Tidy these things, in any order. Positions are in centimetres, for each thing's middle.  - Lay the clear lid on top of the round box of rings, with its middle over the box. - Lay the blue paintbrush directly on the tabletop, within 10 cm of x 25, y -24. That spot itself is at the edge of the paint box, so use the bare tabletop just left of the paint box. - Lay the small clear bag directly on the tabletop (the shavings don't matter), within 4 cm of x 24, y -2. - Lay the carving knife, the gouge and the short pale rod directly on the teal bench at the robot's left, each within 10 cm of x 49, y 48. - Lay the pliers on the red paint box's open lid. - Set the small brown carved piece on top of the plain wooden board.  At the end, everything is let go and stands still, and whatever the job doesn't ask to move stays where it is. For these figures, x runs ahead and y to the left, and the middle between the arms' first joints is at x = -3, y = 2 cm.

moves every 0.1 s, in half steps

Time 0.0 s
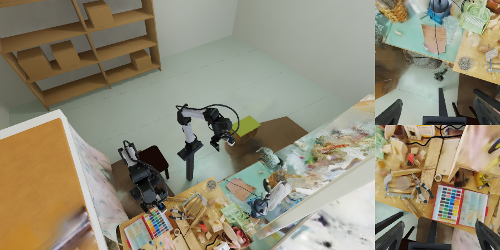C551 R469764317534588467429502430092 L563764414534588467429501430092

R520516509503500503500
R542532519506500505500
R569556532511504509493
R582570533512508512493
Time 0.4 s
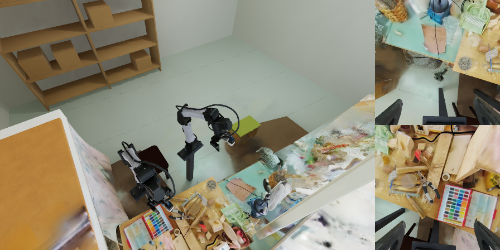C551 R478770323533590472432502426087 L563764414534588467429501430092

R594584539515512516492
R600590542514516517495
R605594544514518517493
R607594545514520517495
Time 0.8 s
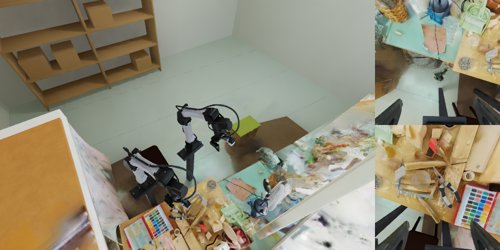C551 R496785332523595481433502426078 L563764414534588467429501430092

R607594545514520517492
R611590545514518517494
R616576540510516511493
R618564539508514506500
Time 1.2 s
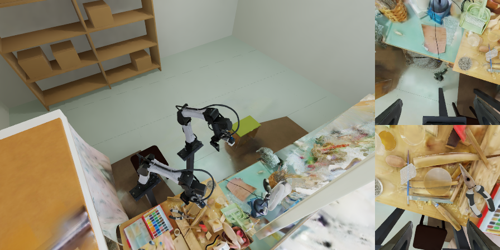C551 R514804341508599490430499429068 L563764414534588467429501430092

R609556537506514505494
R603554534509512504500
R582556527507510503500
R568558520506508501500
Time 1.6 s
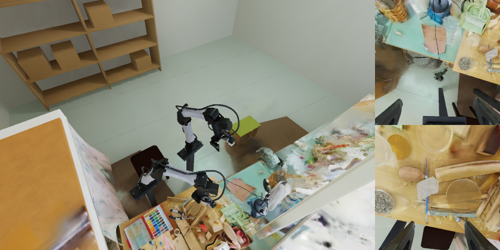C551 R528816346501600494427497431064 L563764414534588467429501430092

R548552511505506498500
R542546504503504495500
R532534502501504494500
R521532503
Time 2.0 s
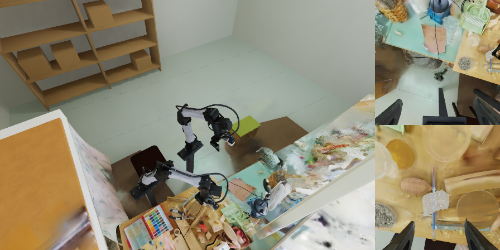C551 R533823346503600495426499433064 L563764414534588467429501430092

R513522506
R504518506
R503516508
R503514508
R503514508
R501514507
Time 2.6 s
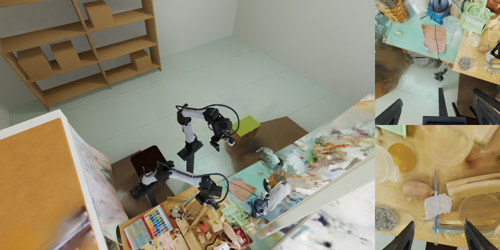C551 R534824346503600495426499433064 L563764414534588467429501430092

R501514507
R502512505
R503510503
R503508503
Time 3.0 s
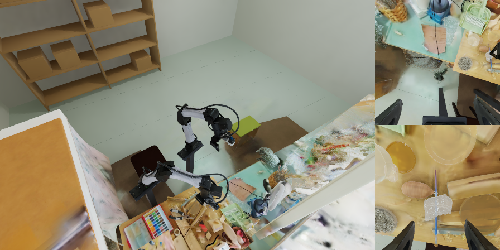C551 R534825347503600495426499433064 L563764414534588467429501430092

R503506503
R503504503
R503504503
R503504503
R503504503
R503506503
R503504503
R503504503
R501504503
R502502501
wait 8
R504516502500500500493
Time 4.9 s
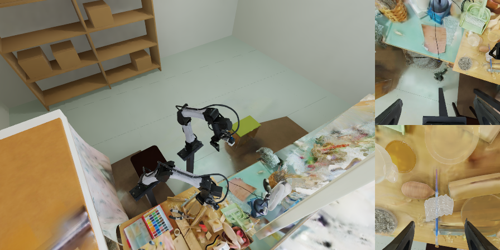C551 R534826347503600495426499433062 L563764414534588467429501430092

R505530504500500500493
R502540505
R493532506
R492526503
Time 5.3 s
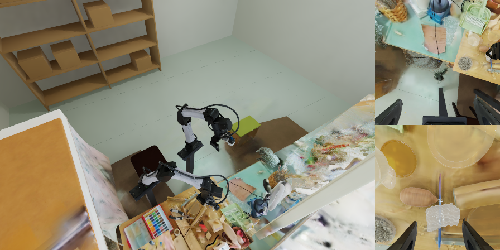C551 R535831348503600495426499433057 L563764414534588467429501430092

R495520502
R496520500
R495522502
R493524501
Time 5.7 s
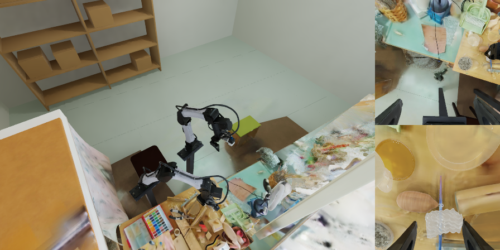C551 R536834348504600495426500433057 L563764414534588467429501430092

R493524501
R493520501
R495514502
R493508501
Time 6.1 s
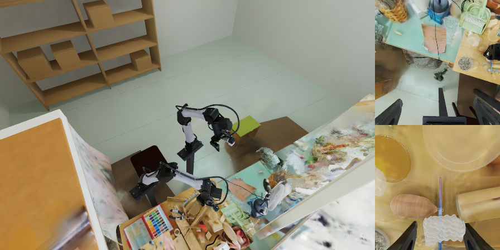C551 R535836348503600495425499433057 L563764414534588467429501430092

R496506500
R496506500
R496504500
R496504500
R496504500
R496504500
R496504500
R496504500
hold
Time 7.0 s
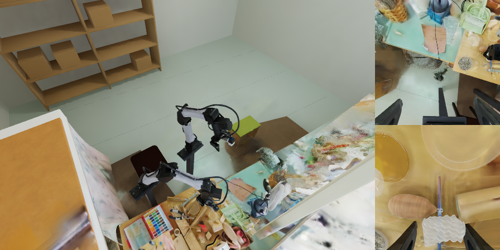C551 R535836348503600495426499433057 L563764414534588467429501430092

hold
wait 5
R500500500500500500495
R500500500500500500495
R500500500500500500494
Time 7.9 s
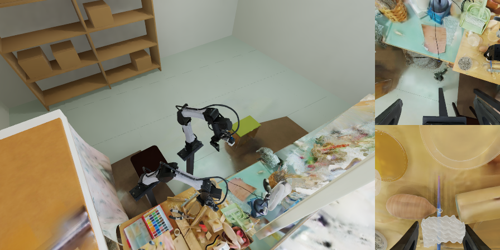C551 R535837348502600496426499433052 L563764414534588467429501430092

R500500500500500500494
R500498500500500500494
R500500500500500500494
R500500500500500500495
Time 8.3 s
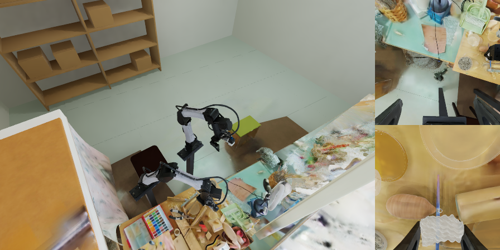C551 R535837348502600496426499433047 L563764414534588467429501430092

R500500500500500500495
R508482497498500495507
R515464496497500488500
R508440502499500493500
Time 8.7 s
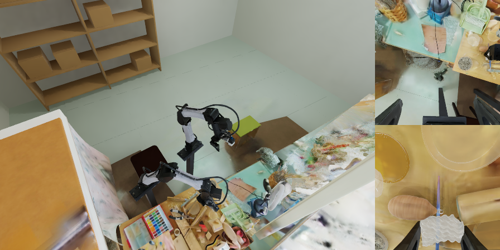C551 R535837348503600495426499433047 L563764414534588467429501430092

R495416506499500497500
R473404521500516496500
R462400529496534489500
R430418542495554487500
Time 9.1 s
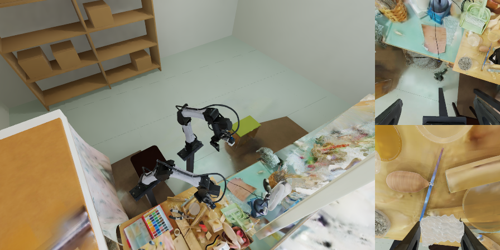C551 R528828352499600497420497440047 L563764414534588467429501430092

R402450550495568491500
R395476546494574493500
R402488541494576493500
R426506527493564492500
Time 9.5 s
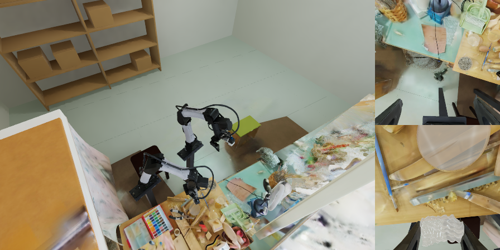C551 R510828361497600497405496468047 L563764414534588467429501430092

R449520516493550492500
R472532504494532495500
R486532498493518497500
R496522494494510495500
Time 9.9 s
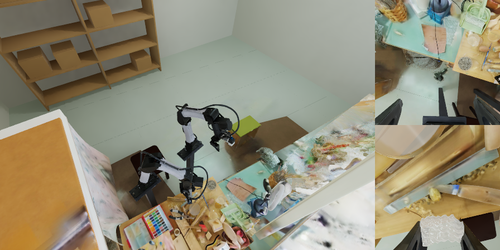C551 R505835363498600496401498484047 L563764414534588467429501430092

R499518493493506497500
R497508492494504499500
R499502493494502499500
R499498493
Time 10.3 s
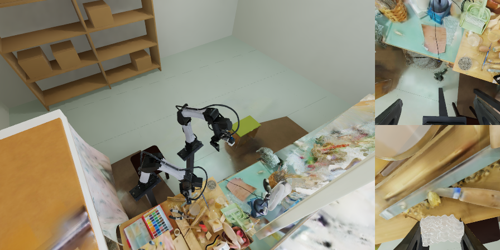C551 R505837363499600496401499486047 L563764414534588467429501430092

R499498493
R500496491
R502496492
R502496492
R502496492
R502496492
R502496492
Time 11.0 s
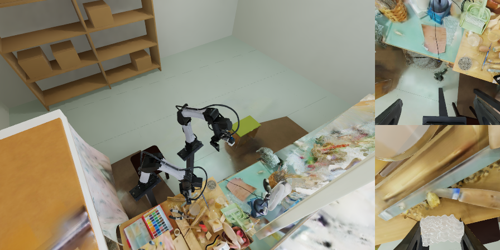C551 R505837363499600495401498486047 L563764414534588467429501430092

R501496494
R502496496
R502496496
R501496498
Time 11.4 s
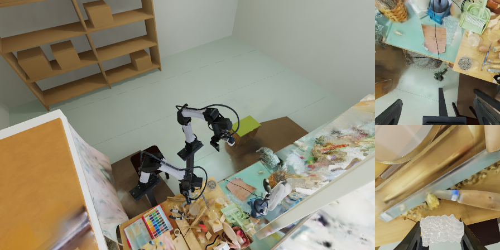C551 R505837363499600493401498486047 L563764414534588467429501430092

R501496498
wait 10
R502498501500500500514
R502498501500500500513
R503498499500500500507
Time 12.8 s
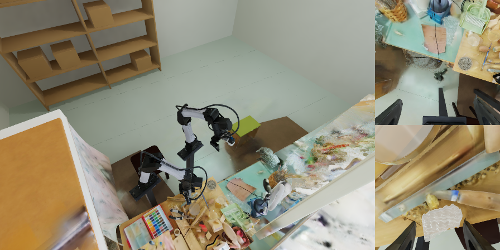C551 R505837362499600493401498486060 L563764414534588467429501430092

hold
R503498499
R503498499
R512484499501500494500
R521470497499500488500
R517442497499500493500
R514414498499500497500
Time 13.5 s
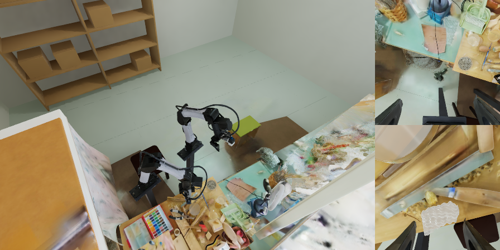C551 R504834363497600493401496486060 L563764414534588467429501430092

R533408491495476496500
R551416484493452492500
R560440479489424495495
R564458477487406499495
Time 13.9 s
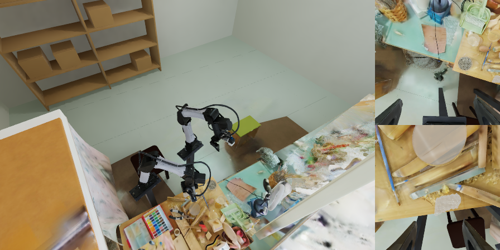C551 R511821360502599490406498466057 L563764414534588467429501430092

R565478475485394504495
R565490475483388508500
R566490471482386509495
R569488470481384507500
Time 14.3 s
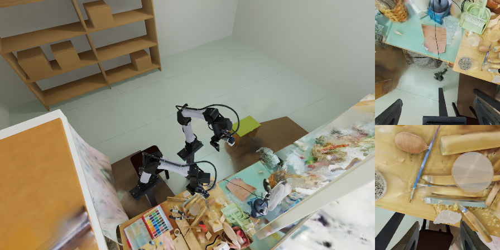C551 R520819358506599485436493423051 L563764414534588467429501430092

R571486471481384507500
R572488469481384507500
R573488466482384505495
R572490463482384505495
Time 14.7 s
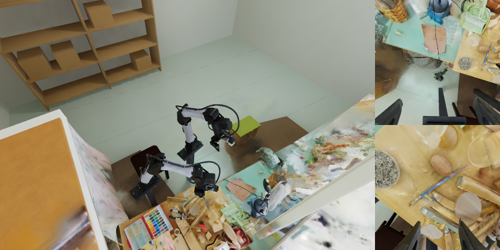C551 R530817354514597482487484402046 L563764414534588467429501430092

R571490466482386505494
R571494471484386506500
R566508477487396505500
R559522481491408505500
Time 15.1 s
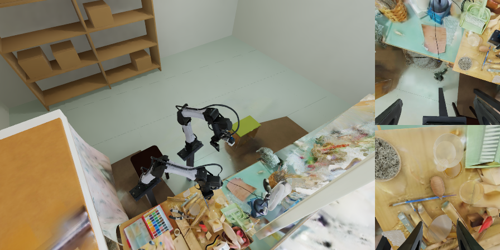C551 R540816349520596482537476410042 L563764414534588467429501430092

R546542486497436503500
R537554491502460501500
R525552494504478502500
R514552498505488503500
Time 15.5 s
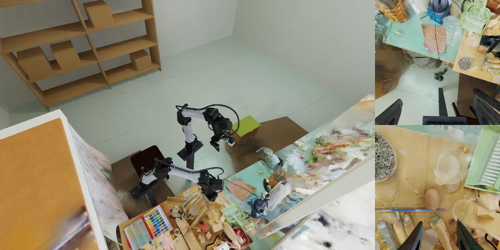C551 R546821348524596483554473420042 L563764414534588467429501430092

R505540498507492503500
R498534499506496505500
R496530500508496506500
R496530500508496506500
R496530500508496506500
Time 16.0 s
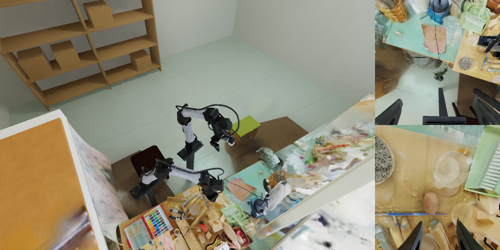C551 R546822348524596483555472421042 L563764414534588467429501430092

R496528500507498503500
R496526500507498503500
R496526500509498504500
R498522499507498503500
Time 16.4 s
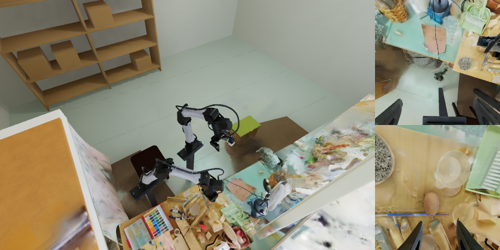C551 R546823348524596483555472421042 L563764414534588467429501430092

R498522499507498503500
R498522499507498503500
R498522499507498503500
R498522499507498503500
R498520499507498503500
R498514499505498503500
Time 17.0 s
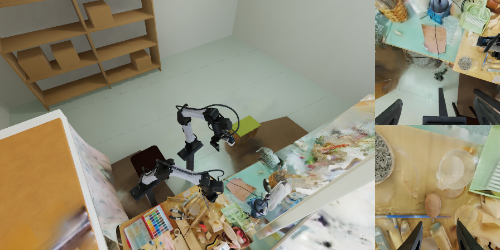C551 R546825347523596486556475421042 L563764414534588467429501430092

R500506500
hold
hold
R500518500
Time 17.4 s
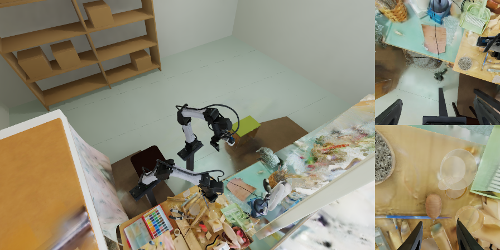C551 R546826347523596487556475421042 L563764414534588467429501430092

R500532500500496500500
R496542500
R491542500502496505500
R491534500
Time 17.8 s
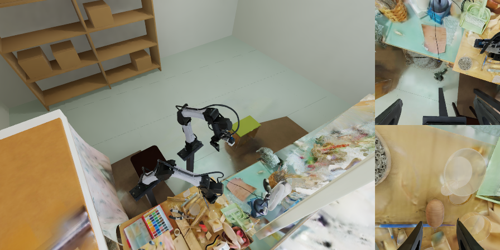C551 R546831347523596487557476422042 L563764414534588467429501430092

R496528500
R496518500
R496518500
R496520500
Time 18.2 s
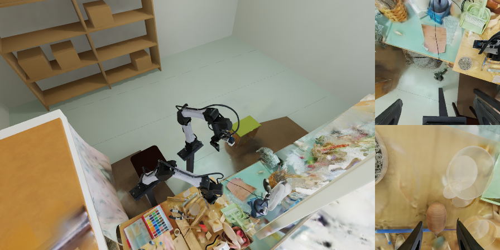C551 R546833347523596487557476422042 L563764414534588467429501430092

R496524500
R496524500
R496518500
R496510500
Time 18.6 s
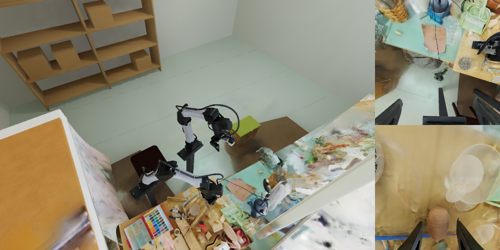C551 R546836347523596487558476422042 L563764414534588467429501430092

R496506500
R496506500
R497506501
R497504501
R497504501
R497504501
R497504501
R497504501
R497504501
R498504499
hold
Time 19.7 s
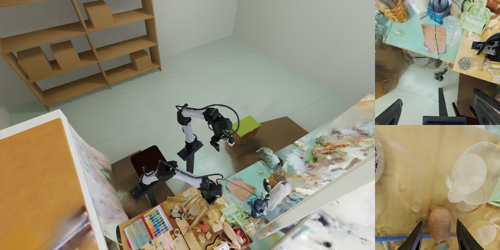C551 R546836347523597488558476422042 L563764414534588467429501430092

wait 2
R500502500500500500495
R498502499500500500495
R498502499500500500492
R498500499500500500492
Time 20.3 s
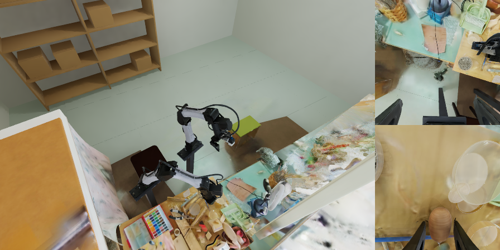C551 R545837347523597488558476422033 L563764414534588467429501430092

R500498500500500500492
R500498500500500500492
R500498500500500500492
R500498500500500500495
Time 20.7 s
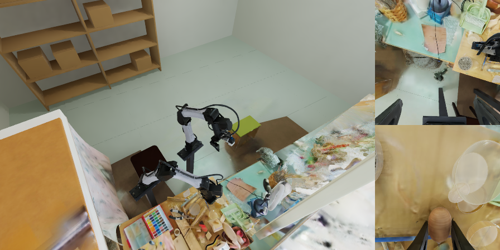C551 R545837347523597488558476422028 L563764414534588467429501430092

R500498500500500500495
R509478500498500495506
R517458497497500488500
R510430498497500492500
R503404499498500495500
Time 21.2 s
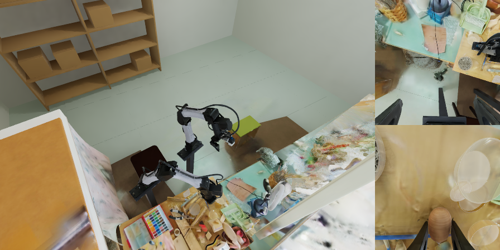C551 R544836348519597488559479422028 L563764414534588467429501430092

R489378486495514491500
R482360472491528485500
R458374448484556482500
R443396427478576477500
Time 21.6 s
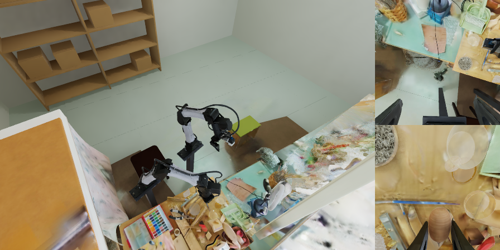C551 R537823345517597484547478415027 L563764414534588467429501430092

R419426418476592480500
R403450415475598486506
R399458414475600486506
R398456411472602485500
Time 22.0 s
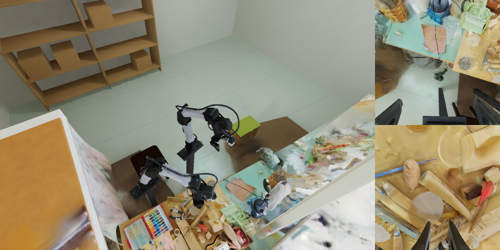C551 R522820333508595469505469405021 L563764414534588467429501430092

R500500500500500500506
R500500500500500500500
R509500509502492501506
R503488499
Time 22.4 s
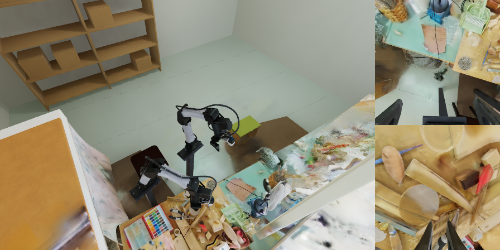C551 R519821331505595469500469405016 L563764414534588467429501430092

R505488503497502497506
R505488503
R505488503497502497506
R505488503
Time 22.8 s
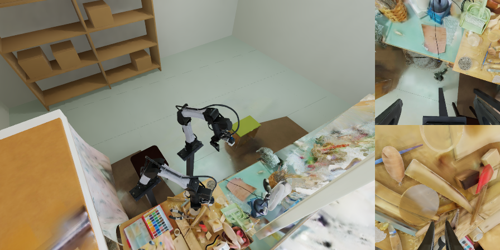C551 R519821331505595469500469405011 L563764414534588467429501430092

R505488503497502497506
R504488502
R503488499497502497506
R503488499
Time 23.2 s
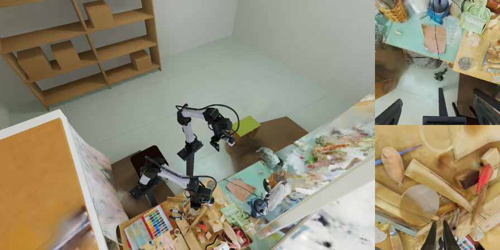C551 R519821331505595469499469405007 L563764414534588467429501430092

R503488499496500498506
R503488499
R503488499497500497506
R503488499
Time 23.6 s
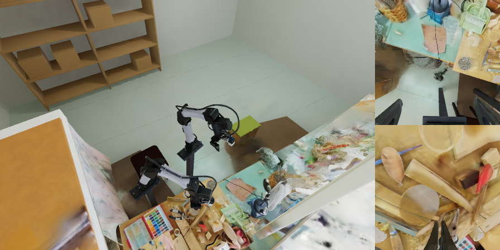C551 R519821331505595469499469405002 L563764414534588467429501430092

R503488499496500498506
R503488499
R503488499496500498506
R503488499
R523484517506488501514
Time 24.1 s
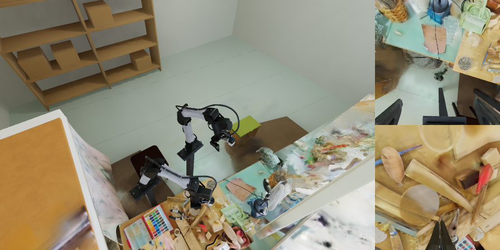C551 R519820331505595469499469405003 L563764414534588467429501430092

R542482533516478503513
R574480554530464503525
R588492572541454508518
R586504575545448508524
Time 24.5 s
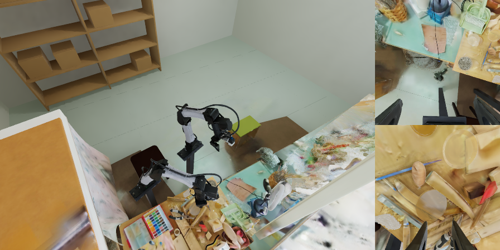C551 R528816338503598482514482403034 L563764414534588467429501430092

R585512573547448504516
R568526553535462501508
R557540539521474497500
R535542529512484497500
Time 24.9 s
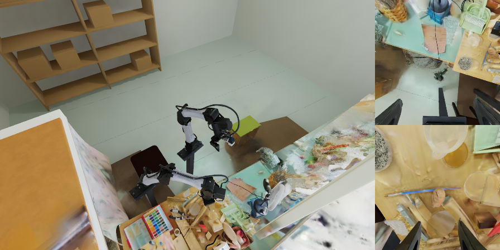C551 R537820344502600497529497404046 L563764414534588467429501430092

R522538519509488500500
R516524512507492499500
R510520511506494501500
R511514509505494498500
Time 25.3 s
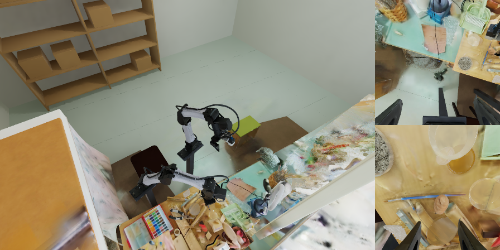C551 R538823345502600499531498405046 L563764414534588467429501430092

R511510509505494498500
R509510509505494498500
R509510509505494498500
R507510508504494500500
R507510508504494500500
R507510508504494500500
R507510508504494500500
R507510508504494500500
R507510508504494500500
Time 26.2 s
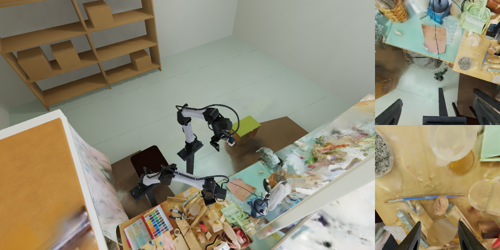C551 R539823345502600499531498405046 L563764414534588467429501430092

R509510509504494500500
R507508508503496499500
R506504507
R504502506
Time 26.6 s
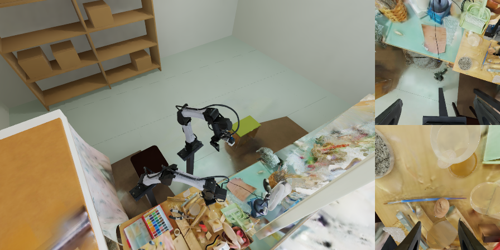C551 R539824345502600500532499405046 L563764414534588467429501430092

R504502506
R504502506
R503502503
R503502503
R500502504
R500502504
R500502504
R500502504
R500502504
R498520504504496502500
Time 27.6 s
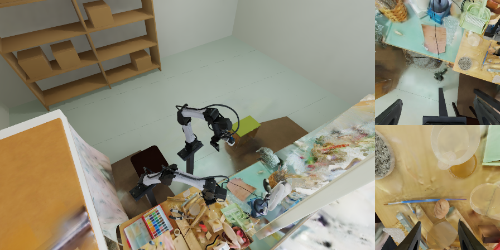C551 R540824345503600500532499405046 L563764414534588467429501430092

R497534503505494503500
R491546505506494505500
R485544504506496507500
R486542502506498507500
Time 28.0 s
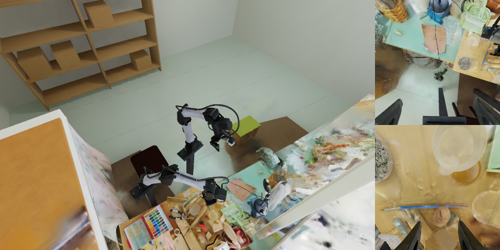C551 R540827346504600501535500406046 L563764414534588467429501430092

R486538502504500506500
R486538502504500506500
R486532502504500506500
R487528500504500506500
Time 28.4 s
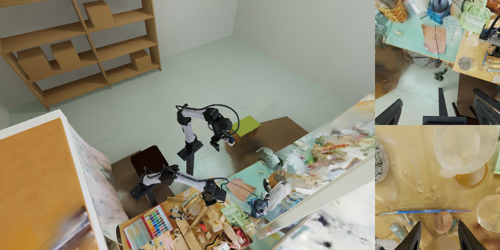C551 R540830346504600502535500406046 L563764414534588467429501430092

R487532500504500506500
R487536500504500506500
R487538500503500508500
R487530500503500508500
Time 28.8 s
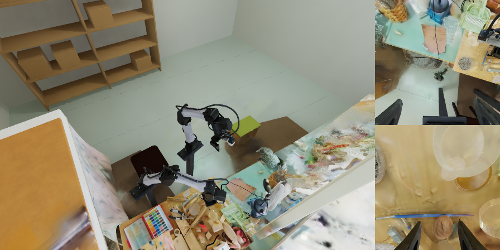C551 R540833346504600502535501406046 L563764414534588467429501430092

R487524500502500505500
R487518499
R485516500
R487512499
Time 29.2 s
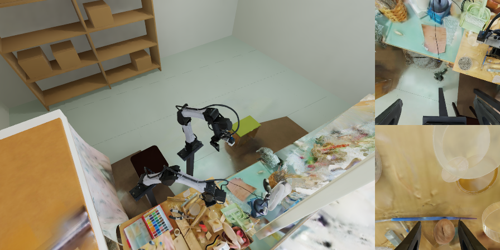C551 R540834346503600502535501406046 L563764414534588467429501430092

R487510499
R489508499
R489510499
R489508499
R487508499
R488508497
R487508499
R489508499
R489508499
R489508499
R490508498
R488508497
R490508498
R489508499
R489508499
R490508498
R488508497
R490508498
R489508499
R489508499
R486510496
R481512493
R478514494
R480512495
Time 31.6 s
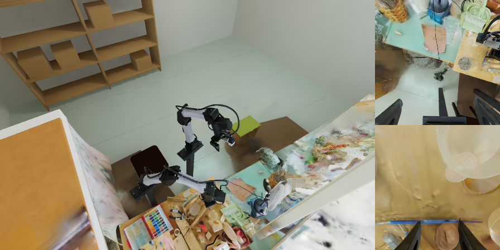C551 R539837347502600503536502407046 L563764414534588467429501430092

R485502493
R487498494
R485498493
R485498493
R485498493
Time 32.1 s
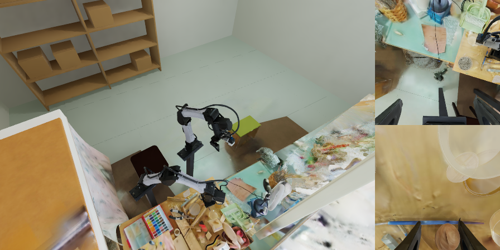C551 R539837347502600503536502407046 L563764414534588467429501430092

R485498493
R485498493
R487498494
R490498493
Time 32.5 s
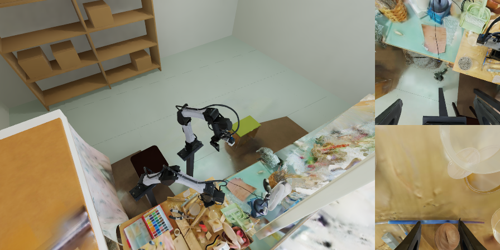C551 R538837347502600503536502407046 L563764414534588467429501430092

R494498495
R494498495
R494498493
R496498494
R496498494
R496498494
R496498494
R496498494
R496498494
R496498494
R496498494
R498498495
R497498497
R499498497
R497498497
R497498497
R497498497499500502495
R497498497499502502495
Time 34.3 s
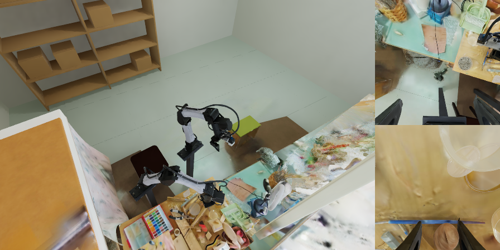C551 R538837346502600504536503407043 L563764414534588467429501430092

R502498496498502499490
R502498496498500499490
R501498498498500499490
R501498498498500499490
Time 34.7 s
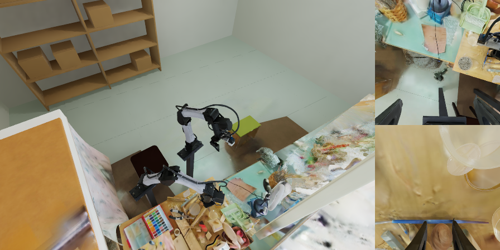C551 R537837346502600504536503407028 L563764414534588467429501430092

R501498498498500499490
R500498500498500499490
R500498500500500500490
R500498500498500499495
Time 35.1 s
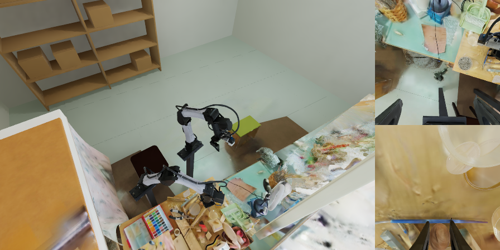C551 R537837346501600504536503407024 L563764414534588467429501430092

R502498501498500499495
R500498500498500499495
R502498501498500499505
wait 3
R510480498498500495500
R517462497496500489500
R514434498497500492500
R509406500498500495500
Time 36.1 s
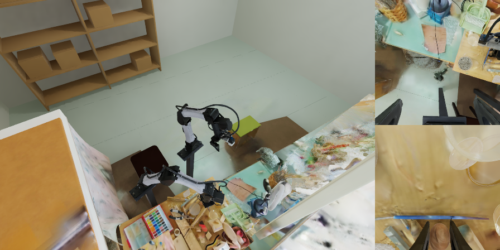C551 R536835346499600505536505407024 L563764414534588467429501430092

R501382487493510492500
R494376475485518489500
R470398455475540486500
R459422437465558481500
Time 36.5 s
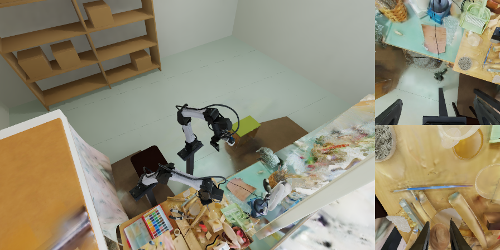C551 R531820343501600498527498404024 L563764414534588467429501430092

R432448427460572486500
R419470423460578490500
R414478419459580492500
R414478414458580491500
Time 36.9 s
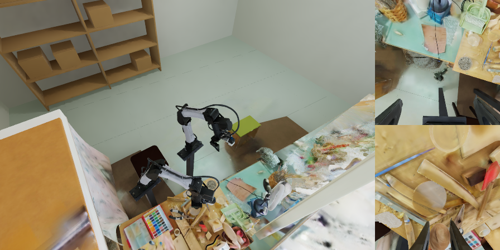C551 R518816332501598478492478403024 L563764414534588467429501430092

R420474410456580491500
R425472406454582490500
R431474396456580491500
R436476387458580491500
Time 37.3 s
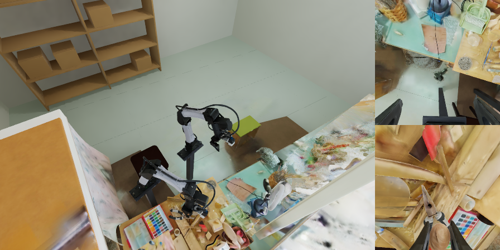C551 R506815318490592461456461419024 L563764414534588467429501430092

R450480365465576495500
R463484346472570498500
R485496341478562499500
R494506352482556501500
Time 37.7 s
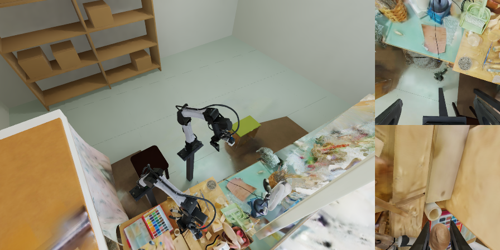C551 R498813295474587458432453444024 L563764414534588467429501430092

R506530386485540500500
R515552415486528498500
R514560451489516499500
R518560466490508498500
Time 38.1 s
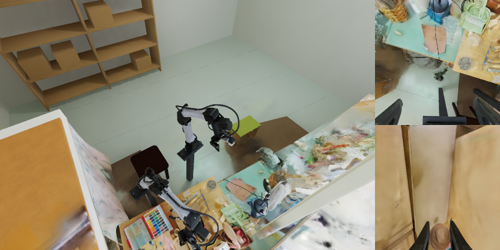C551 R499822283469586459425451455024 L563764414534588467429501430092

R513546477492506498500
R501544487497506503500
R497540492497504505500
R496532494497504505500
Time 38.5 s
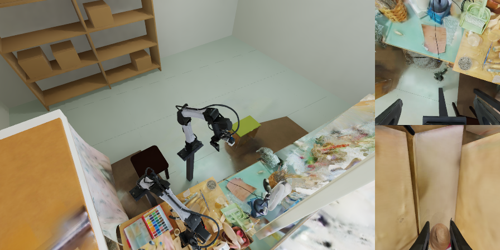C551 R501826282470585457424452456024 L563764414534588467429501430092

R496522494497504505500
R497518492497504505500
R499518493497504505500
R499518493497504505500
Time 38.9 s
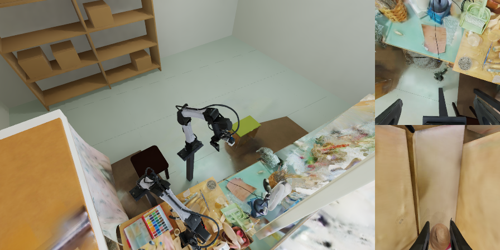C551 R501826282470585458424451456024 L563764414534588467429501430092

R499516493498504504500
R499514493497504503500
R499514493497504503500
R499514493497504503500
R499514493497504503500
R499514493497504503500
R499514493497504503500
R499514493497504503500
R498514495
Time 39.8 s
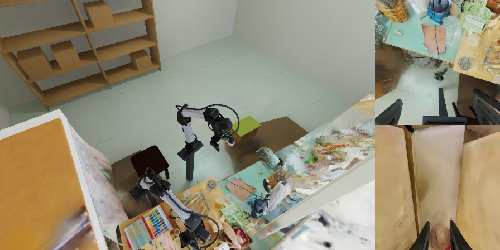C551 R500827281469585457424451457024 L563764414534588467429501430092

R500510496
R502504496
R502498496
R502498496
R502498496
hold
R502498496
R503498497
hold
R503498497
R503498497
R503498497
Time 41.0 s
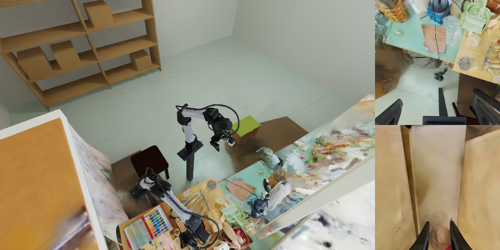C551 R500829281467584457425450458024 L563764414534588467429501430092

R503498497500500500516
R503498497500500500516
R503496497498500499509
R503494497
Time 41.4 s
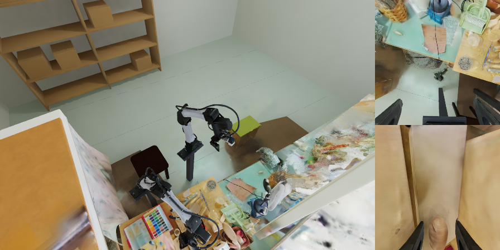C551 R500829281467584457425449458039 L563764414534588467429501430092

R503494497
R505494498
R509476495496500494500
R513458491492500490500
R521438507494500493500
R528418526497500497500
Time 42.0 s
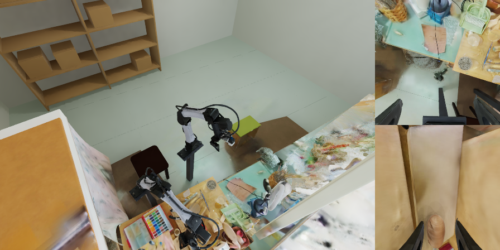C551 R500826281466584458425449459039 L563764414534588467429501430092

R531410561502488490507
R532420592508474484507
R514428636516460479511
R502424653518452471508
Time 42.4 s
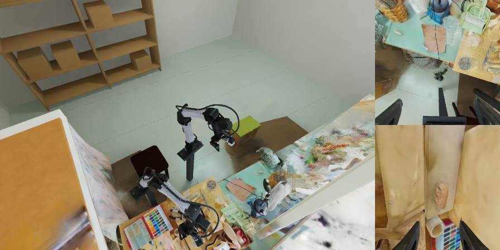C551 R500817295474587458427454450051 L563764414534588467429501430092

R493434640525442470508
R491452619532436473505
R493474596539428478506
R495486583542422480500
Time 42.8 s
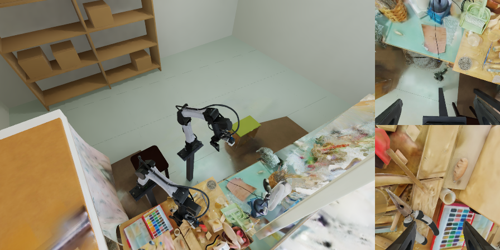C551 R497809311496594466439471426060 L563764414534588467429501430092

R492490574542420480505
R492488569541420477500
R499496568538426476500
R503508565533434476500
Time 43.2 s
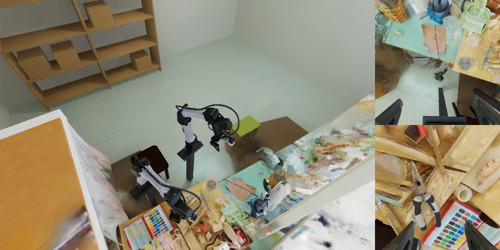C551 R494810317511598486464491407064 L563764414534588467429501430092

R509524553524452480500
R516532538514468484500
R516528527509478486500
R511524523507486490500
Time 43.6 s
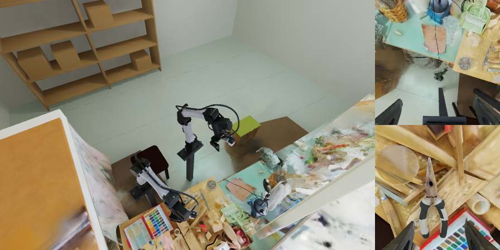C551 R495817320517598493476497403064 L563764414534588467429501430092

R508512521508488493500
R506504520507490494500
R506502520507492494500
R504502520507492494500
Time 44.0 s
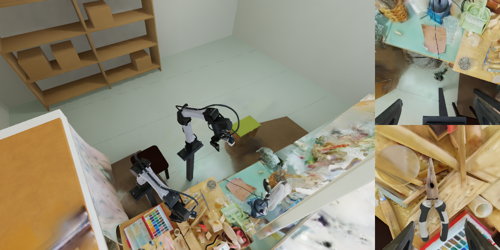C551 R495818320518598493477498403064 L563764414534588467429501430092

R504502520507492494500
R505500518507492494500
R505500518507492494500
R507500519507492494500
R505500518507492494500
R505500518507492494500
R505500518507492494500
R505500518507492494500
R505500518507494494500
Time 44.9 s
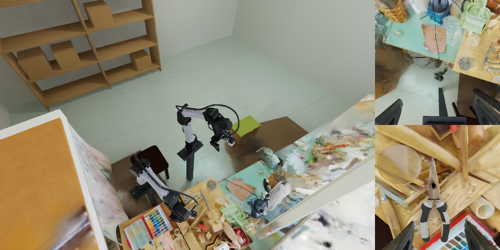C551 R495818321518598495479499402064 L563764414534588467429501430092

R504498515506494496500
R504496511503496497500
R503496508
R503496508
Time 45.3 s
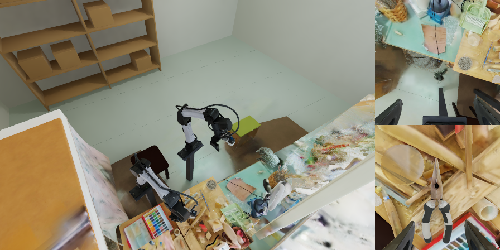C551 R496818322519598496480500402064 L563764414534588467429501430092

R503496508
R501496507
R501496507
R503496508
R501496507
R501496507
R501496507
R503496508
R500512509
R500526509
R498532510
R500528509
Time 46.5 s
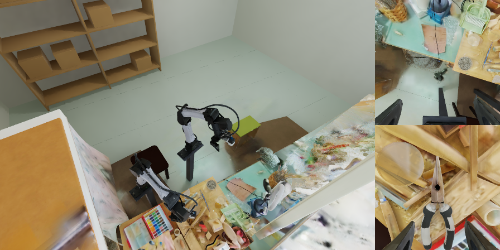C551 R495822322520598496480500402064 L563764414534588467429501430092

R501524507
R501524507
R500524509
R501524507
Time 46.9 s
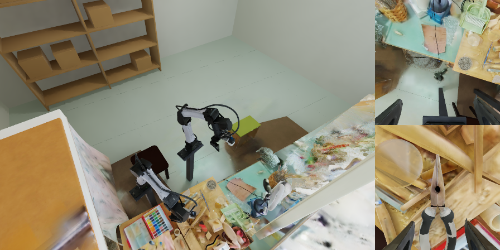C551 R495825322520598496480500402064 L563764414534588467429501430092

R501524507
R501522507
R500516509
R501510507
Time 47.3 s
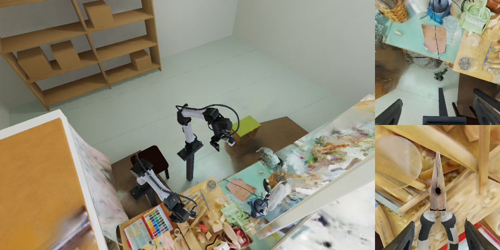C551 R495827322520598496480500402064 L563764414534588467429501430092

R502506505
R502506505
R502506505
R504506506
R502506505
R502504505
R502504505
R502504505
R502504505
R502504505
R502504505
R502502505
R503502503
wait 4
R500500500500500500494
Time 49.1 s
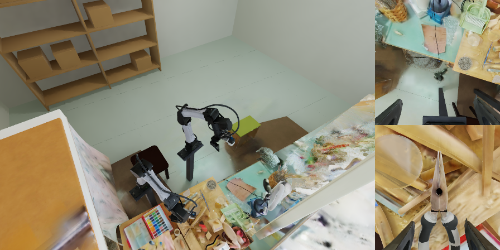C551 R495828323520598497480501402062 L563764414534588467429501430092

R500500500500500500494
R500500500500500500488
R500500500500500500488
R500500500500500500488
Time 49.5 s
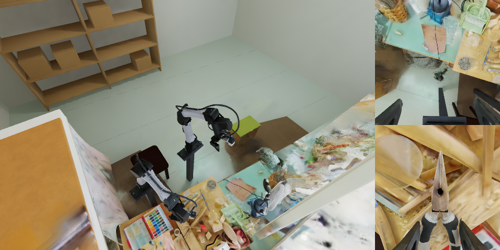C551 R495828323520598497480501402049 L563764414534588467429501430092

R500500500500500500488
R500500500500500500494
R500500500500500500494
R506484496495500496494
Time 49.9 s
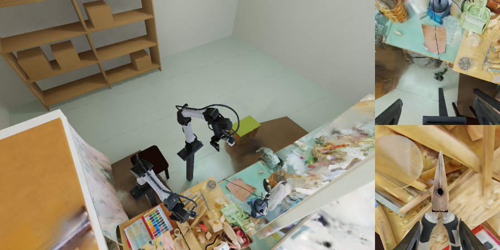C551 R495828323520598497480501402048 L563764414534588467429501430092

R511468490493500492504
R500444500495500496500
R486420511498500499500
R456410533495512496500
R440408545488524488500
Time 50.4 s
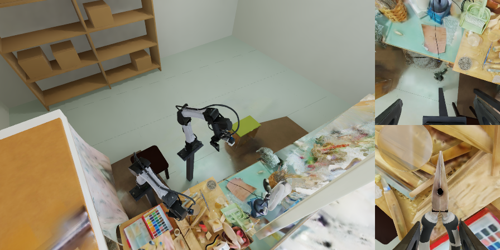C551 R489822328517599500479504402048 L563764414534588467429501430092

R399432546488540488500
R364464541494552495500
R355490484496556500500
R361496434496554500500
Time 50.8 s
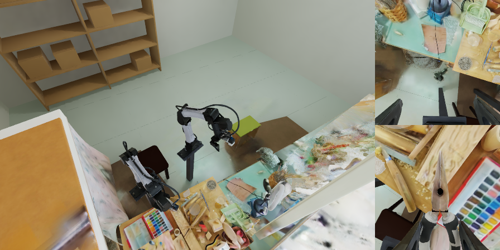C551 R468817332519598494455503411049 L563764414534588467429501430092

R372502399495548502500
R378504393495538502500
R387506391496530500500
R394500385494528499500
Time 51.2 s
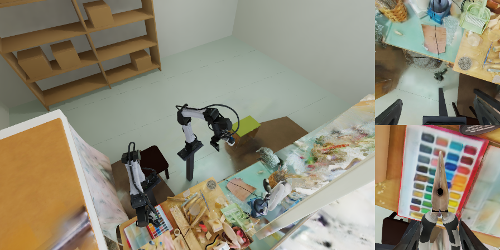C551 R446821316514599492431504427049 L563764414534588467429501430092

R407490382488524497500
R414488385486524496500
R437510412488518497500
R457530432489512499500
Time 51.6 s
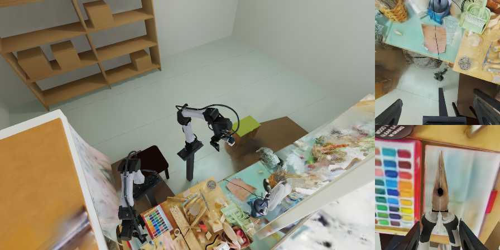C551 R433826301513598487422503438049 L563764414534588467429501430092

R478540461492504498500
R489542482
R494538499
R495532502
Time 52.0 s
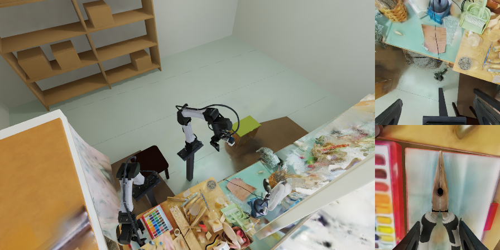C551 R432834298513598485422501438049 L563764414534588467429501430092

R496514500
R495502497
R495494496
R495494496
R495494496
R495494496
R495494496
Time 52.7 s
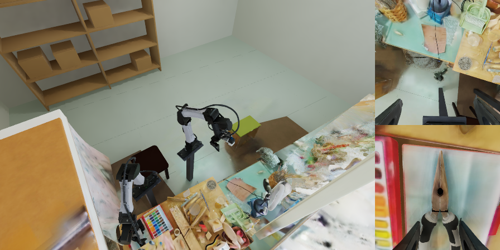C551 R432836298514598486422502438049 L563764414534588467429501430092

R495494496
R495494496
R495496496
R497496497
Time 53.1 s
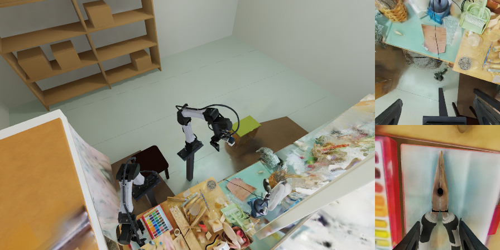C551 R431836298514598485421502439049 L563764414534588467429501430092

R497496497
R499496497
R499496497
R499496497
R499496497
R499496497
R499496497
R499496497
R499496497
R499496497
R499496497
R499496497
R499496497
R499496497
R499496497499500502518
R499496497499500502518
R499496497499500502510
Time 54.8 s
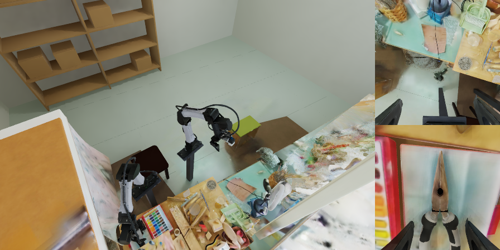C551 R431836298514598485421502439066 L563764414534588467429501430092

R499496497
R499496497
R499496497
R499482488493500501500
R498468479488500501500
R499442488493500501500
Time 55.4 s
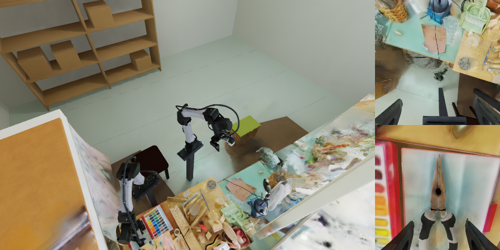C551 R431833297514598483421501439066 L563764414534588467429501430092

R498426499500500500500
R521418525502502501500
R544418547502504501500
R583440573501508503494
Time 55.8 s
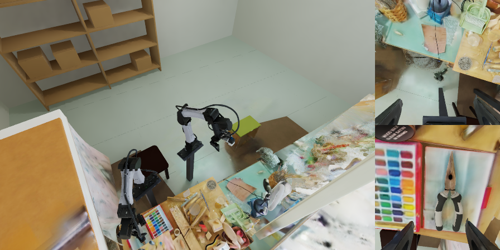C551 R435820304513598486422501438064 L563764414534588467429501430092

R609464583499512502494
R616490602504518502490
R610510619513524501492
R607512616514528504491
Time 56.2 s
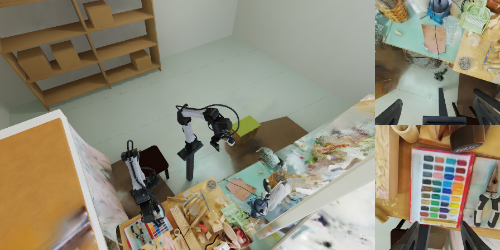C551 R457814320514598484424500436052 L563764414534588467429501430092

R608510609511532505495
R613510598510534507492
R616510589508536506494
R630506567506536507492
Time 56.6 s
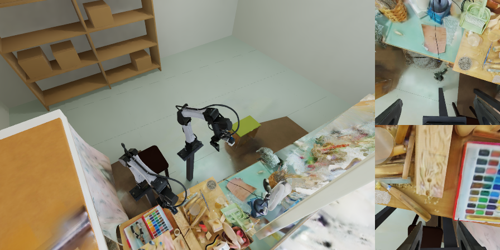C551 R478814337510599488421501439041 L563764414534588467429501430092

R639502551504536506495
R647504539502534505492
R650508532502532505494
R649510529500528504493
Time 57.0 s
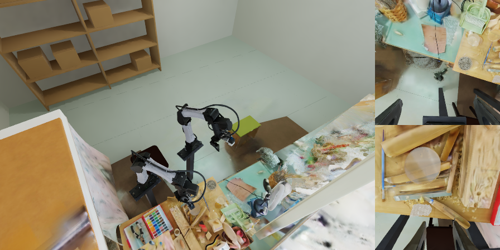C551 R504814345507599490415500447032 L563764414534588467429501430092

R648512527500526504495
R636512525500522504493
R628514524498520504495
R604532519498516504500
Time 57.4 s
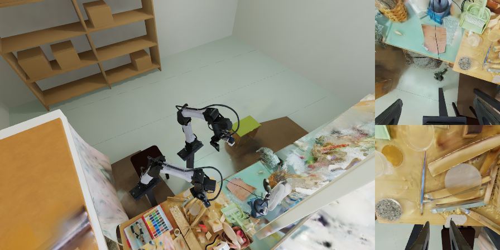C551 R528814349506599491411501454024 L563764414534588467429501430092

R588550514498512504500
R554566507499510506500
R533574504497506505500
R516564503497504505500
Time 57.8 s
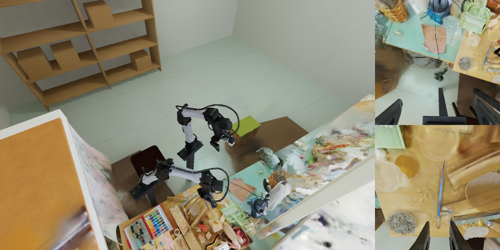C551 R537820350506599491410502457024 L563764414534588467429501430092

R509558504497502505500
R497554505499502511500
R490552508500502513500
R488546508499502513500
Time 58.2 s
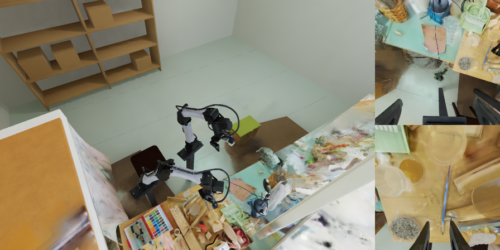C551 R539822350508599490409503458024 L563764414534588467429501430092

R488542508499502513500
R488540508499502513500
R488540508499502513500
R488540508499500513500
R488540508499500513500
R488540508499500513500
R488540508499500513500
R488540508499500513500
R489536506499500511500
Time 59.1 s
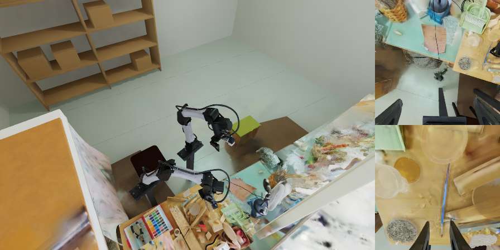C551 R538825350505599490409500458024 L563764414534588467429501430092

R491522505499502506500
R497508501
hold
hold
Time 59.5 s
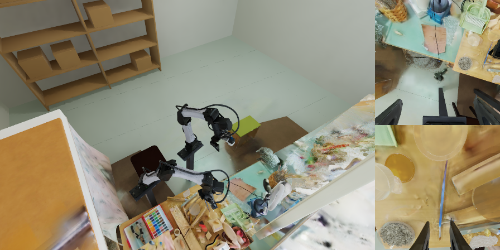C551 R537827350503599490409498458024 L563764414534588467429501430092

R501518498500504500500
R500532496500506500500
R498540495499506502500
R495530496
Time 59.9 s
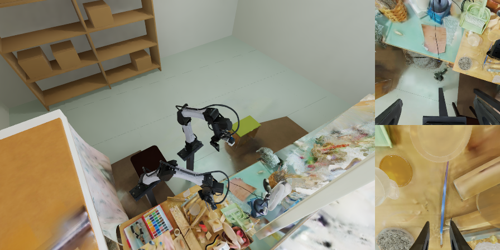C551 R538831350503599490408498460024 L563764414534588467429501430092

R495524496
R500520496
R500520496
R497516497
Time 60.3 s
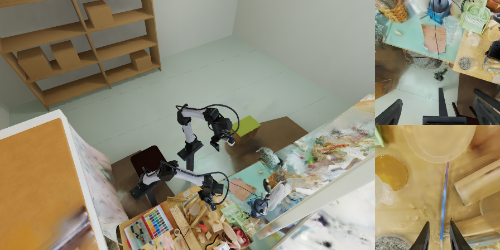C551 R538834350502599490408498460024 L563764414534588467429501430092

R497518497
R499518497
R499520497
R497520497
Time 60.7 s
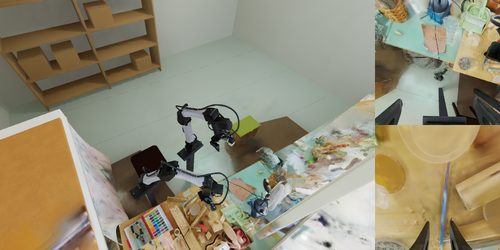C551 R538836350503599490408498460024 L563764414534588467429501430092

R497516497
R497510497
R499506497
R500504496
R500504496
R500504496
R500504496
R500504496
R500504496
R500504496
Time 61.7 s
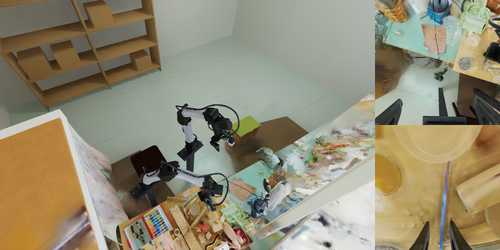C551 R537837350502599490408498460024 L563764414534588467429501430092

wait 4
R500504500
R499508502
R499506502
R497504501
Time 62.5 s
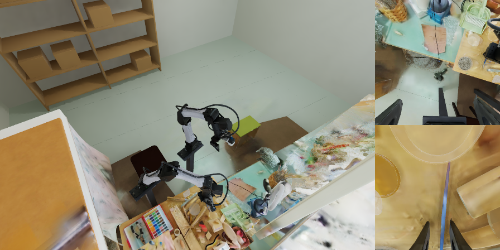C551 R537838350502599490408498461024 L563764414534588467429501430092

R500500500500502500495
R500500500500502500495
R500500500501500498494
R502500501501500498494
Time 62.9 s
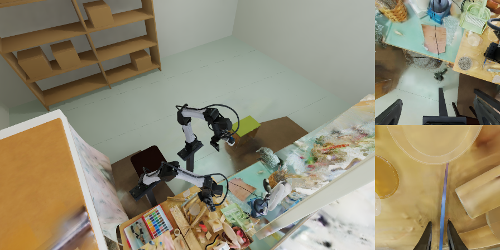C551 R537838350502599489408497461017 L563764414534588467429501430092

R501500503503500499494
R501502503503500499494
R502502505503500499495
R502500505503500499495
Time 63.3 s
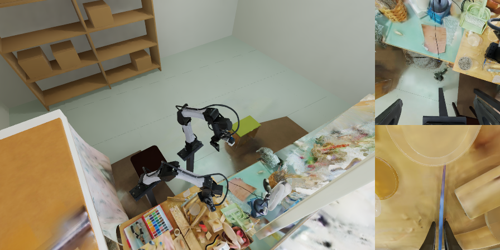C551 R537838349502599488408497461007 L563764414534588467429501430092

R502500505504500500495
R502502505504500500495
R502500505
R503500508
R503502508
R511480505503500493507
R519458502501500487500
R511430509502500490500
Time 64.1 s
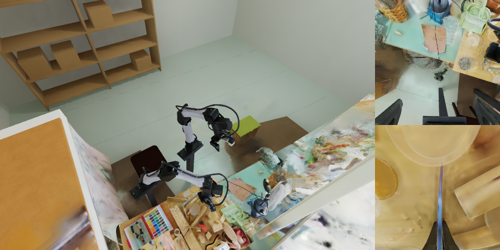C551 R537838350501599488408496461005 L563764414534588467429501430092

R506402516503500495500
R477378503503496493500
R457366489502494486500
R409392467501488483500
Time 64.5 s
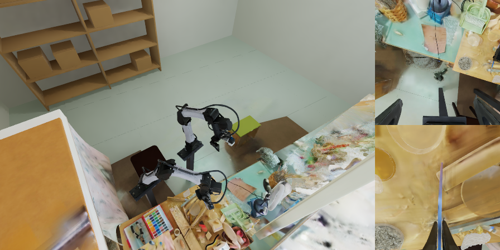C551 R530827350499599489408494460005 L563764414534588467429501430092

R374426444502484486500
R355458428503482488500
R352474429504478491500
R356476436504474491500
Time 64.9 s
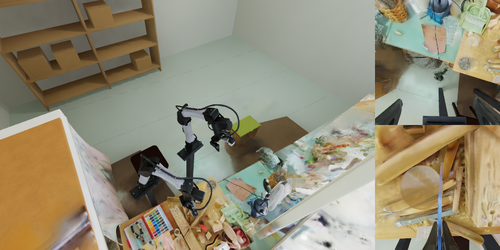C551 R504823337501599490409497458005 L563764414534588467429501430092

R360474440502470490500
R376484445501470489500
R388494451501468489500
R424524469501472489500
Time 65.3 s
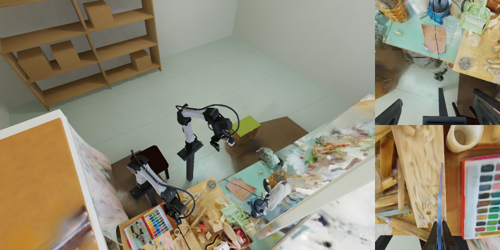C551 R481824326504599490412499453005 L563764414534588467429501430092

R453548483502474490500
R482554501503480493500
R495550506503486493500
R503542508503490495500
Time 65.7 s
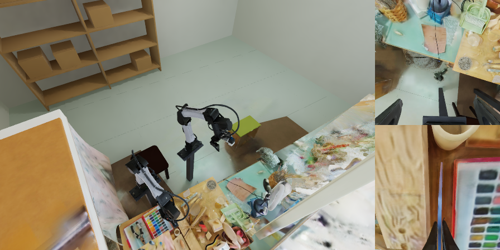C551 R477834324507599490415500447005 L563764414534588467429501430092

R501534507504492495500
R502516505504494495500
R505502504504496495500
R505496503503496495500
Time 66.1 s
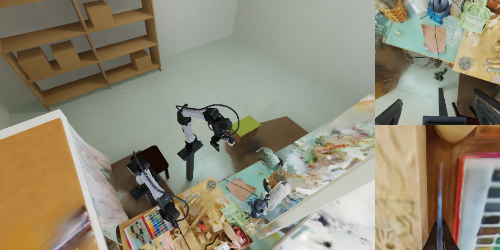C551 R476838325506599491416500445005 L563764414534588467429501430092

R506494501503496495500
R506494501503498495500
R506494501503498495500
R506494501503498495500
R506494501503498493500
R506494501503498493500
R506494501503498495500
R506494501502496496500
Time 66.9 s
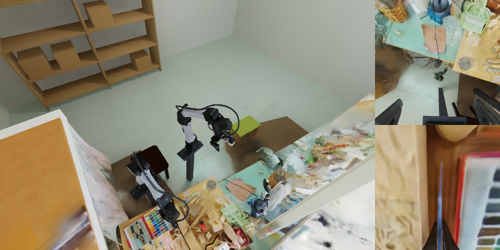C551 R476838325507599492416501445005 L563764414534588467429501430092

R506494501
R506492501
R506492501
R506492501
R506492501
R506492501
R506492501
R507492499
R505492498
R506492496
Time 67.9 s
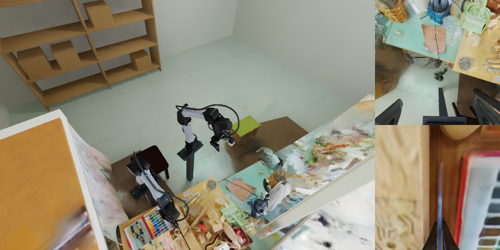C551 R477838326507599492417502444005 L563764414534588467429501430092

R506492496
R504492495
R506492496
R504492495
R504492495500502496514 L488514479501504503500
R504492495500502496507 L475528458504508506500
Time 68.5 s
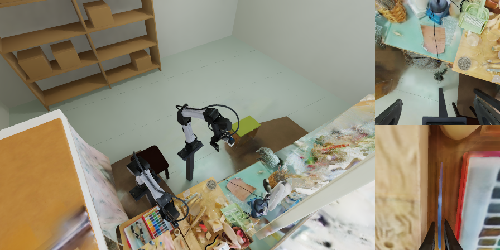C551 R476838326507599493417502444012 L562765412533588466427501432092

R511480490495500491500 L457550432507512510500
R519466482490500489500 L450564417509510513500
R513438486493500492500 L441578402513510515500
R509412491494502493500 L439586395517510516500
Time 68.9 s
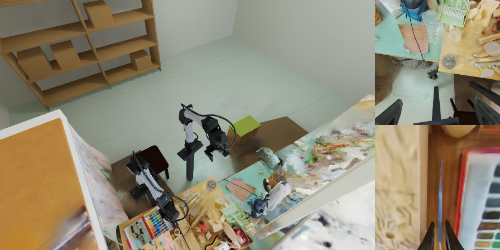C551 R476835327506600494417502444012 L552774396523591465418498443092

R489384486494502493500 L436592391517510516500
R466370482494502493500 L436592391517508516500
R437386475491500491500 L435590393517508516500
R421408470489498491500 L433590392517510516500
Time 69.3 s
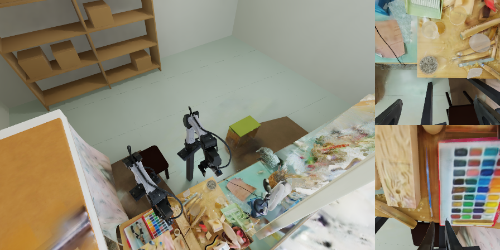C551 R467818326506600496415502447012 L540789376510595472412495452092

R417428475491494491500 L433586388513512515500
R424438478490490493500 L430574380509514515500
R440444481490488493500 L430566380506514516500
R448448483490490493500 L429564381505516518500
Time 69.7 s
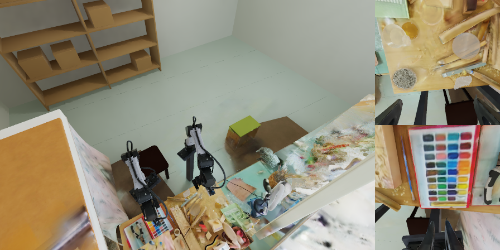C551 R452811324506600496415503448012 L530803358501598479408493461092

R464456483490490493540 L433562392505514518500
R472462485490492493540 L436558400505514518500
R488470488492492494540 L449558419505512513500
R498474490492494494540 L459562437504508511500
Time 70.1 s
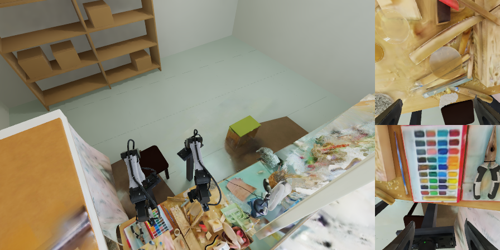C551 R447808323507600496416504446073 L522814342493598483406488468092

R504476491491496496528 L473562459503504508500
R504478491491498496509 L482558467499502506500
R504478491491500496500 L489546477
R504478491493500497500 L490542489
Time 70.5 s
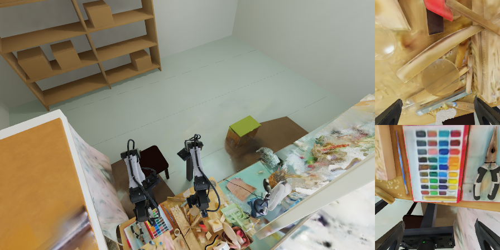C551 R447808323508600496417504445091 L520821337492598481406486469092

R504478491493500497500 L489538499505500504500
R504478491491500496500 L489534506507500503500
R504480491493500497500 L489526506507500503500
R504480491493500497500 L489524506507500503500
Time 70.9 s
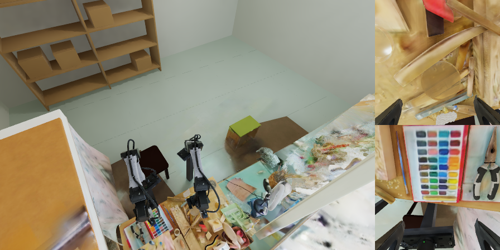C551 R447808323508600496417504445091 L520822336492598481406486469092

R504480491493500497500 L489524506507500503500
R504480491493500497500 L489522504505500503500
R504480491493500497500 L489520504505500503500
R503484493493500497500 L489520506505500503500
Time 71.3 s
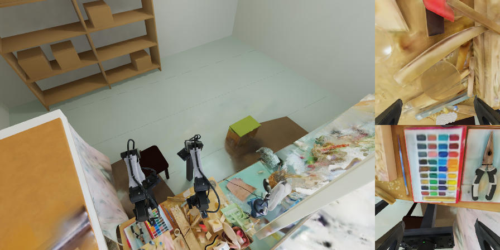C551 R447806322508599494417504445091 L520823336492598481406486469092

R502490496 L489520506505500503500
R501494498 L489520506505500503500
L489520506505500503500
L489520506505500503500
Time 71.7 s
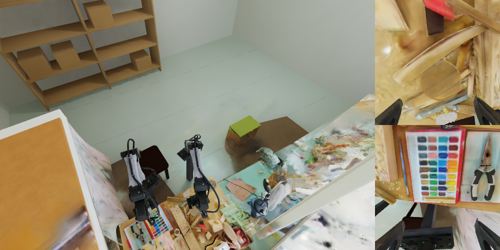C551 R447806322509599493417503444091 L520823336492598482406486469092

L489518504505500504500
L495516502
L497508501
L498504499
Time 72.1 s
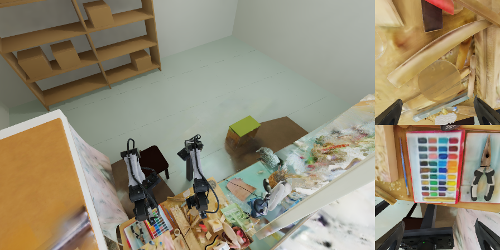C551 R447805322509599492417504444091 L519825337490598484406486469092

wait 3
L494520499
L489532499
L485540504
L487528505
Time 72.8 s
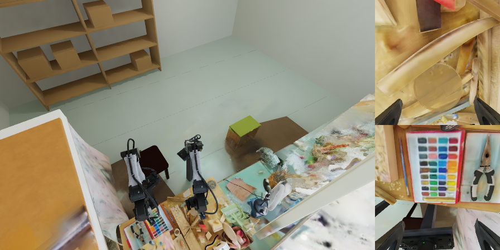C551 R447805322509599492417504444091 L518829336490598483406485469092

L494524504
L497520501
L499522502
L498516504
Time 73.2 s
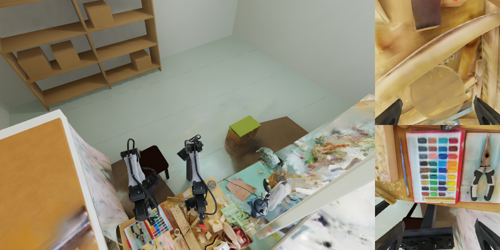C551 R447805322509599492417504444091 L517833336490598483406485469092

L498516504
L499516502
L499518502
L498518504
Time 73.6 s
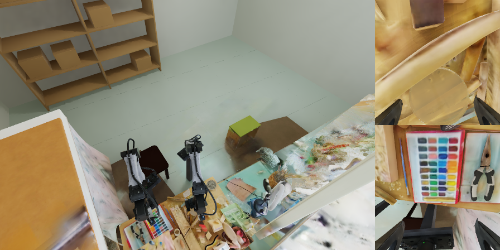C551 R447805322509599492417504444091 L517835336490598483406485469092

L498512504
L498508504
L499504502
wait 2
L499502502501500498495
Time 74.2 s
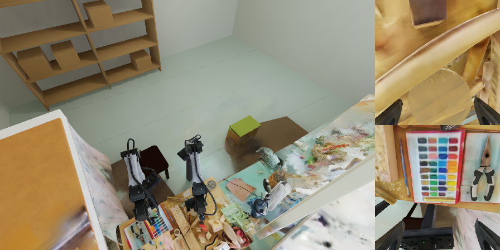C551 R447805322509599492417504444091 L517836337490598484406485469091

L499502502501500498495
L500502500500500500494
L500502500500500500494
L502500501501500498494
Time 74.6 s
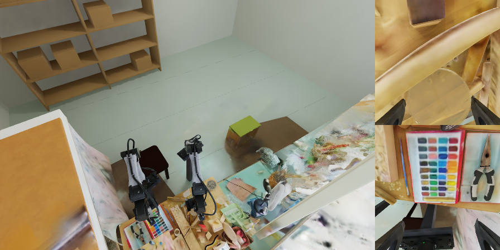C551 R447805322509599492417504444091 L517836337490598483406485469082

L502500501501500498494
L502500501500500500494
L502500501501500498494
L502500501501500498495
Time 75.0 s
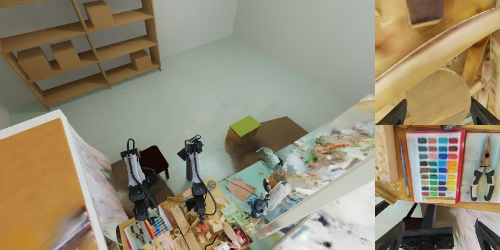C551 R447805322509599492417504444091 L517836337490598483406485469079

L502502501501500498495
L503482493496500498507
L504462486490500498500
L504438495495500497500
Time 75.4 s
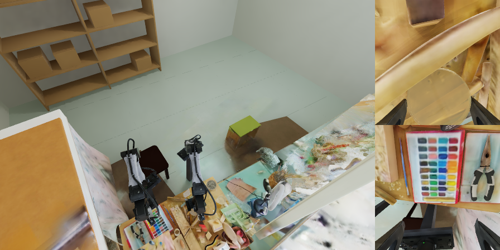C551 R447805322509599492417504444091 L517836337490598484406485469079

L506412507498500499500
L531400534489500491500
L556400555476500485500
L585418592473500477500
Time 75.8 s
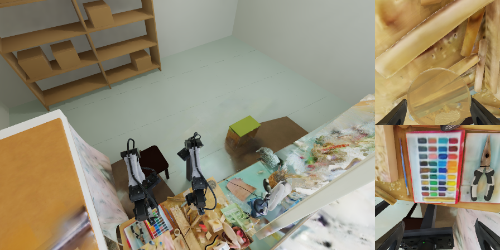C551 R447805322509599492417504444091 L518828345490598483406485469079

L614442610471500471500
L623466621477500469500
L619476623479504468500
L607478611481506469500
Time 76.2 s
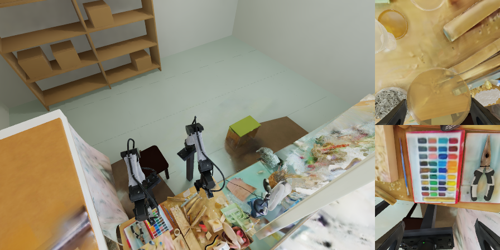C551 R447805322509599492417504444091 L535826365501595470406491468079

L597478604483506470500
L577498582486508474500
L563518564489508475500
L539534540495508482500
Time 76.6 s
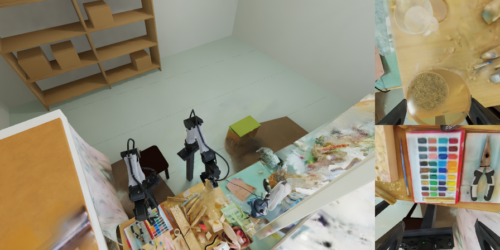C551 R447805322509599492417504444091 L546829377510592462405498469079

L524538524499506488500
L517526510498504490500
L517526510501500494500
L516516512
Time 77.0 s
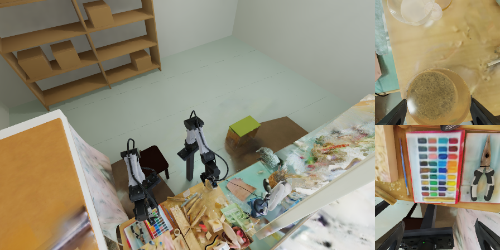C551 R447805322509599492417504444091 L546835378512591461404500472079

L516504509
L516498508
L516498508
L516498508
L516498508
L516498508
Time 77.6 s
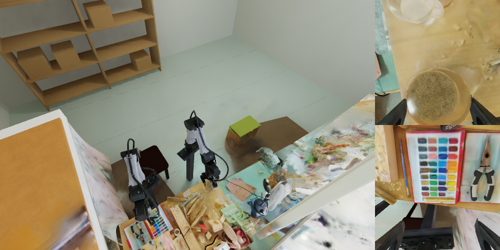C551 R447805322509599492417504444091 L547836379512591461404500471079

L513498506
L509498504
L505498503
L504498502
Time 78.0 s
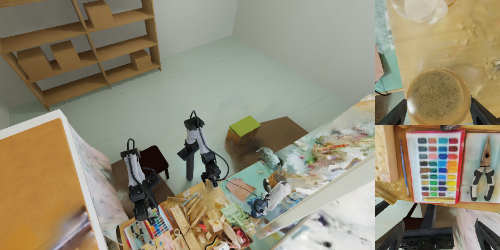C551 R447805322509599492417504444091 L548836379513591461404501471079

L504498502
L504498502
L502498501
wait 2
L502496501
L502496501
L502496501
L503496499
L503496499
L503496499
L502496501
L503496499
hold
L503496499499500497514
L503496499498500499513
L500496500500500500507
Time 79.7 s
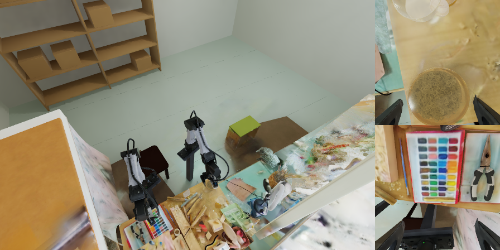C551 R447805322509599492417504444091 L548836379513591462404502471091

L500496500
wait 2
L504480491495500497500
L510464483490500493500
L499436482495502497500
L491410482500504500500
L472404447506526496495
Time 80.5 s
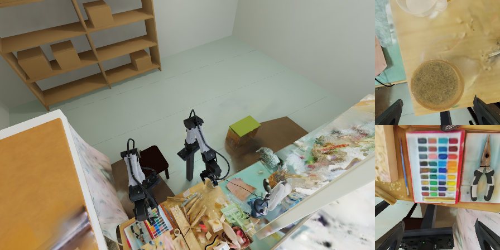C551 R447805322509599492417504444091 L547830381510594467404501472090

L454414417509550491495
L432442398516570490494
L424468397524576491494
L421476395526578492494
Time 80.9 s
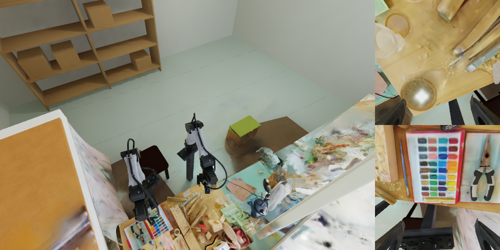C551 R447805322509599492417504444091 L536821368502598479400503506081

L422474391522578490494
L421474391521580492494
L420474392521580492494
L430492399519574493494
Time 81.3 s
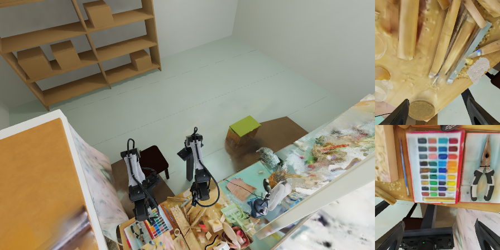C551 R447805322509599492417504444091 L524817352498600496411500545073

L439510408513566495494
L459534431506544496494
L476550452501526498494
L487546472498514499494
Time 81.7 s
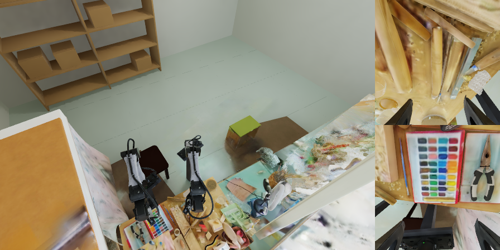C551 R447805322509599492417504444091 L519823343499600502422498563064

L489536475496508498494
L486524487500506500494
L486522496504504500494
L486520498504504502494
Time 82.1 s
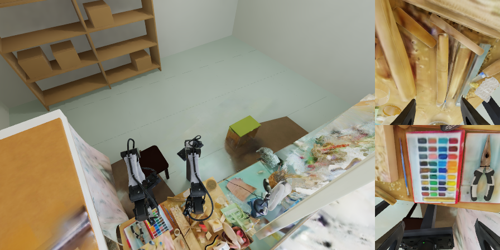C551 R447805322509599492417504444091 L519826341500600501423499564055

L486512498502504501494
L484508497502504501494
L484508497502504501494
L485508495500504500494
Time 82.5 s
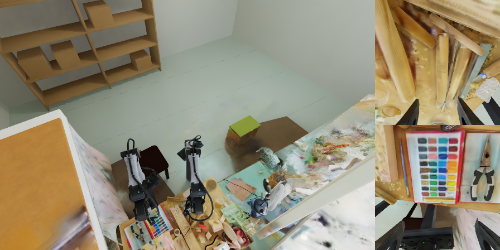C551 R447805322509599492417504444091 L519826341500600501423499564046

L485508495500504500494
L484508497502504501494
L484508497502504501494
L485508495500504500494
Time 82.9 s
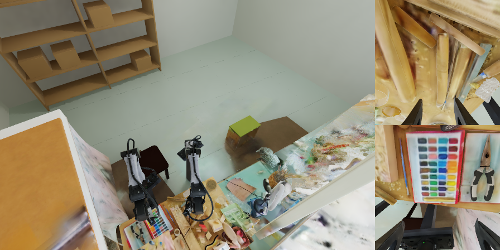C551 R447805322509599492417504444091 L519826341500600501423499564038

L485508495500504500494
L484508497502504501494
L484508497502504501494
L484508497
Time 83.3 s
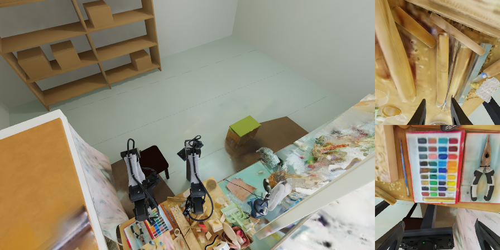C551 R447805322509599492417504444091 L519826341500600501423499564029

L485508495
L485508495
L485508495
L485508495
L485508495
L485508495
L485508495
L485508495
L485508495
L485508495
L483524499499500502507
L481538502499498502507
L482538511
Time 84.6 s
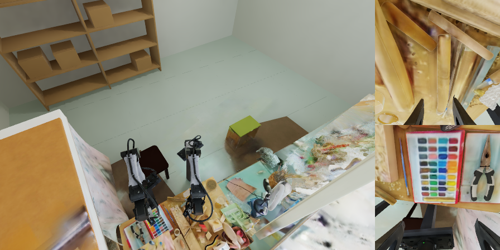C551 R447805322509599492417504444091 L519831341500600502423499564035

L481520507
L483510499
L483502494
L484502497
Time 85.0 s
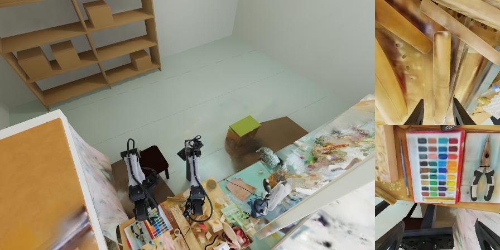C551 R447805322509599492417504444091 L519835342500600503423498564035

L483504494
L484506497
L484504497
L483500494
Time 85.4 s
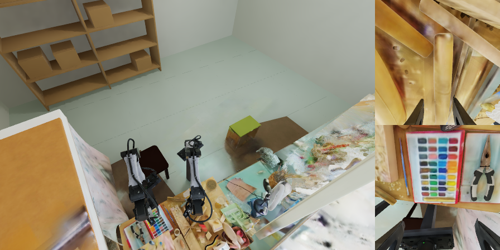C551 R447805322509599492417504444091 L519837342500600502423498564035

L483496490
L483494490
L484494488
L484494488
L484494488
L484494488
L484494488
L484494488
L484494488
L485494489
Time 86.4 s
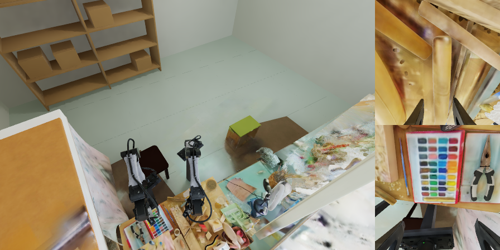C551 R447805322509599492417504444091 L519837342500600502423499564035

L489496491
L489496491
L489496491
L489496491
L489496491
L489496491
L489498491
L491498491
L490498493
L490498493
L490498493
L490498493
L490498493
L490498493
L490498493
L490498493
L490498493
L490498493
L490498493
L490498493
L490498493
L490498493
L490498493
L490498493
L490498493
L490498493
L490498493
L490498493
L494500495
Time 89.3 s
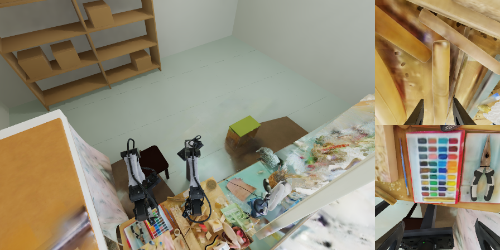C551 R447805322509599492417504444091 L518836341500600501423499564035

L495500496
L497500497
L497502497
L496502498
L496502498
L496502498500498500495
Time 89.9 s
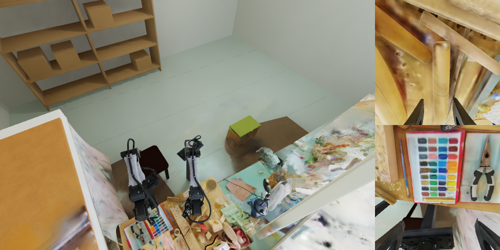C551 R447805322509599492417504444091 L518836341500600501423500564034

L496502498500498500495
L496502498502500501492
L496502498502500501492
L496504498500500500492
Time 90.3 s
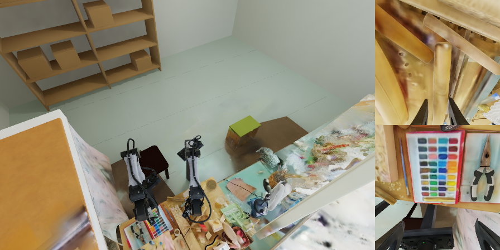C551 R447805322509599492417504444091 L518836340500600500423500563023

L497506501502500501492
L497508503502500501492
L497506503502500501492
L497508503502500501495
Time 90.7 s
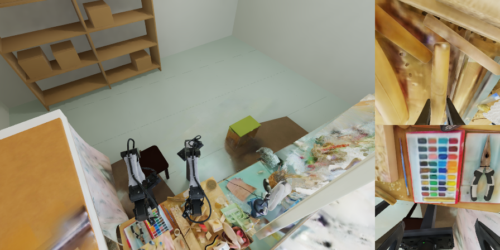C551 R447805322509599492417504444091 L518836340500600500423500563018

L497508503503500499495
L497488497498500499506
L497470488491500500500
L499444493494500499500
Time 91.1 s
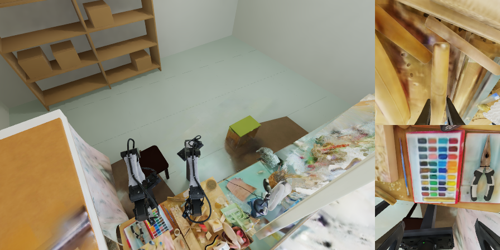C551 R447805322509599492417504444091 L518835340500600500423500563018

L503420503497500501500
L527398519496500498500
L548390533496502498500
L589408554491504496500
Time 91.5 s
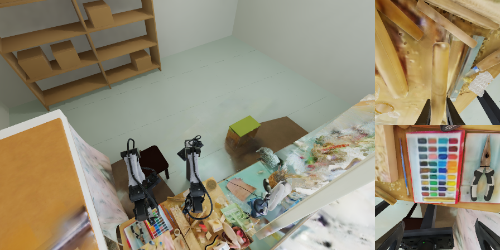C551 R447805322509599492417504444091 L520824346500600505423496563018

L628428566481504493500
L646454589484506491500
L645476602492508490500
L637488603494512489500
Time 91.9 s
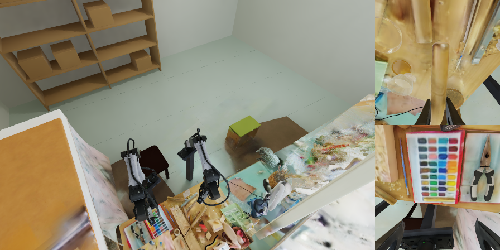C551 R447805322509599492417504444091 L543818358503600497421505561018

L634492601494514489500
L634488601493516490500
L634488601493516490500
L634494597492516490500
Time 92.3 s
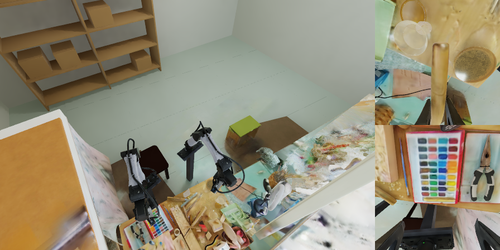C551 R447805322509599492417504444091 L567818374508599493422511562018

L631500593492518490500
L628508590493518490500
L627514583493518492500
L627530574492518494500
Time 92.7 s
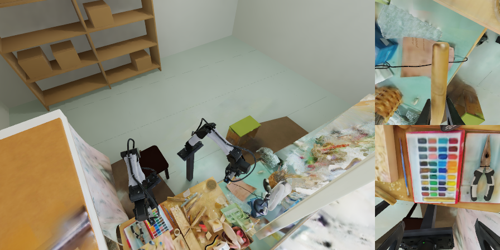C551 R447805322509599492417504444091 L592819389516598489424519562018

L628546566493518497500
L632554557491518496500
L634552549489518495500
L631550545489518495500
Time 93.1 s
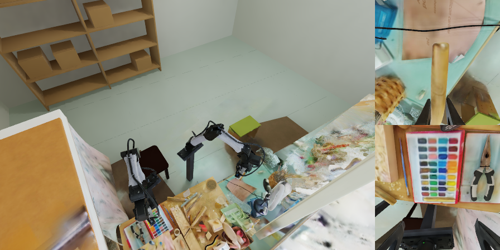C551 R447805322509599492417504444091 L615829400518597486427523564018

L628550543487518494500
L606564533487516494500
L585576526489514495500
L547584513492512498500
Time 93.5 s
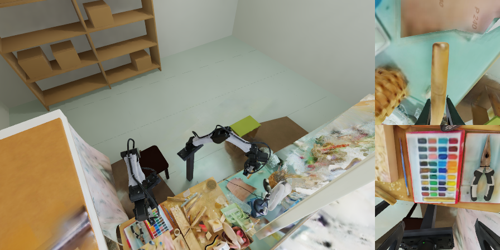C551 R447805322509599492417504444091 L633840406522596482430528566018

L524586505493510501500
L506574501494506504500
L494572504495504506500
L488564508497504507500
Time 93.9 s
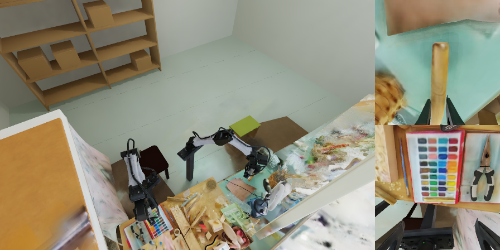C551 R447805322509599492417504444091 L636850405524595480433531567018

L485560509496502509500
L485544509496502509500
L485532509497502507500
L487524509497502507500
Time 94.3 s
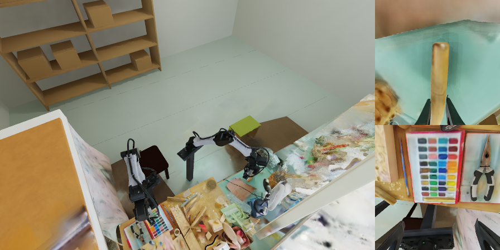C551 R447805322509599492417504444091 L636854405523595480433530567018

L487522509497502507500
L487522509497502507500
L488520508497502507500
L488520508497502507500
L488520508497502507500
L487522509497502507500
L488520508497502507500
L490520508497502507500
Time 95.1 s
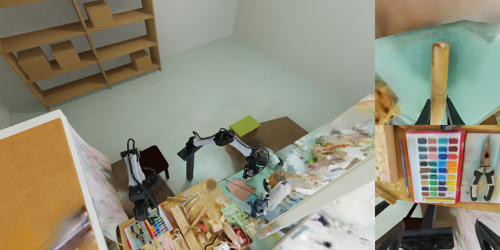C551 R447805322509599492417504444091 L636854406523595480433530568018

L490518508497502505500
L490518508497500505500
L490516507
L490514507
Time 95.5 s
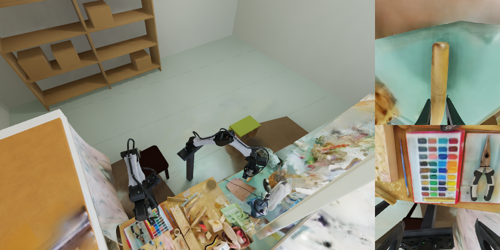C551 R447805322509599492417504444091 L635855406522595480433530568018

L493512506
L493514506
L493512506
L493512506
L493512506
L493512506
L493512506
L493512506
L494510504
L497506501
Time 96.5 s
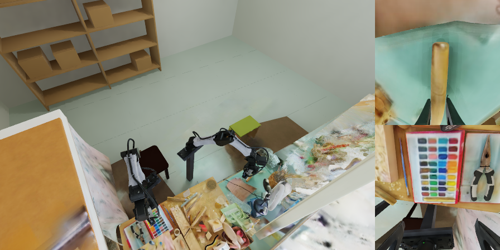C551 R447805322509599492417504444091 L635856406521595479432530567018

L497504501
L497504501
L497504501500502500519
L497504501500502500519
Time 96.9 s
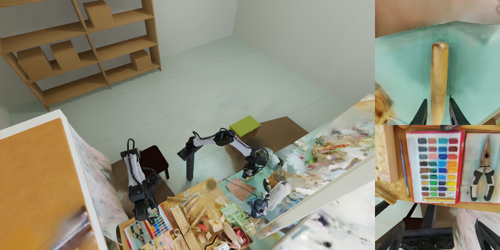C551 R447805322509599492417504444091 L635856406521595478432530567031

L497504501500502500510
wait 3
L511478496500500496500
L520456494498500490500
L523434493497500488500
L526414492496500485500
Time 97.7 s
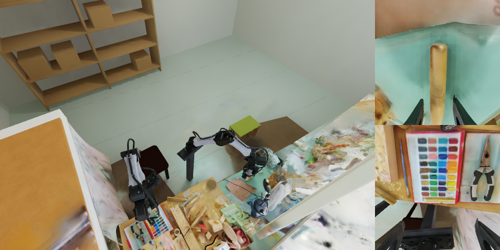C551 R447805322509599492417504444091 L634856407520595478432530568036

L517386492496500489500
L512358492499500493500
L486338478500506491500
L459334464499512488500
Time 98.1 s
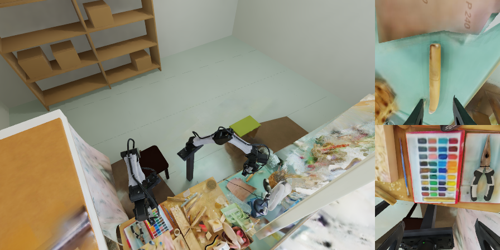C551 R447805322509599492417504444091 L630844408515597480431524568036

L416354448501518487500
L376382430504526491500
L353408423509528495500
L351420431511528494500
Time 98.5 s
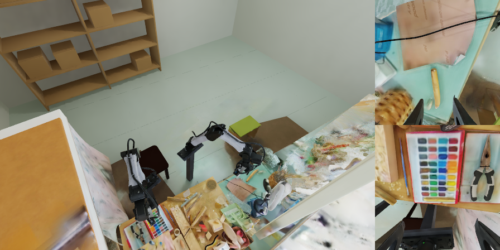C551 R447805322509599492417504444091 L610829397511597480442523578036

L354424439511526494500
L354426444510522493500
L354434444510520492500
L351442446510520493500
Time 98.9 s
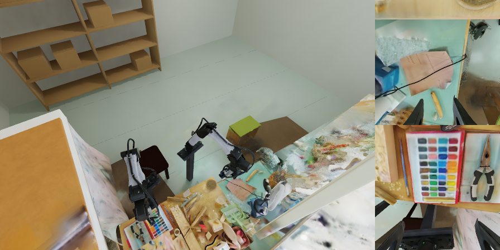C551 R447805322509599492417504444091 L584822386506598483456518588036

L350454448510520493500
L351462451510518493500
L349468450510518493500
L349470450508516493500
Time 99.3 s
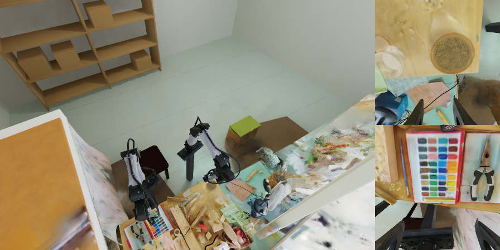C551 R447805322509599492417504444091 L557819376502599489472511595036

L350472453507516494500
L350472453505514494500
L351472451505514494500
L352470443503514495500
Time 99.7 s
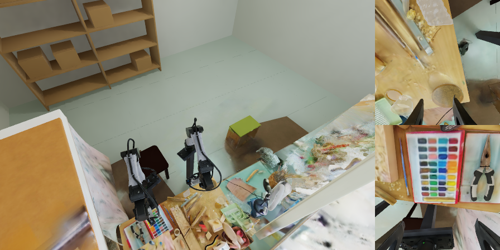C551 R447805322509599492417504444091 L529818369500600496486504599036

L358474435501514494500
L358480436502514496500
L367482441502514496500
L374482444502512496500
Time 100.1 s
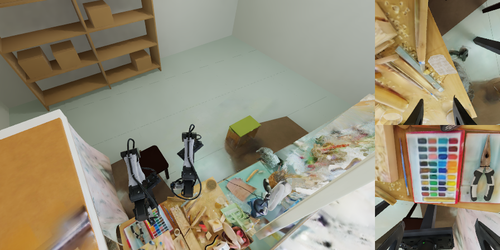C551 R447805322509599492417504444091 L505818360499600501499499600036

L396496450499510497500
L412512453498508499500
L445528466
L466536473
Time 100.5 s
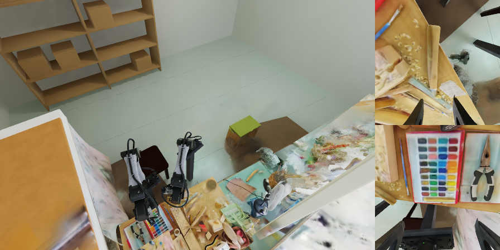C551 R447805322509599492417504444091 L493823353500600503505497600036

L481528480
L484522488
L486514498
L488508503
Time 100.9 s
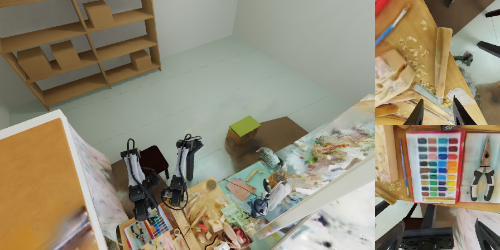C551 R447805322509599492417504444091 L492827351499600502504498600036

L488502503
L486500502
L487498500
L486500502
L487498500
L486498502
L487498500
L487498500
L487498500
L487498500
L487498500
L488498501
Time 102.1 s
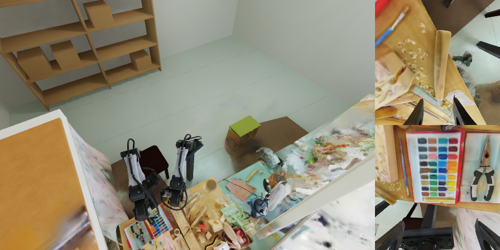C551 R447805322509599492417504444091 L491827351499600502504498600036

L494498499
hold
hold
hold
L497514503498502499500
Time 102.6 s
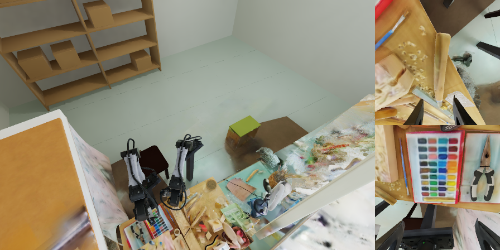C551 R447805322509599492417504444091 L490827351499600501504499600036

L495528506498504499500
L496532514501506498500
L497526512
L499520506
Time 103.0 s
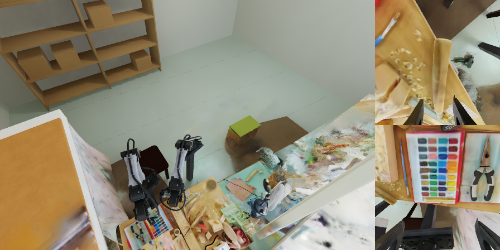C551 R447805322509599492417504444091 L489833352499600501505499600036

L502514505
L502514505
L502516505
L502520505
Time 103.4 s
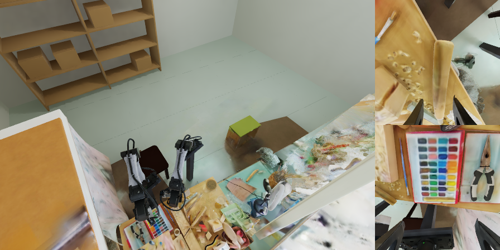C551 R447805322509599492417504444091 L489835352499600500505500600036

L502518505
L501512503
L501508498
L501504498
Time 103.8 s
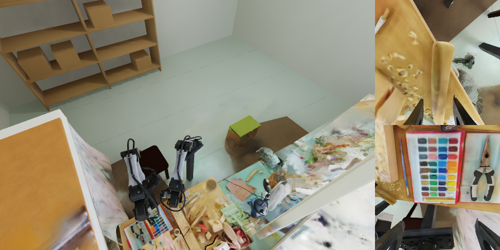C551 R447805322509599492417504444091 L489837352499600501505499600036

hold
L500496496
L500494496
L500494496
L500494496
L500494496
L500494496
L500494496
L501494494
L501494494
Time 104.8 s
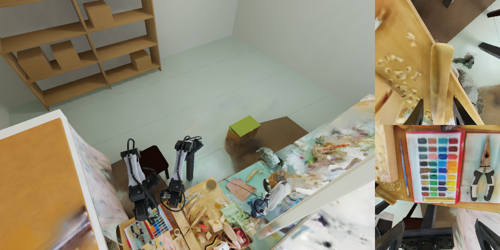C551 R447805322509599492417504444091 L489837352499600502506498600036

L503496495
L502496496
L502496496
L502496496
L502496496
L502496496
L502496496
L502496496
L502496496
L502496496
L502496496
L502496496
L502496496
L502496496
L502498496
hold
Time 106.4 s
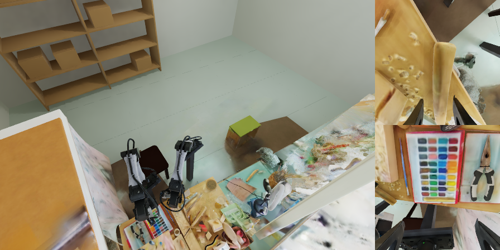C551 R447805322509599492417504444091 L489837352500600501507499600036

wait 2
L502500501500500500495
L500500500500500500495
L502500501500500500492
L500500500500500500492
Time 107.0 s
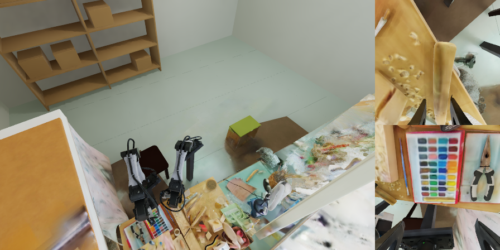C551 R447805322509599492417504444091 L489837351500600501507499600027

L501500503501500498492
L502500501500500500492
L500500500500500500492
L500500500500498500492
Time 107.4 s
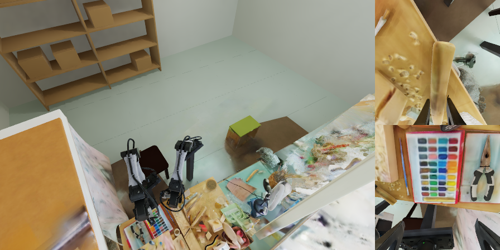C551 R447805322509599492417504444091 L489837351500600501507499600020

L500500500500498500495
L500500500500498500495
L499482493495500502506
L496466485490500502500
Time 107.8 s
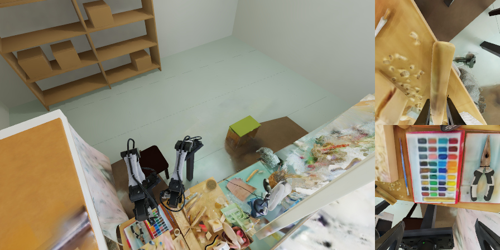C551 R447805322509599492417504444091 L489836351500600500507500600019

L496438489493500501500
L495414497497498501500
L520394514497494501500
L546386525496490500500
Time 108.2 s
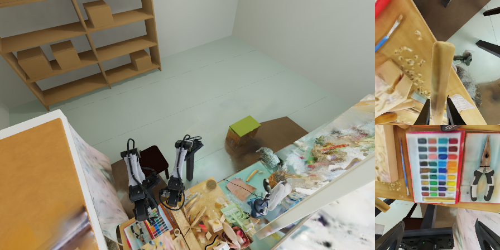C551 R447805322509599492417504444091 L490827353501600504507496600019

L595410542491482500500
L638436544485474500500
L667466562488470497500
L667488573493472497500
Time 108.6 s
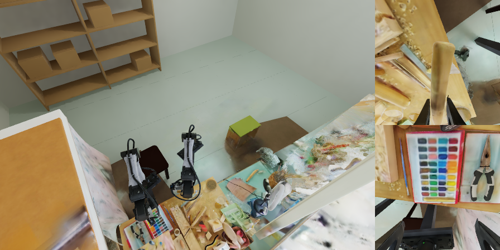C551 R447805322509599492417504444091 L511817360501600498492502600020

L661494576495476497500
L656492577495478497500
L655490574493478497500
L653492575493480497500
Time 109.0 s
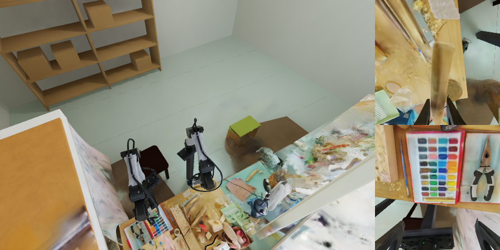C551 R447805322509599492417504444091 L538817371503600496475505597020

L652494577493480497500
L651496579493480497500
L647500579492482498500
L643502577492482498500
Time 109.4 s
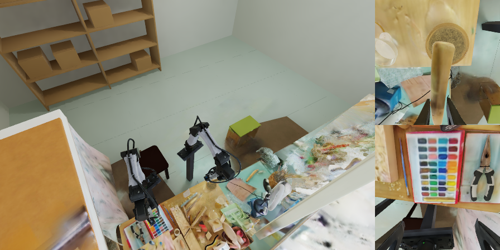C551 R447805322509599492417504444091 L565817383507600493461509591020

L640512573491482500500
L642524565490482502500
L640536565490480502500
L637542566490480502500
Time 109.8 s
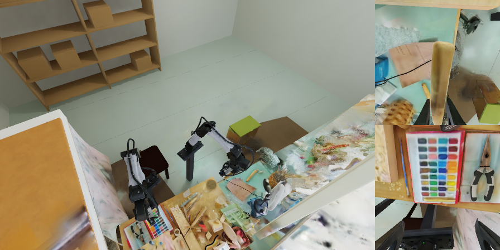C551 R447805322509599492417504444091 L590821395510599491448513585020

L633548566490480502500
L634554564488480501500
L629556564488478501500
L627558563487478500500
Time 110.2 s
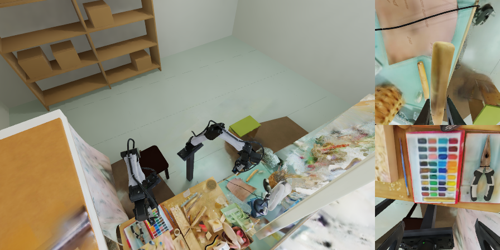C551 R447805322509599492417504444091 L614831407512599490437515576020

L605566553487482500500
L587578545488484501500
L550586525489490504500
L525590512492496503500
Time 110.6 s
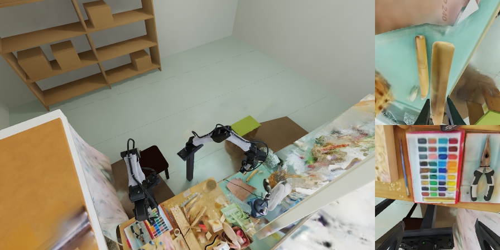C551 R447805322509599492417504444091 L628844413515598488431519570020

L506578505494498504500
L490574507495498506500
L480568510495498511500
L477562511497498512500
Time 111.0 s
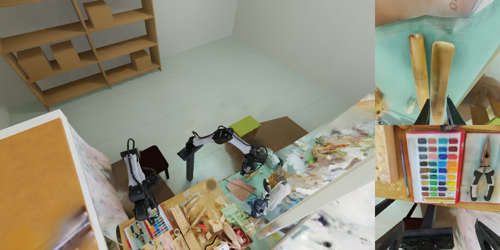C551 R447805322509599492417504444091 L630852413517598487432521570020

L480544510495498511500
L482530511496498509500
L484524510496498509500
L484522510496498509500
L484522510496498509500
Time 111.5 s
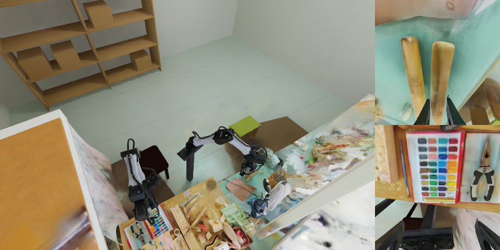C551 R447805322509599492417504444091 L630855413516598487432520570019

L484520510497498507500
L484518510497498507500
L484518510497498507500
L484520510497498507500
L484520510497498507500
L484520510497498507500
L483520512496498509500
L483520512496498509500
L487516509497498507500
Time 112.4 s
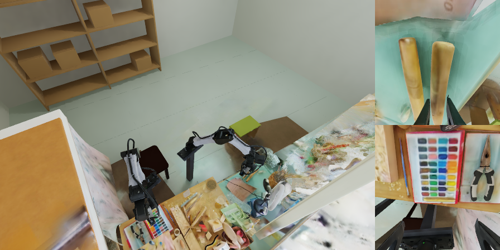C551 R447805322509599492417504444091 L630855413516598487432520570019

L487514509497498507500
L487514509497498505500
L487514509497498507500
L488514508497498505500
L490512508497498505500
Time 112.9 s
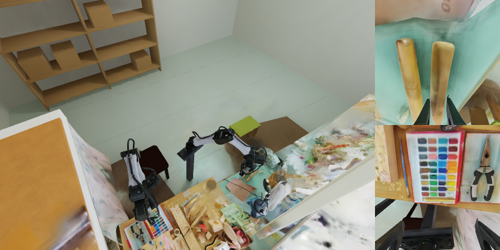C551 R447805322509599492417504444091 L629856413515598487431520570019

L490512508497498505500
L490510508497498505500
L490512508497498505500
L490512508497498505500
L490512508497498505500
L490510508497498505500
L490510508497498505500
L492508507
L493508506
L493508506
L493508506
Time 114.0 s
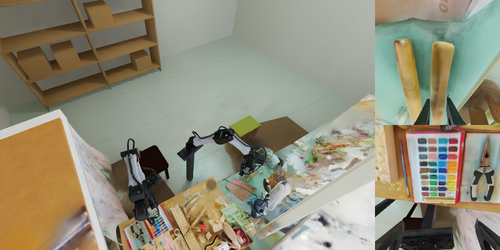C551 R447805322509599492417504444091 L629856413515598487431520570019

L493508506498500504514
L493508506498500504511
L493508506498500504505
L496508505
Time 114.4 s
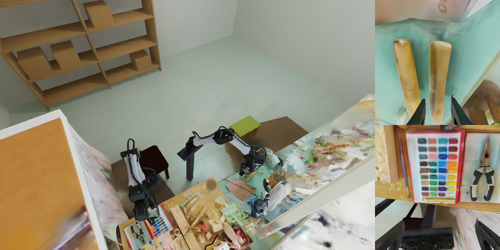C551 R447805322509599492417504444091 L629856413514598486431520570031

L496506505
L496506505
L505486503496498498500
L516468499494498493500
L519448498495498491500
L520428496494500489500
L513400495495500491500
L510372498496500494500
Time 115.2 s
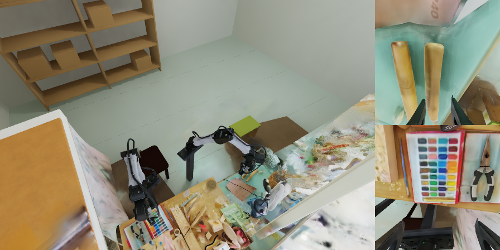C551 R447805322509599492417504444091 L626853414510599487430516570031

L490350480496492494500
L467344463496484494500
L432360438496472494500
L402382411498466495500
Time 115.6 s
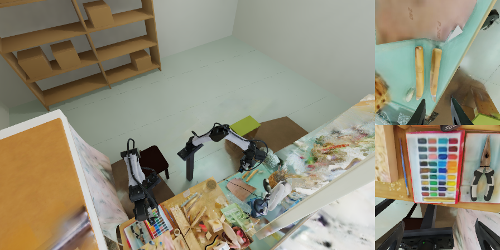C551 R447805322509599492417504444091 L618835409509599487426515565031

L374406406502460501500
L368422415503452503500
L371430423503448503495
L371432425504444502495
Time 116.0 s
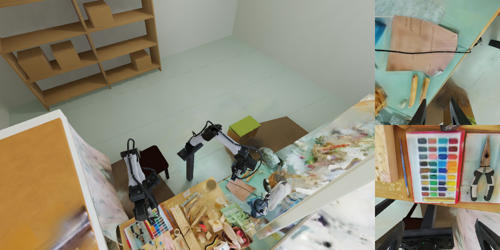C551 R447805322509599492417504444091 L595825393505599491416509553027

L370438424504444502500
L367446425502444501500
L365456425501442503500
L363462426501442503500
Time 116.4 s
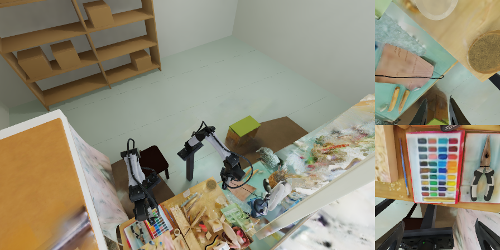C551 R447805322509599492417504444091 L571820379502600495406503535026

L363468426501442503500
L364468422500442500500
L369468417498442499495
L372470410496442500495
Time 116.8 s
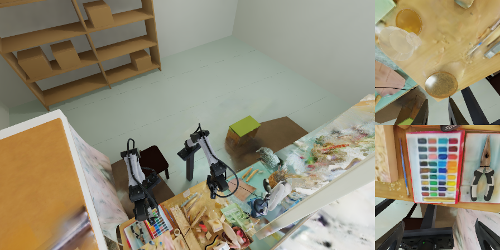C551 R447805322509599492417504444091 L546817366499600498401500514023

L369482411498440504500
L364490413501442507500
L362490412499442506500
L362488412497444507500
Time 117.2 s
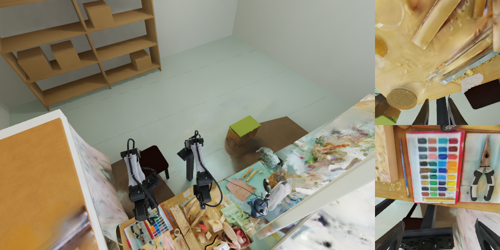C551 R447805322509599492417504444091 L523817352497600500400497492022

L372486419497448507500
L382488426498450508500
L405506434498456508500
L421522442497464505500
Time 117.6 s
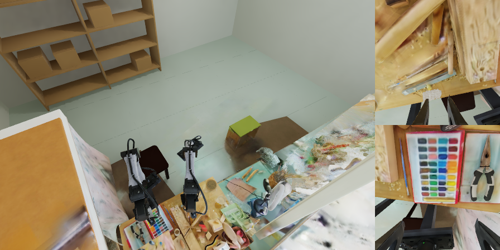C551 R447805322509599492417504444091 L505818340493600499404493473022

L450538459498474504500
L471544471499482502500
L487534481497490501500
L492530490500494500500
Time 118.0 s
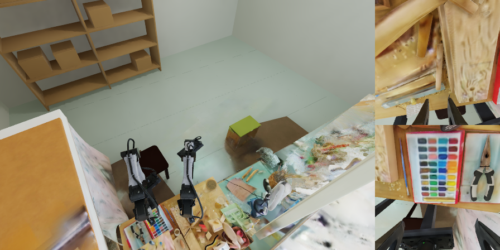C551 R447805322509599492417504444091 L501824335492600498407492465022

L492522498
L493516501
L493512501
L493508501
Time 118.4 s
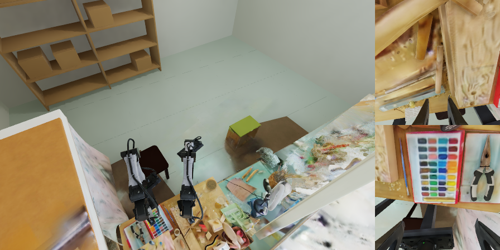C551 R447805322509599492417504444091 L501826335492600498407492465022

L493508501
L493506501
L493506501
L493506501
L493508501
L493508501
L493508501
L493506501
L493508501
L493506501
L493506501
L493506501
L493506501
L493506501
L493506501
L493506501
L493506501
L493504501
L493504501
L493504501
L493504501
L495520502501498498500
L496532505
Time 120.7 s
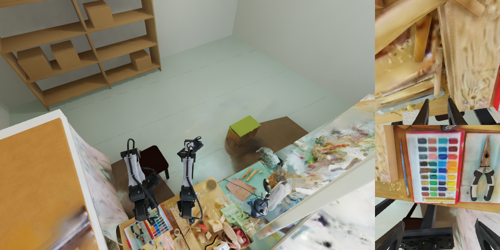C551 R447805322509599492417504444091 L500829334492600498407492464022

L498534508503496499500
L501520507
L502508501
L500502500
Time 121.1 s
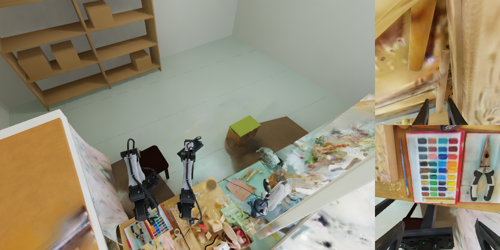C551 R447805322509599492417504444091 L500836336492600501408493462022

L501498498
L501498498
L500498500
L501494498
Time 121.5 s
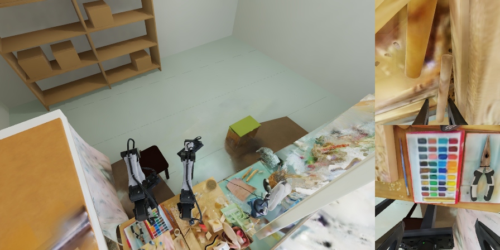C551 R447805322509599492417504444091 L500838336492600501408493462022

L501490498
L501490498
L501490498
L501490498
L501490498
L501490498
L501490498
L501490498
L501490498
L500490500496500498495
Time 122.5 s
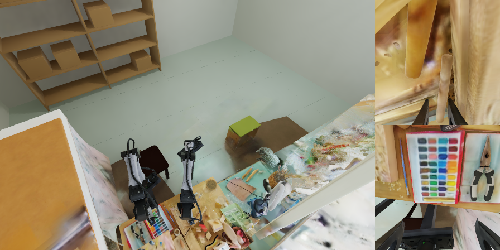C551 R447805322509599492417504444091 L500838336492600500408493462021

L501490498496500498495
L500492500498500499494
L500490500498500499494
L500492500498500499494
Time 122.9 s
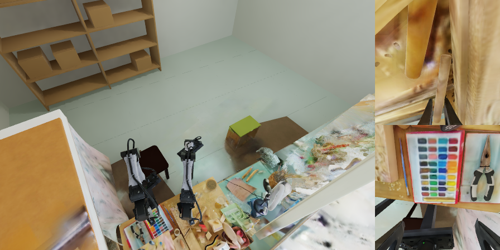C551 R447805322509599492417504444091 L500838335492600499408492462012

L500492500498500499495
L500490500498500499495
L500490500498500499495
L500490500498500499495
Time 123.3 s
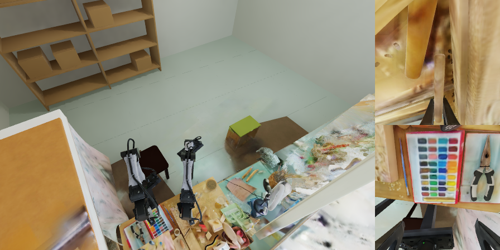C551 R447805322509599492417504444091 L500838335492600499408492462010

L500490500499500497507
L499472493494500499500
L500452485487500499500
L503424493491500500500
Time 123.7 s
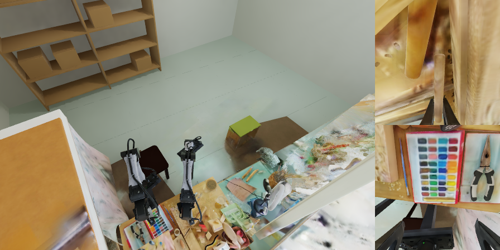C551 R447805322509599492417504444091 L500838336492600500408492462010

L507398499494500499500
L534372511491506496500
L561364521487512494500
L604392548484524491500
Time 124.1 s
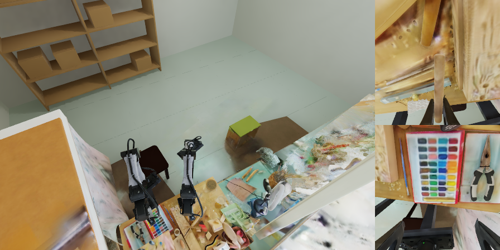C551 R447805322509599492417504444091 L503825341492600503407494465010

L642422559482532487500
L665452581486538483500
L665472587490544480500
L659480589490548478500
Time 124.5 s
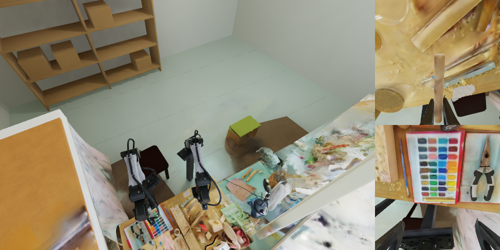C551 R447805322509599492417504444091 L527820354497600496403496478010

L657476590490550478500
L657474590491552476500
L657474590491552476500
L655476589493554477500
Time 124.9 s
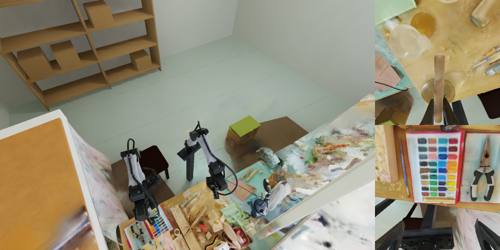C551 R447805322509599492417504444091 L552819368503599490400503496010

L654478591495554478500
L654486586495556478500
L652492581493556477500
L652500572495556478500
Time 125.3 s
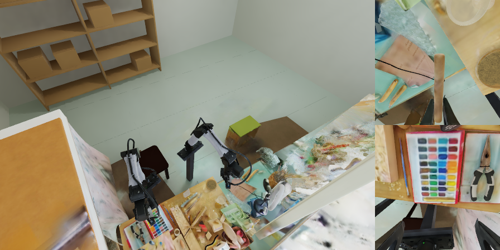C551 R447805322509599492417504444091 L579820382512598485402514515010

L647510563495558482500
L649528549494558484500
L657538537492556483500
L658538529492556483500
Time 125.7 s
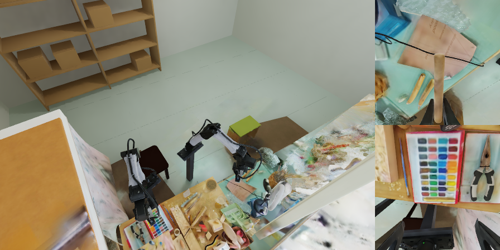C551 R447805322509599492417504444091 L605826392516597480409522536010

L658538525491556482500
L655538521489554482500
L653538522489552482500
L629550517490546484500
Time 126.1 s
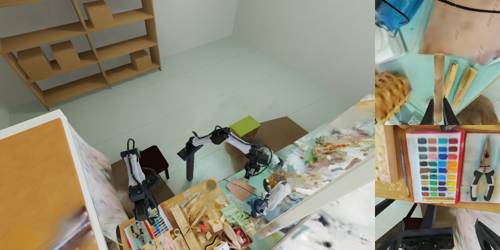C551 R447805322509599492417504444091 L631835397518595473421531553010

L605564516491542487500
L564576510493530492500
L538580504494520495500
L520568500495512497500
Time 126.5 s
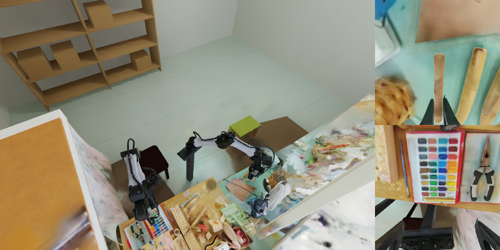C551 R447805322509599492417504444091 L641849398518593469430535562010

L511560501494508499500
L505550504495504502500
L497548507497504505500
L495538511497502505500
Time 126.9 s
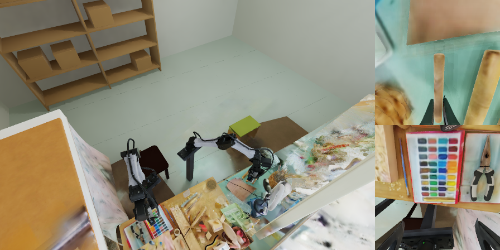C551 R447805322509599492417504444091 L642855398519592467432537563010

L496528509
L498518510
L498512510
L500512509
L500512509
L500510509
L500510509
L500510509
L500510509
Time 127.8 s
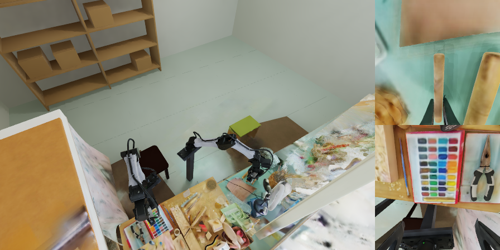C551 R447805322509599492417504444091 L642857398519593467432537563010

L500510509
L500510509
L499508506
hold
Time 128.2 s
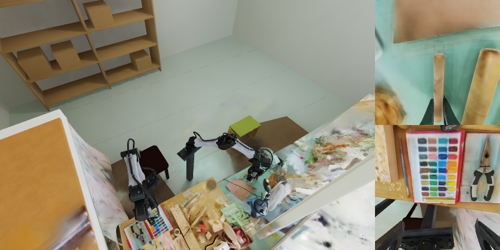C551 R447805322509599492417504444091 L642858399518592466432536563010

hold
hold
L500500500500500500514
L500500500500500500512
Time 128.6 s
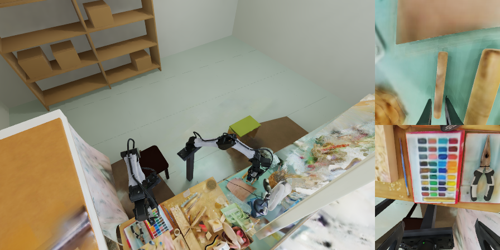C551 R447805322509599492417504444091 L642858398519592465432538563019

L499502502502500501506
L497504505
L497504505
L497504505
L508480502502500496500
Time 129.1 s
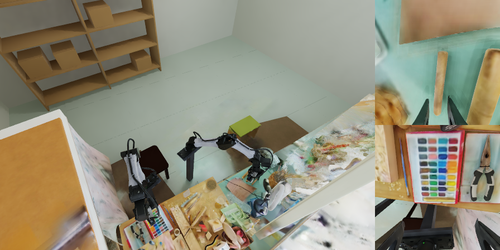C551 R447805322509599492417504444091 L643857398519592464433538563022

L516458499500500491500
L521434497499500488500
L524412496498498486500
L519390498499498488500
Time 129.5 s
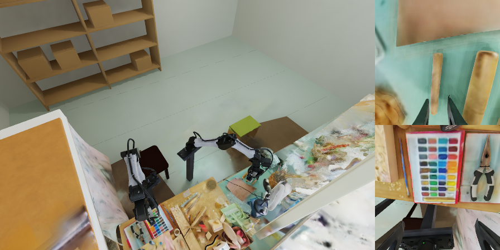C551 R447805322509599492417504444091 L641857399516593466431535564022

L513370500500498491500
L500350509501498489500
L485342517501498487500
L462360531503498488500
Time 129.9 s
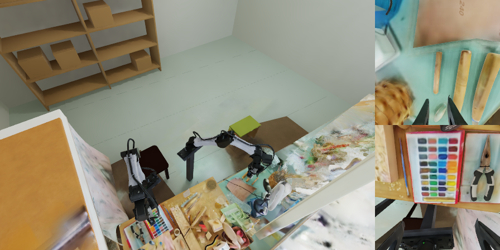C551 R447805322509599492417504444091 L636842400513593467430532564022

L443392542507498490500
L439426547510498493500
L444442545510498493500
L456446539509498491500
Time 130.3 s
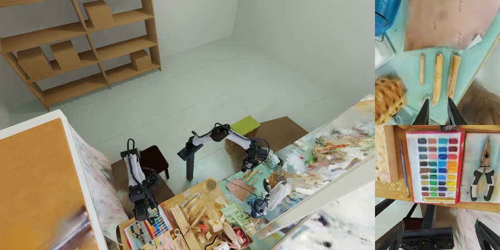C551 R447805322509599492417504444091 L624834406510595470429528565022

L464446534507498490500
L478446529506498487540
L485452524504498486540
L496458518503498488540
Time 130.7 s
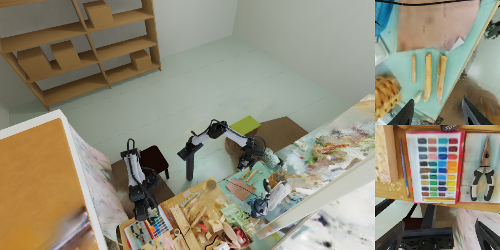C551 R447805322509599492417504444091 L618832410510595472429527565067

L503462512503498488531
L507466510502498490518
L507466510502498490500
L507464510502498490500
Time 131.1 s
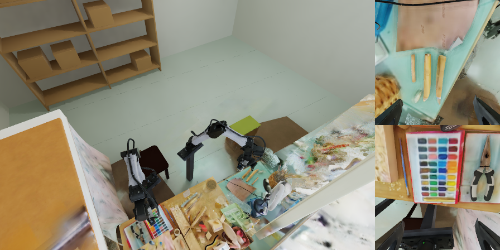C551 R447805322509599492417504444091 L618831410510595472429527565091

L507466508502498490500
L507464508502498490500
L507464508502498490500
L507464508502498490500
L507464508503498488500
L507464508503498488500
L506470507502500490500
L504478506501500494500
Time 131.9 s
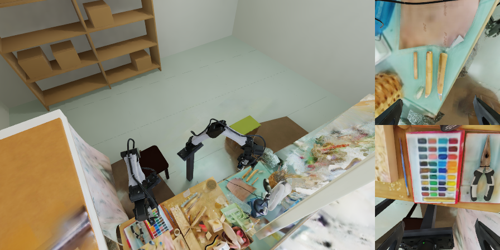C551 R447805322509599492417504444091 L619829410512595472430528565091

L502482505
L502480505
L503482503
L503482503
L502480505
L502482505
L503482503
L503482503
L503480503
L503482503
L503482503
L503482503
L503480503
L503482503
L503482503
L503482503
L503482503
L503482503
L501484503
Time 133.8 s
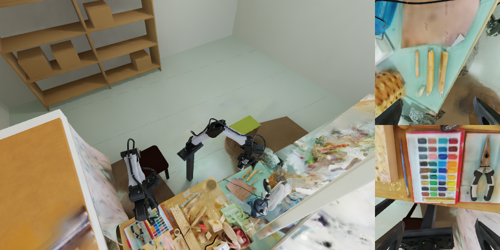C551 R447805322509599492417504444091 L619827411514595472430529565091

L501492503
hold
L498504504
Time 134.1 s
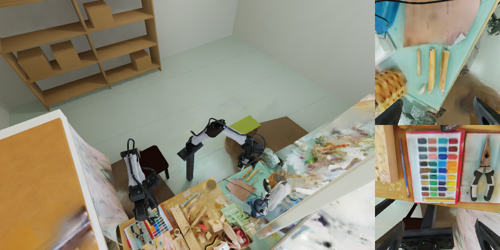C551 R447805322509599492417504444091 L619826411515595472430530565091

done
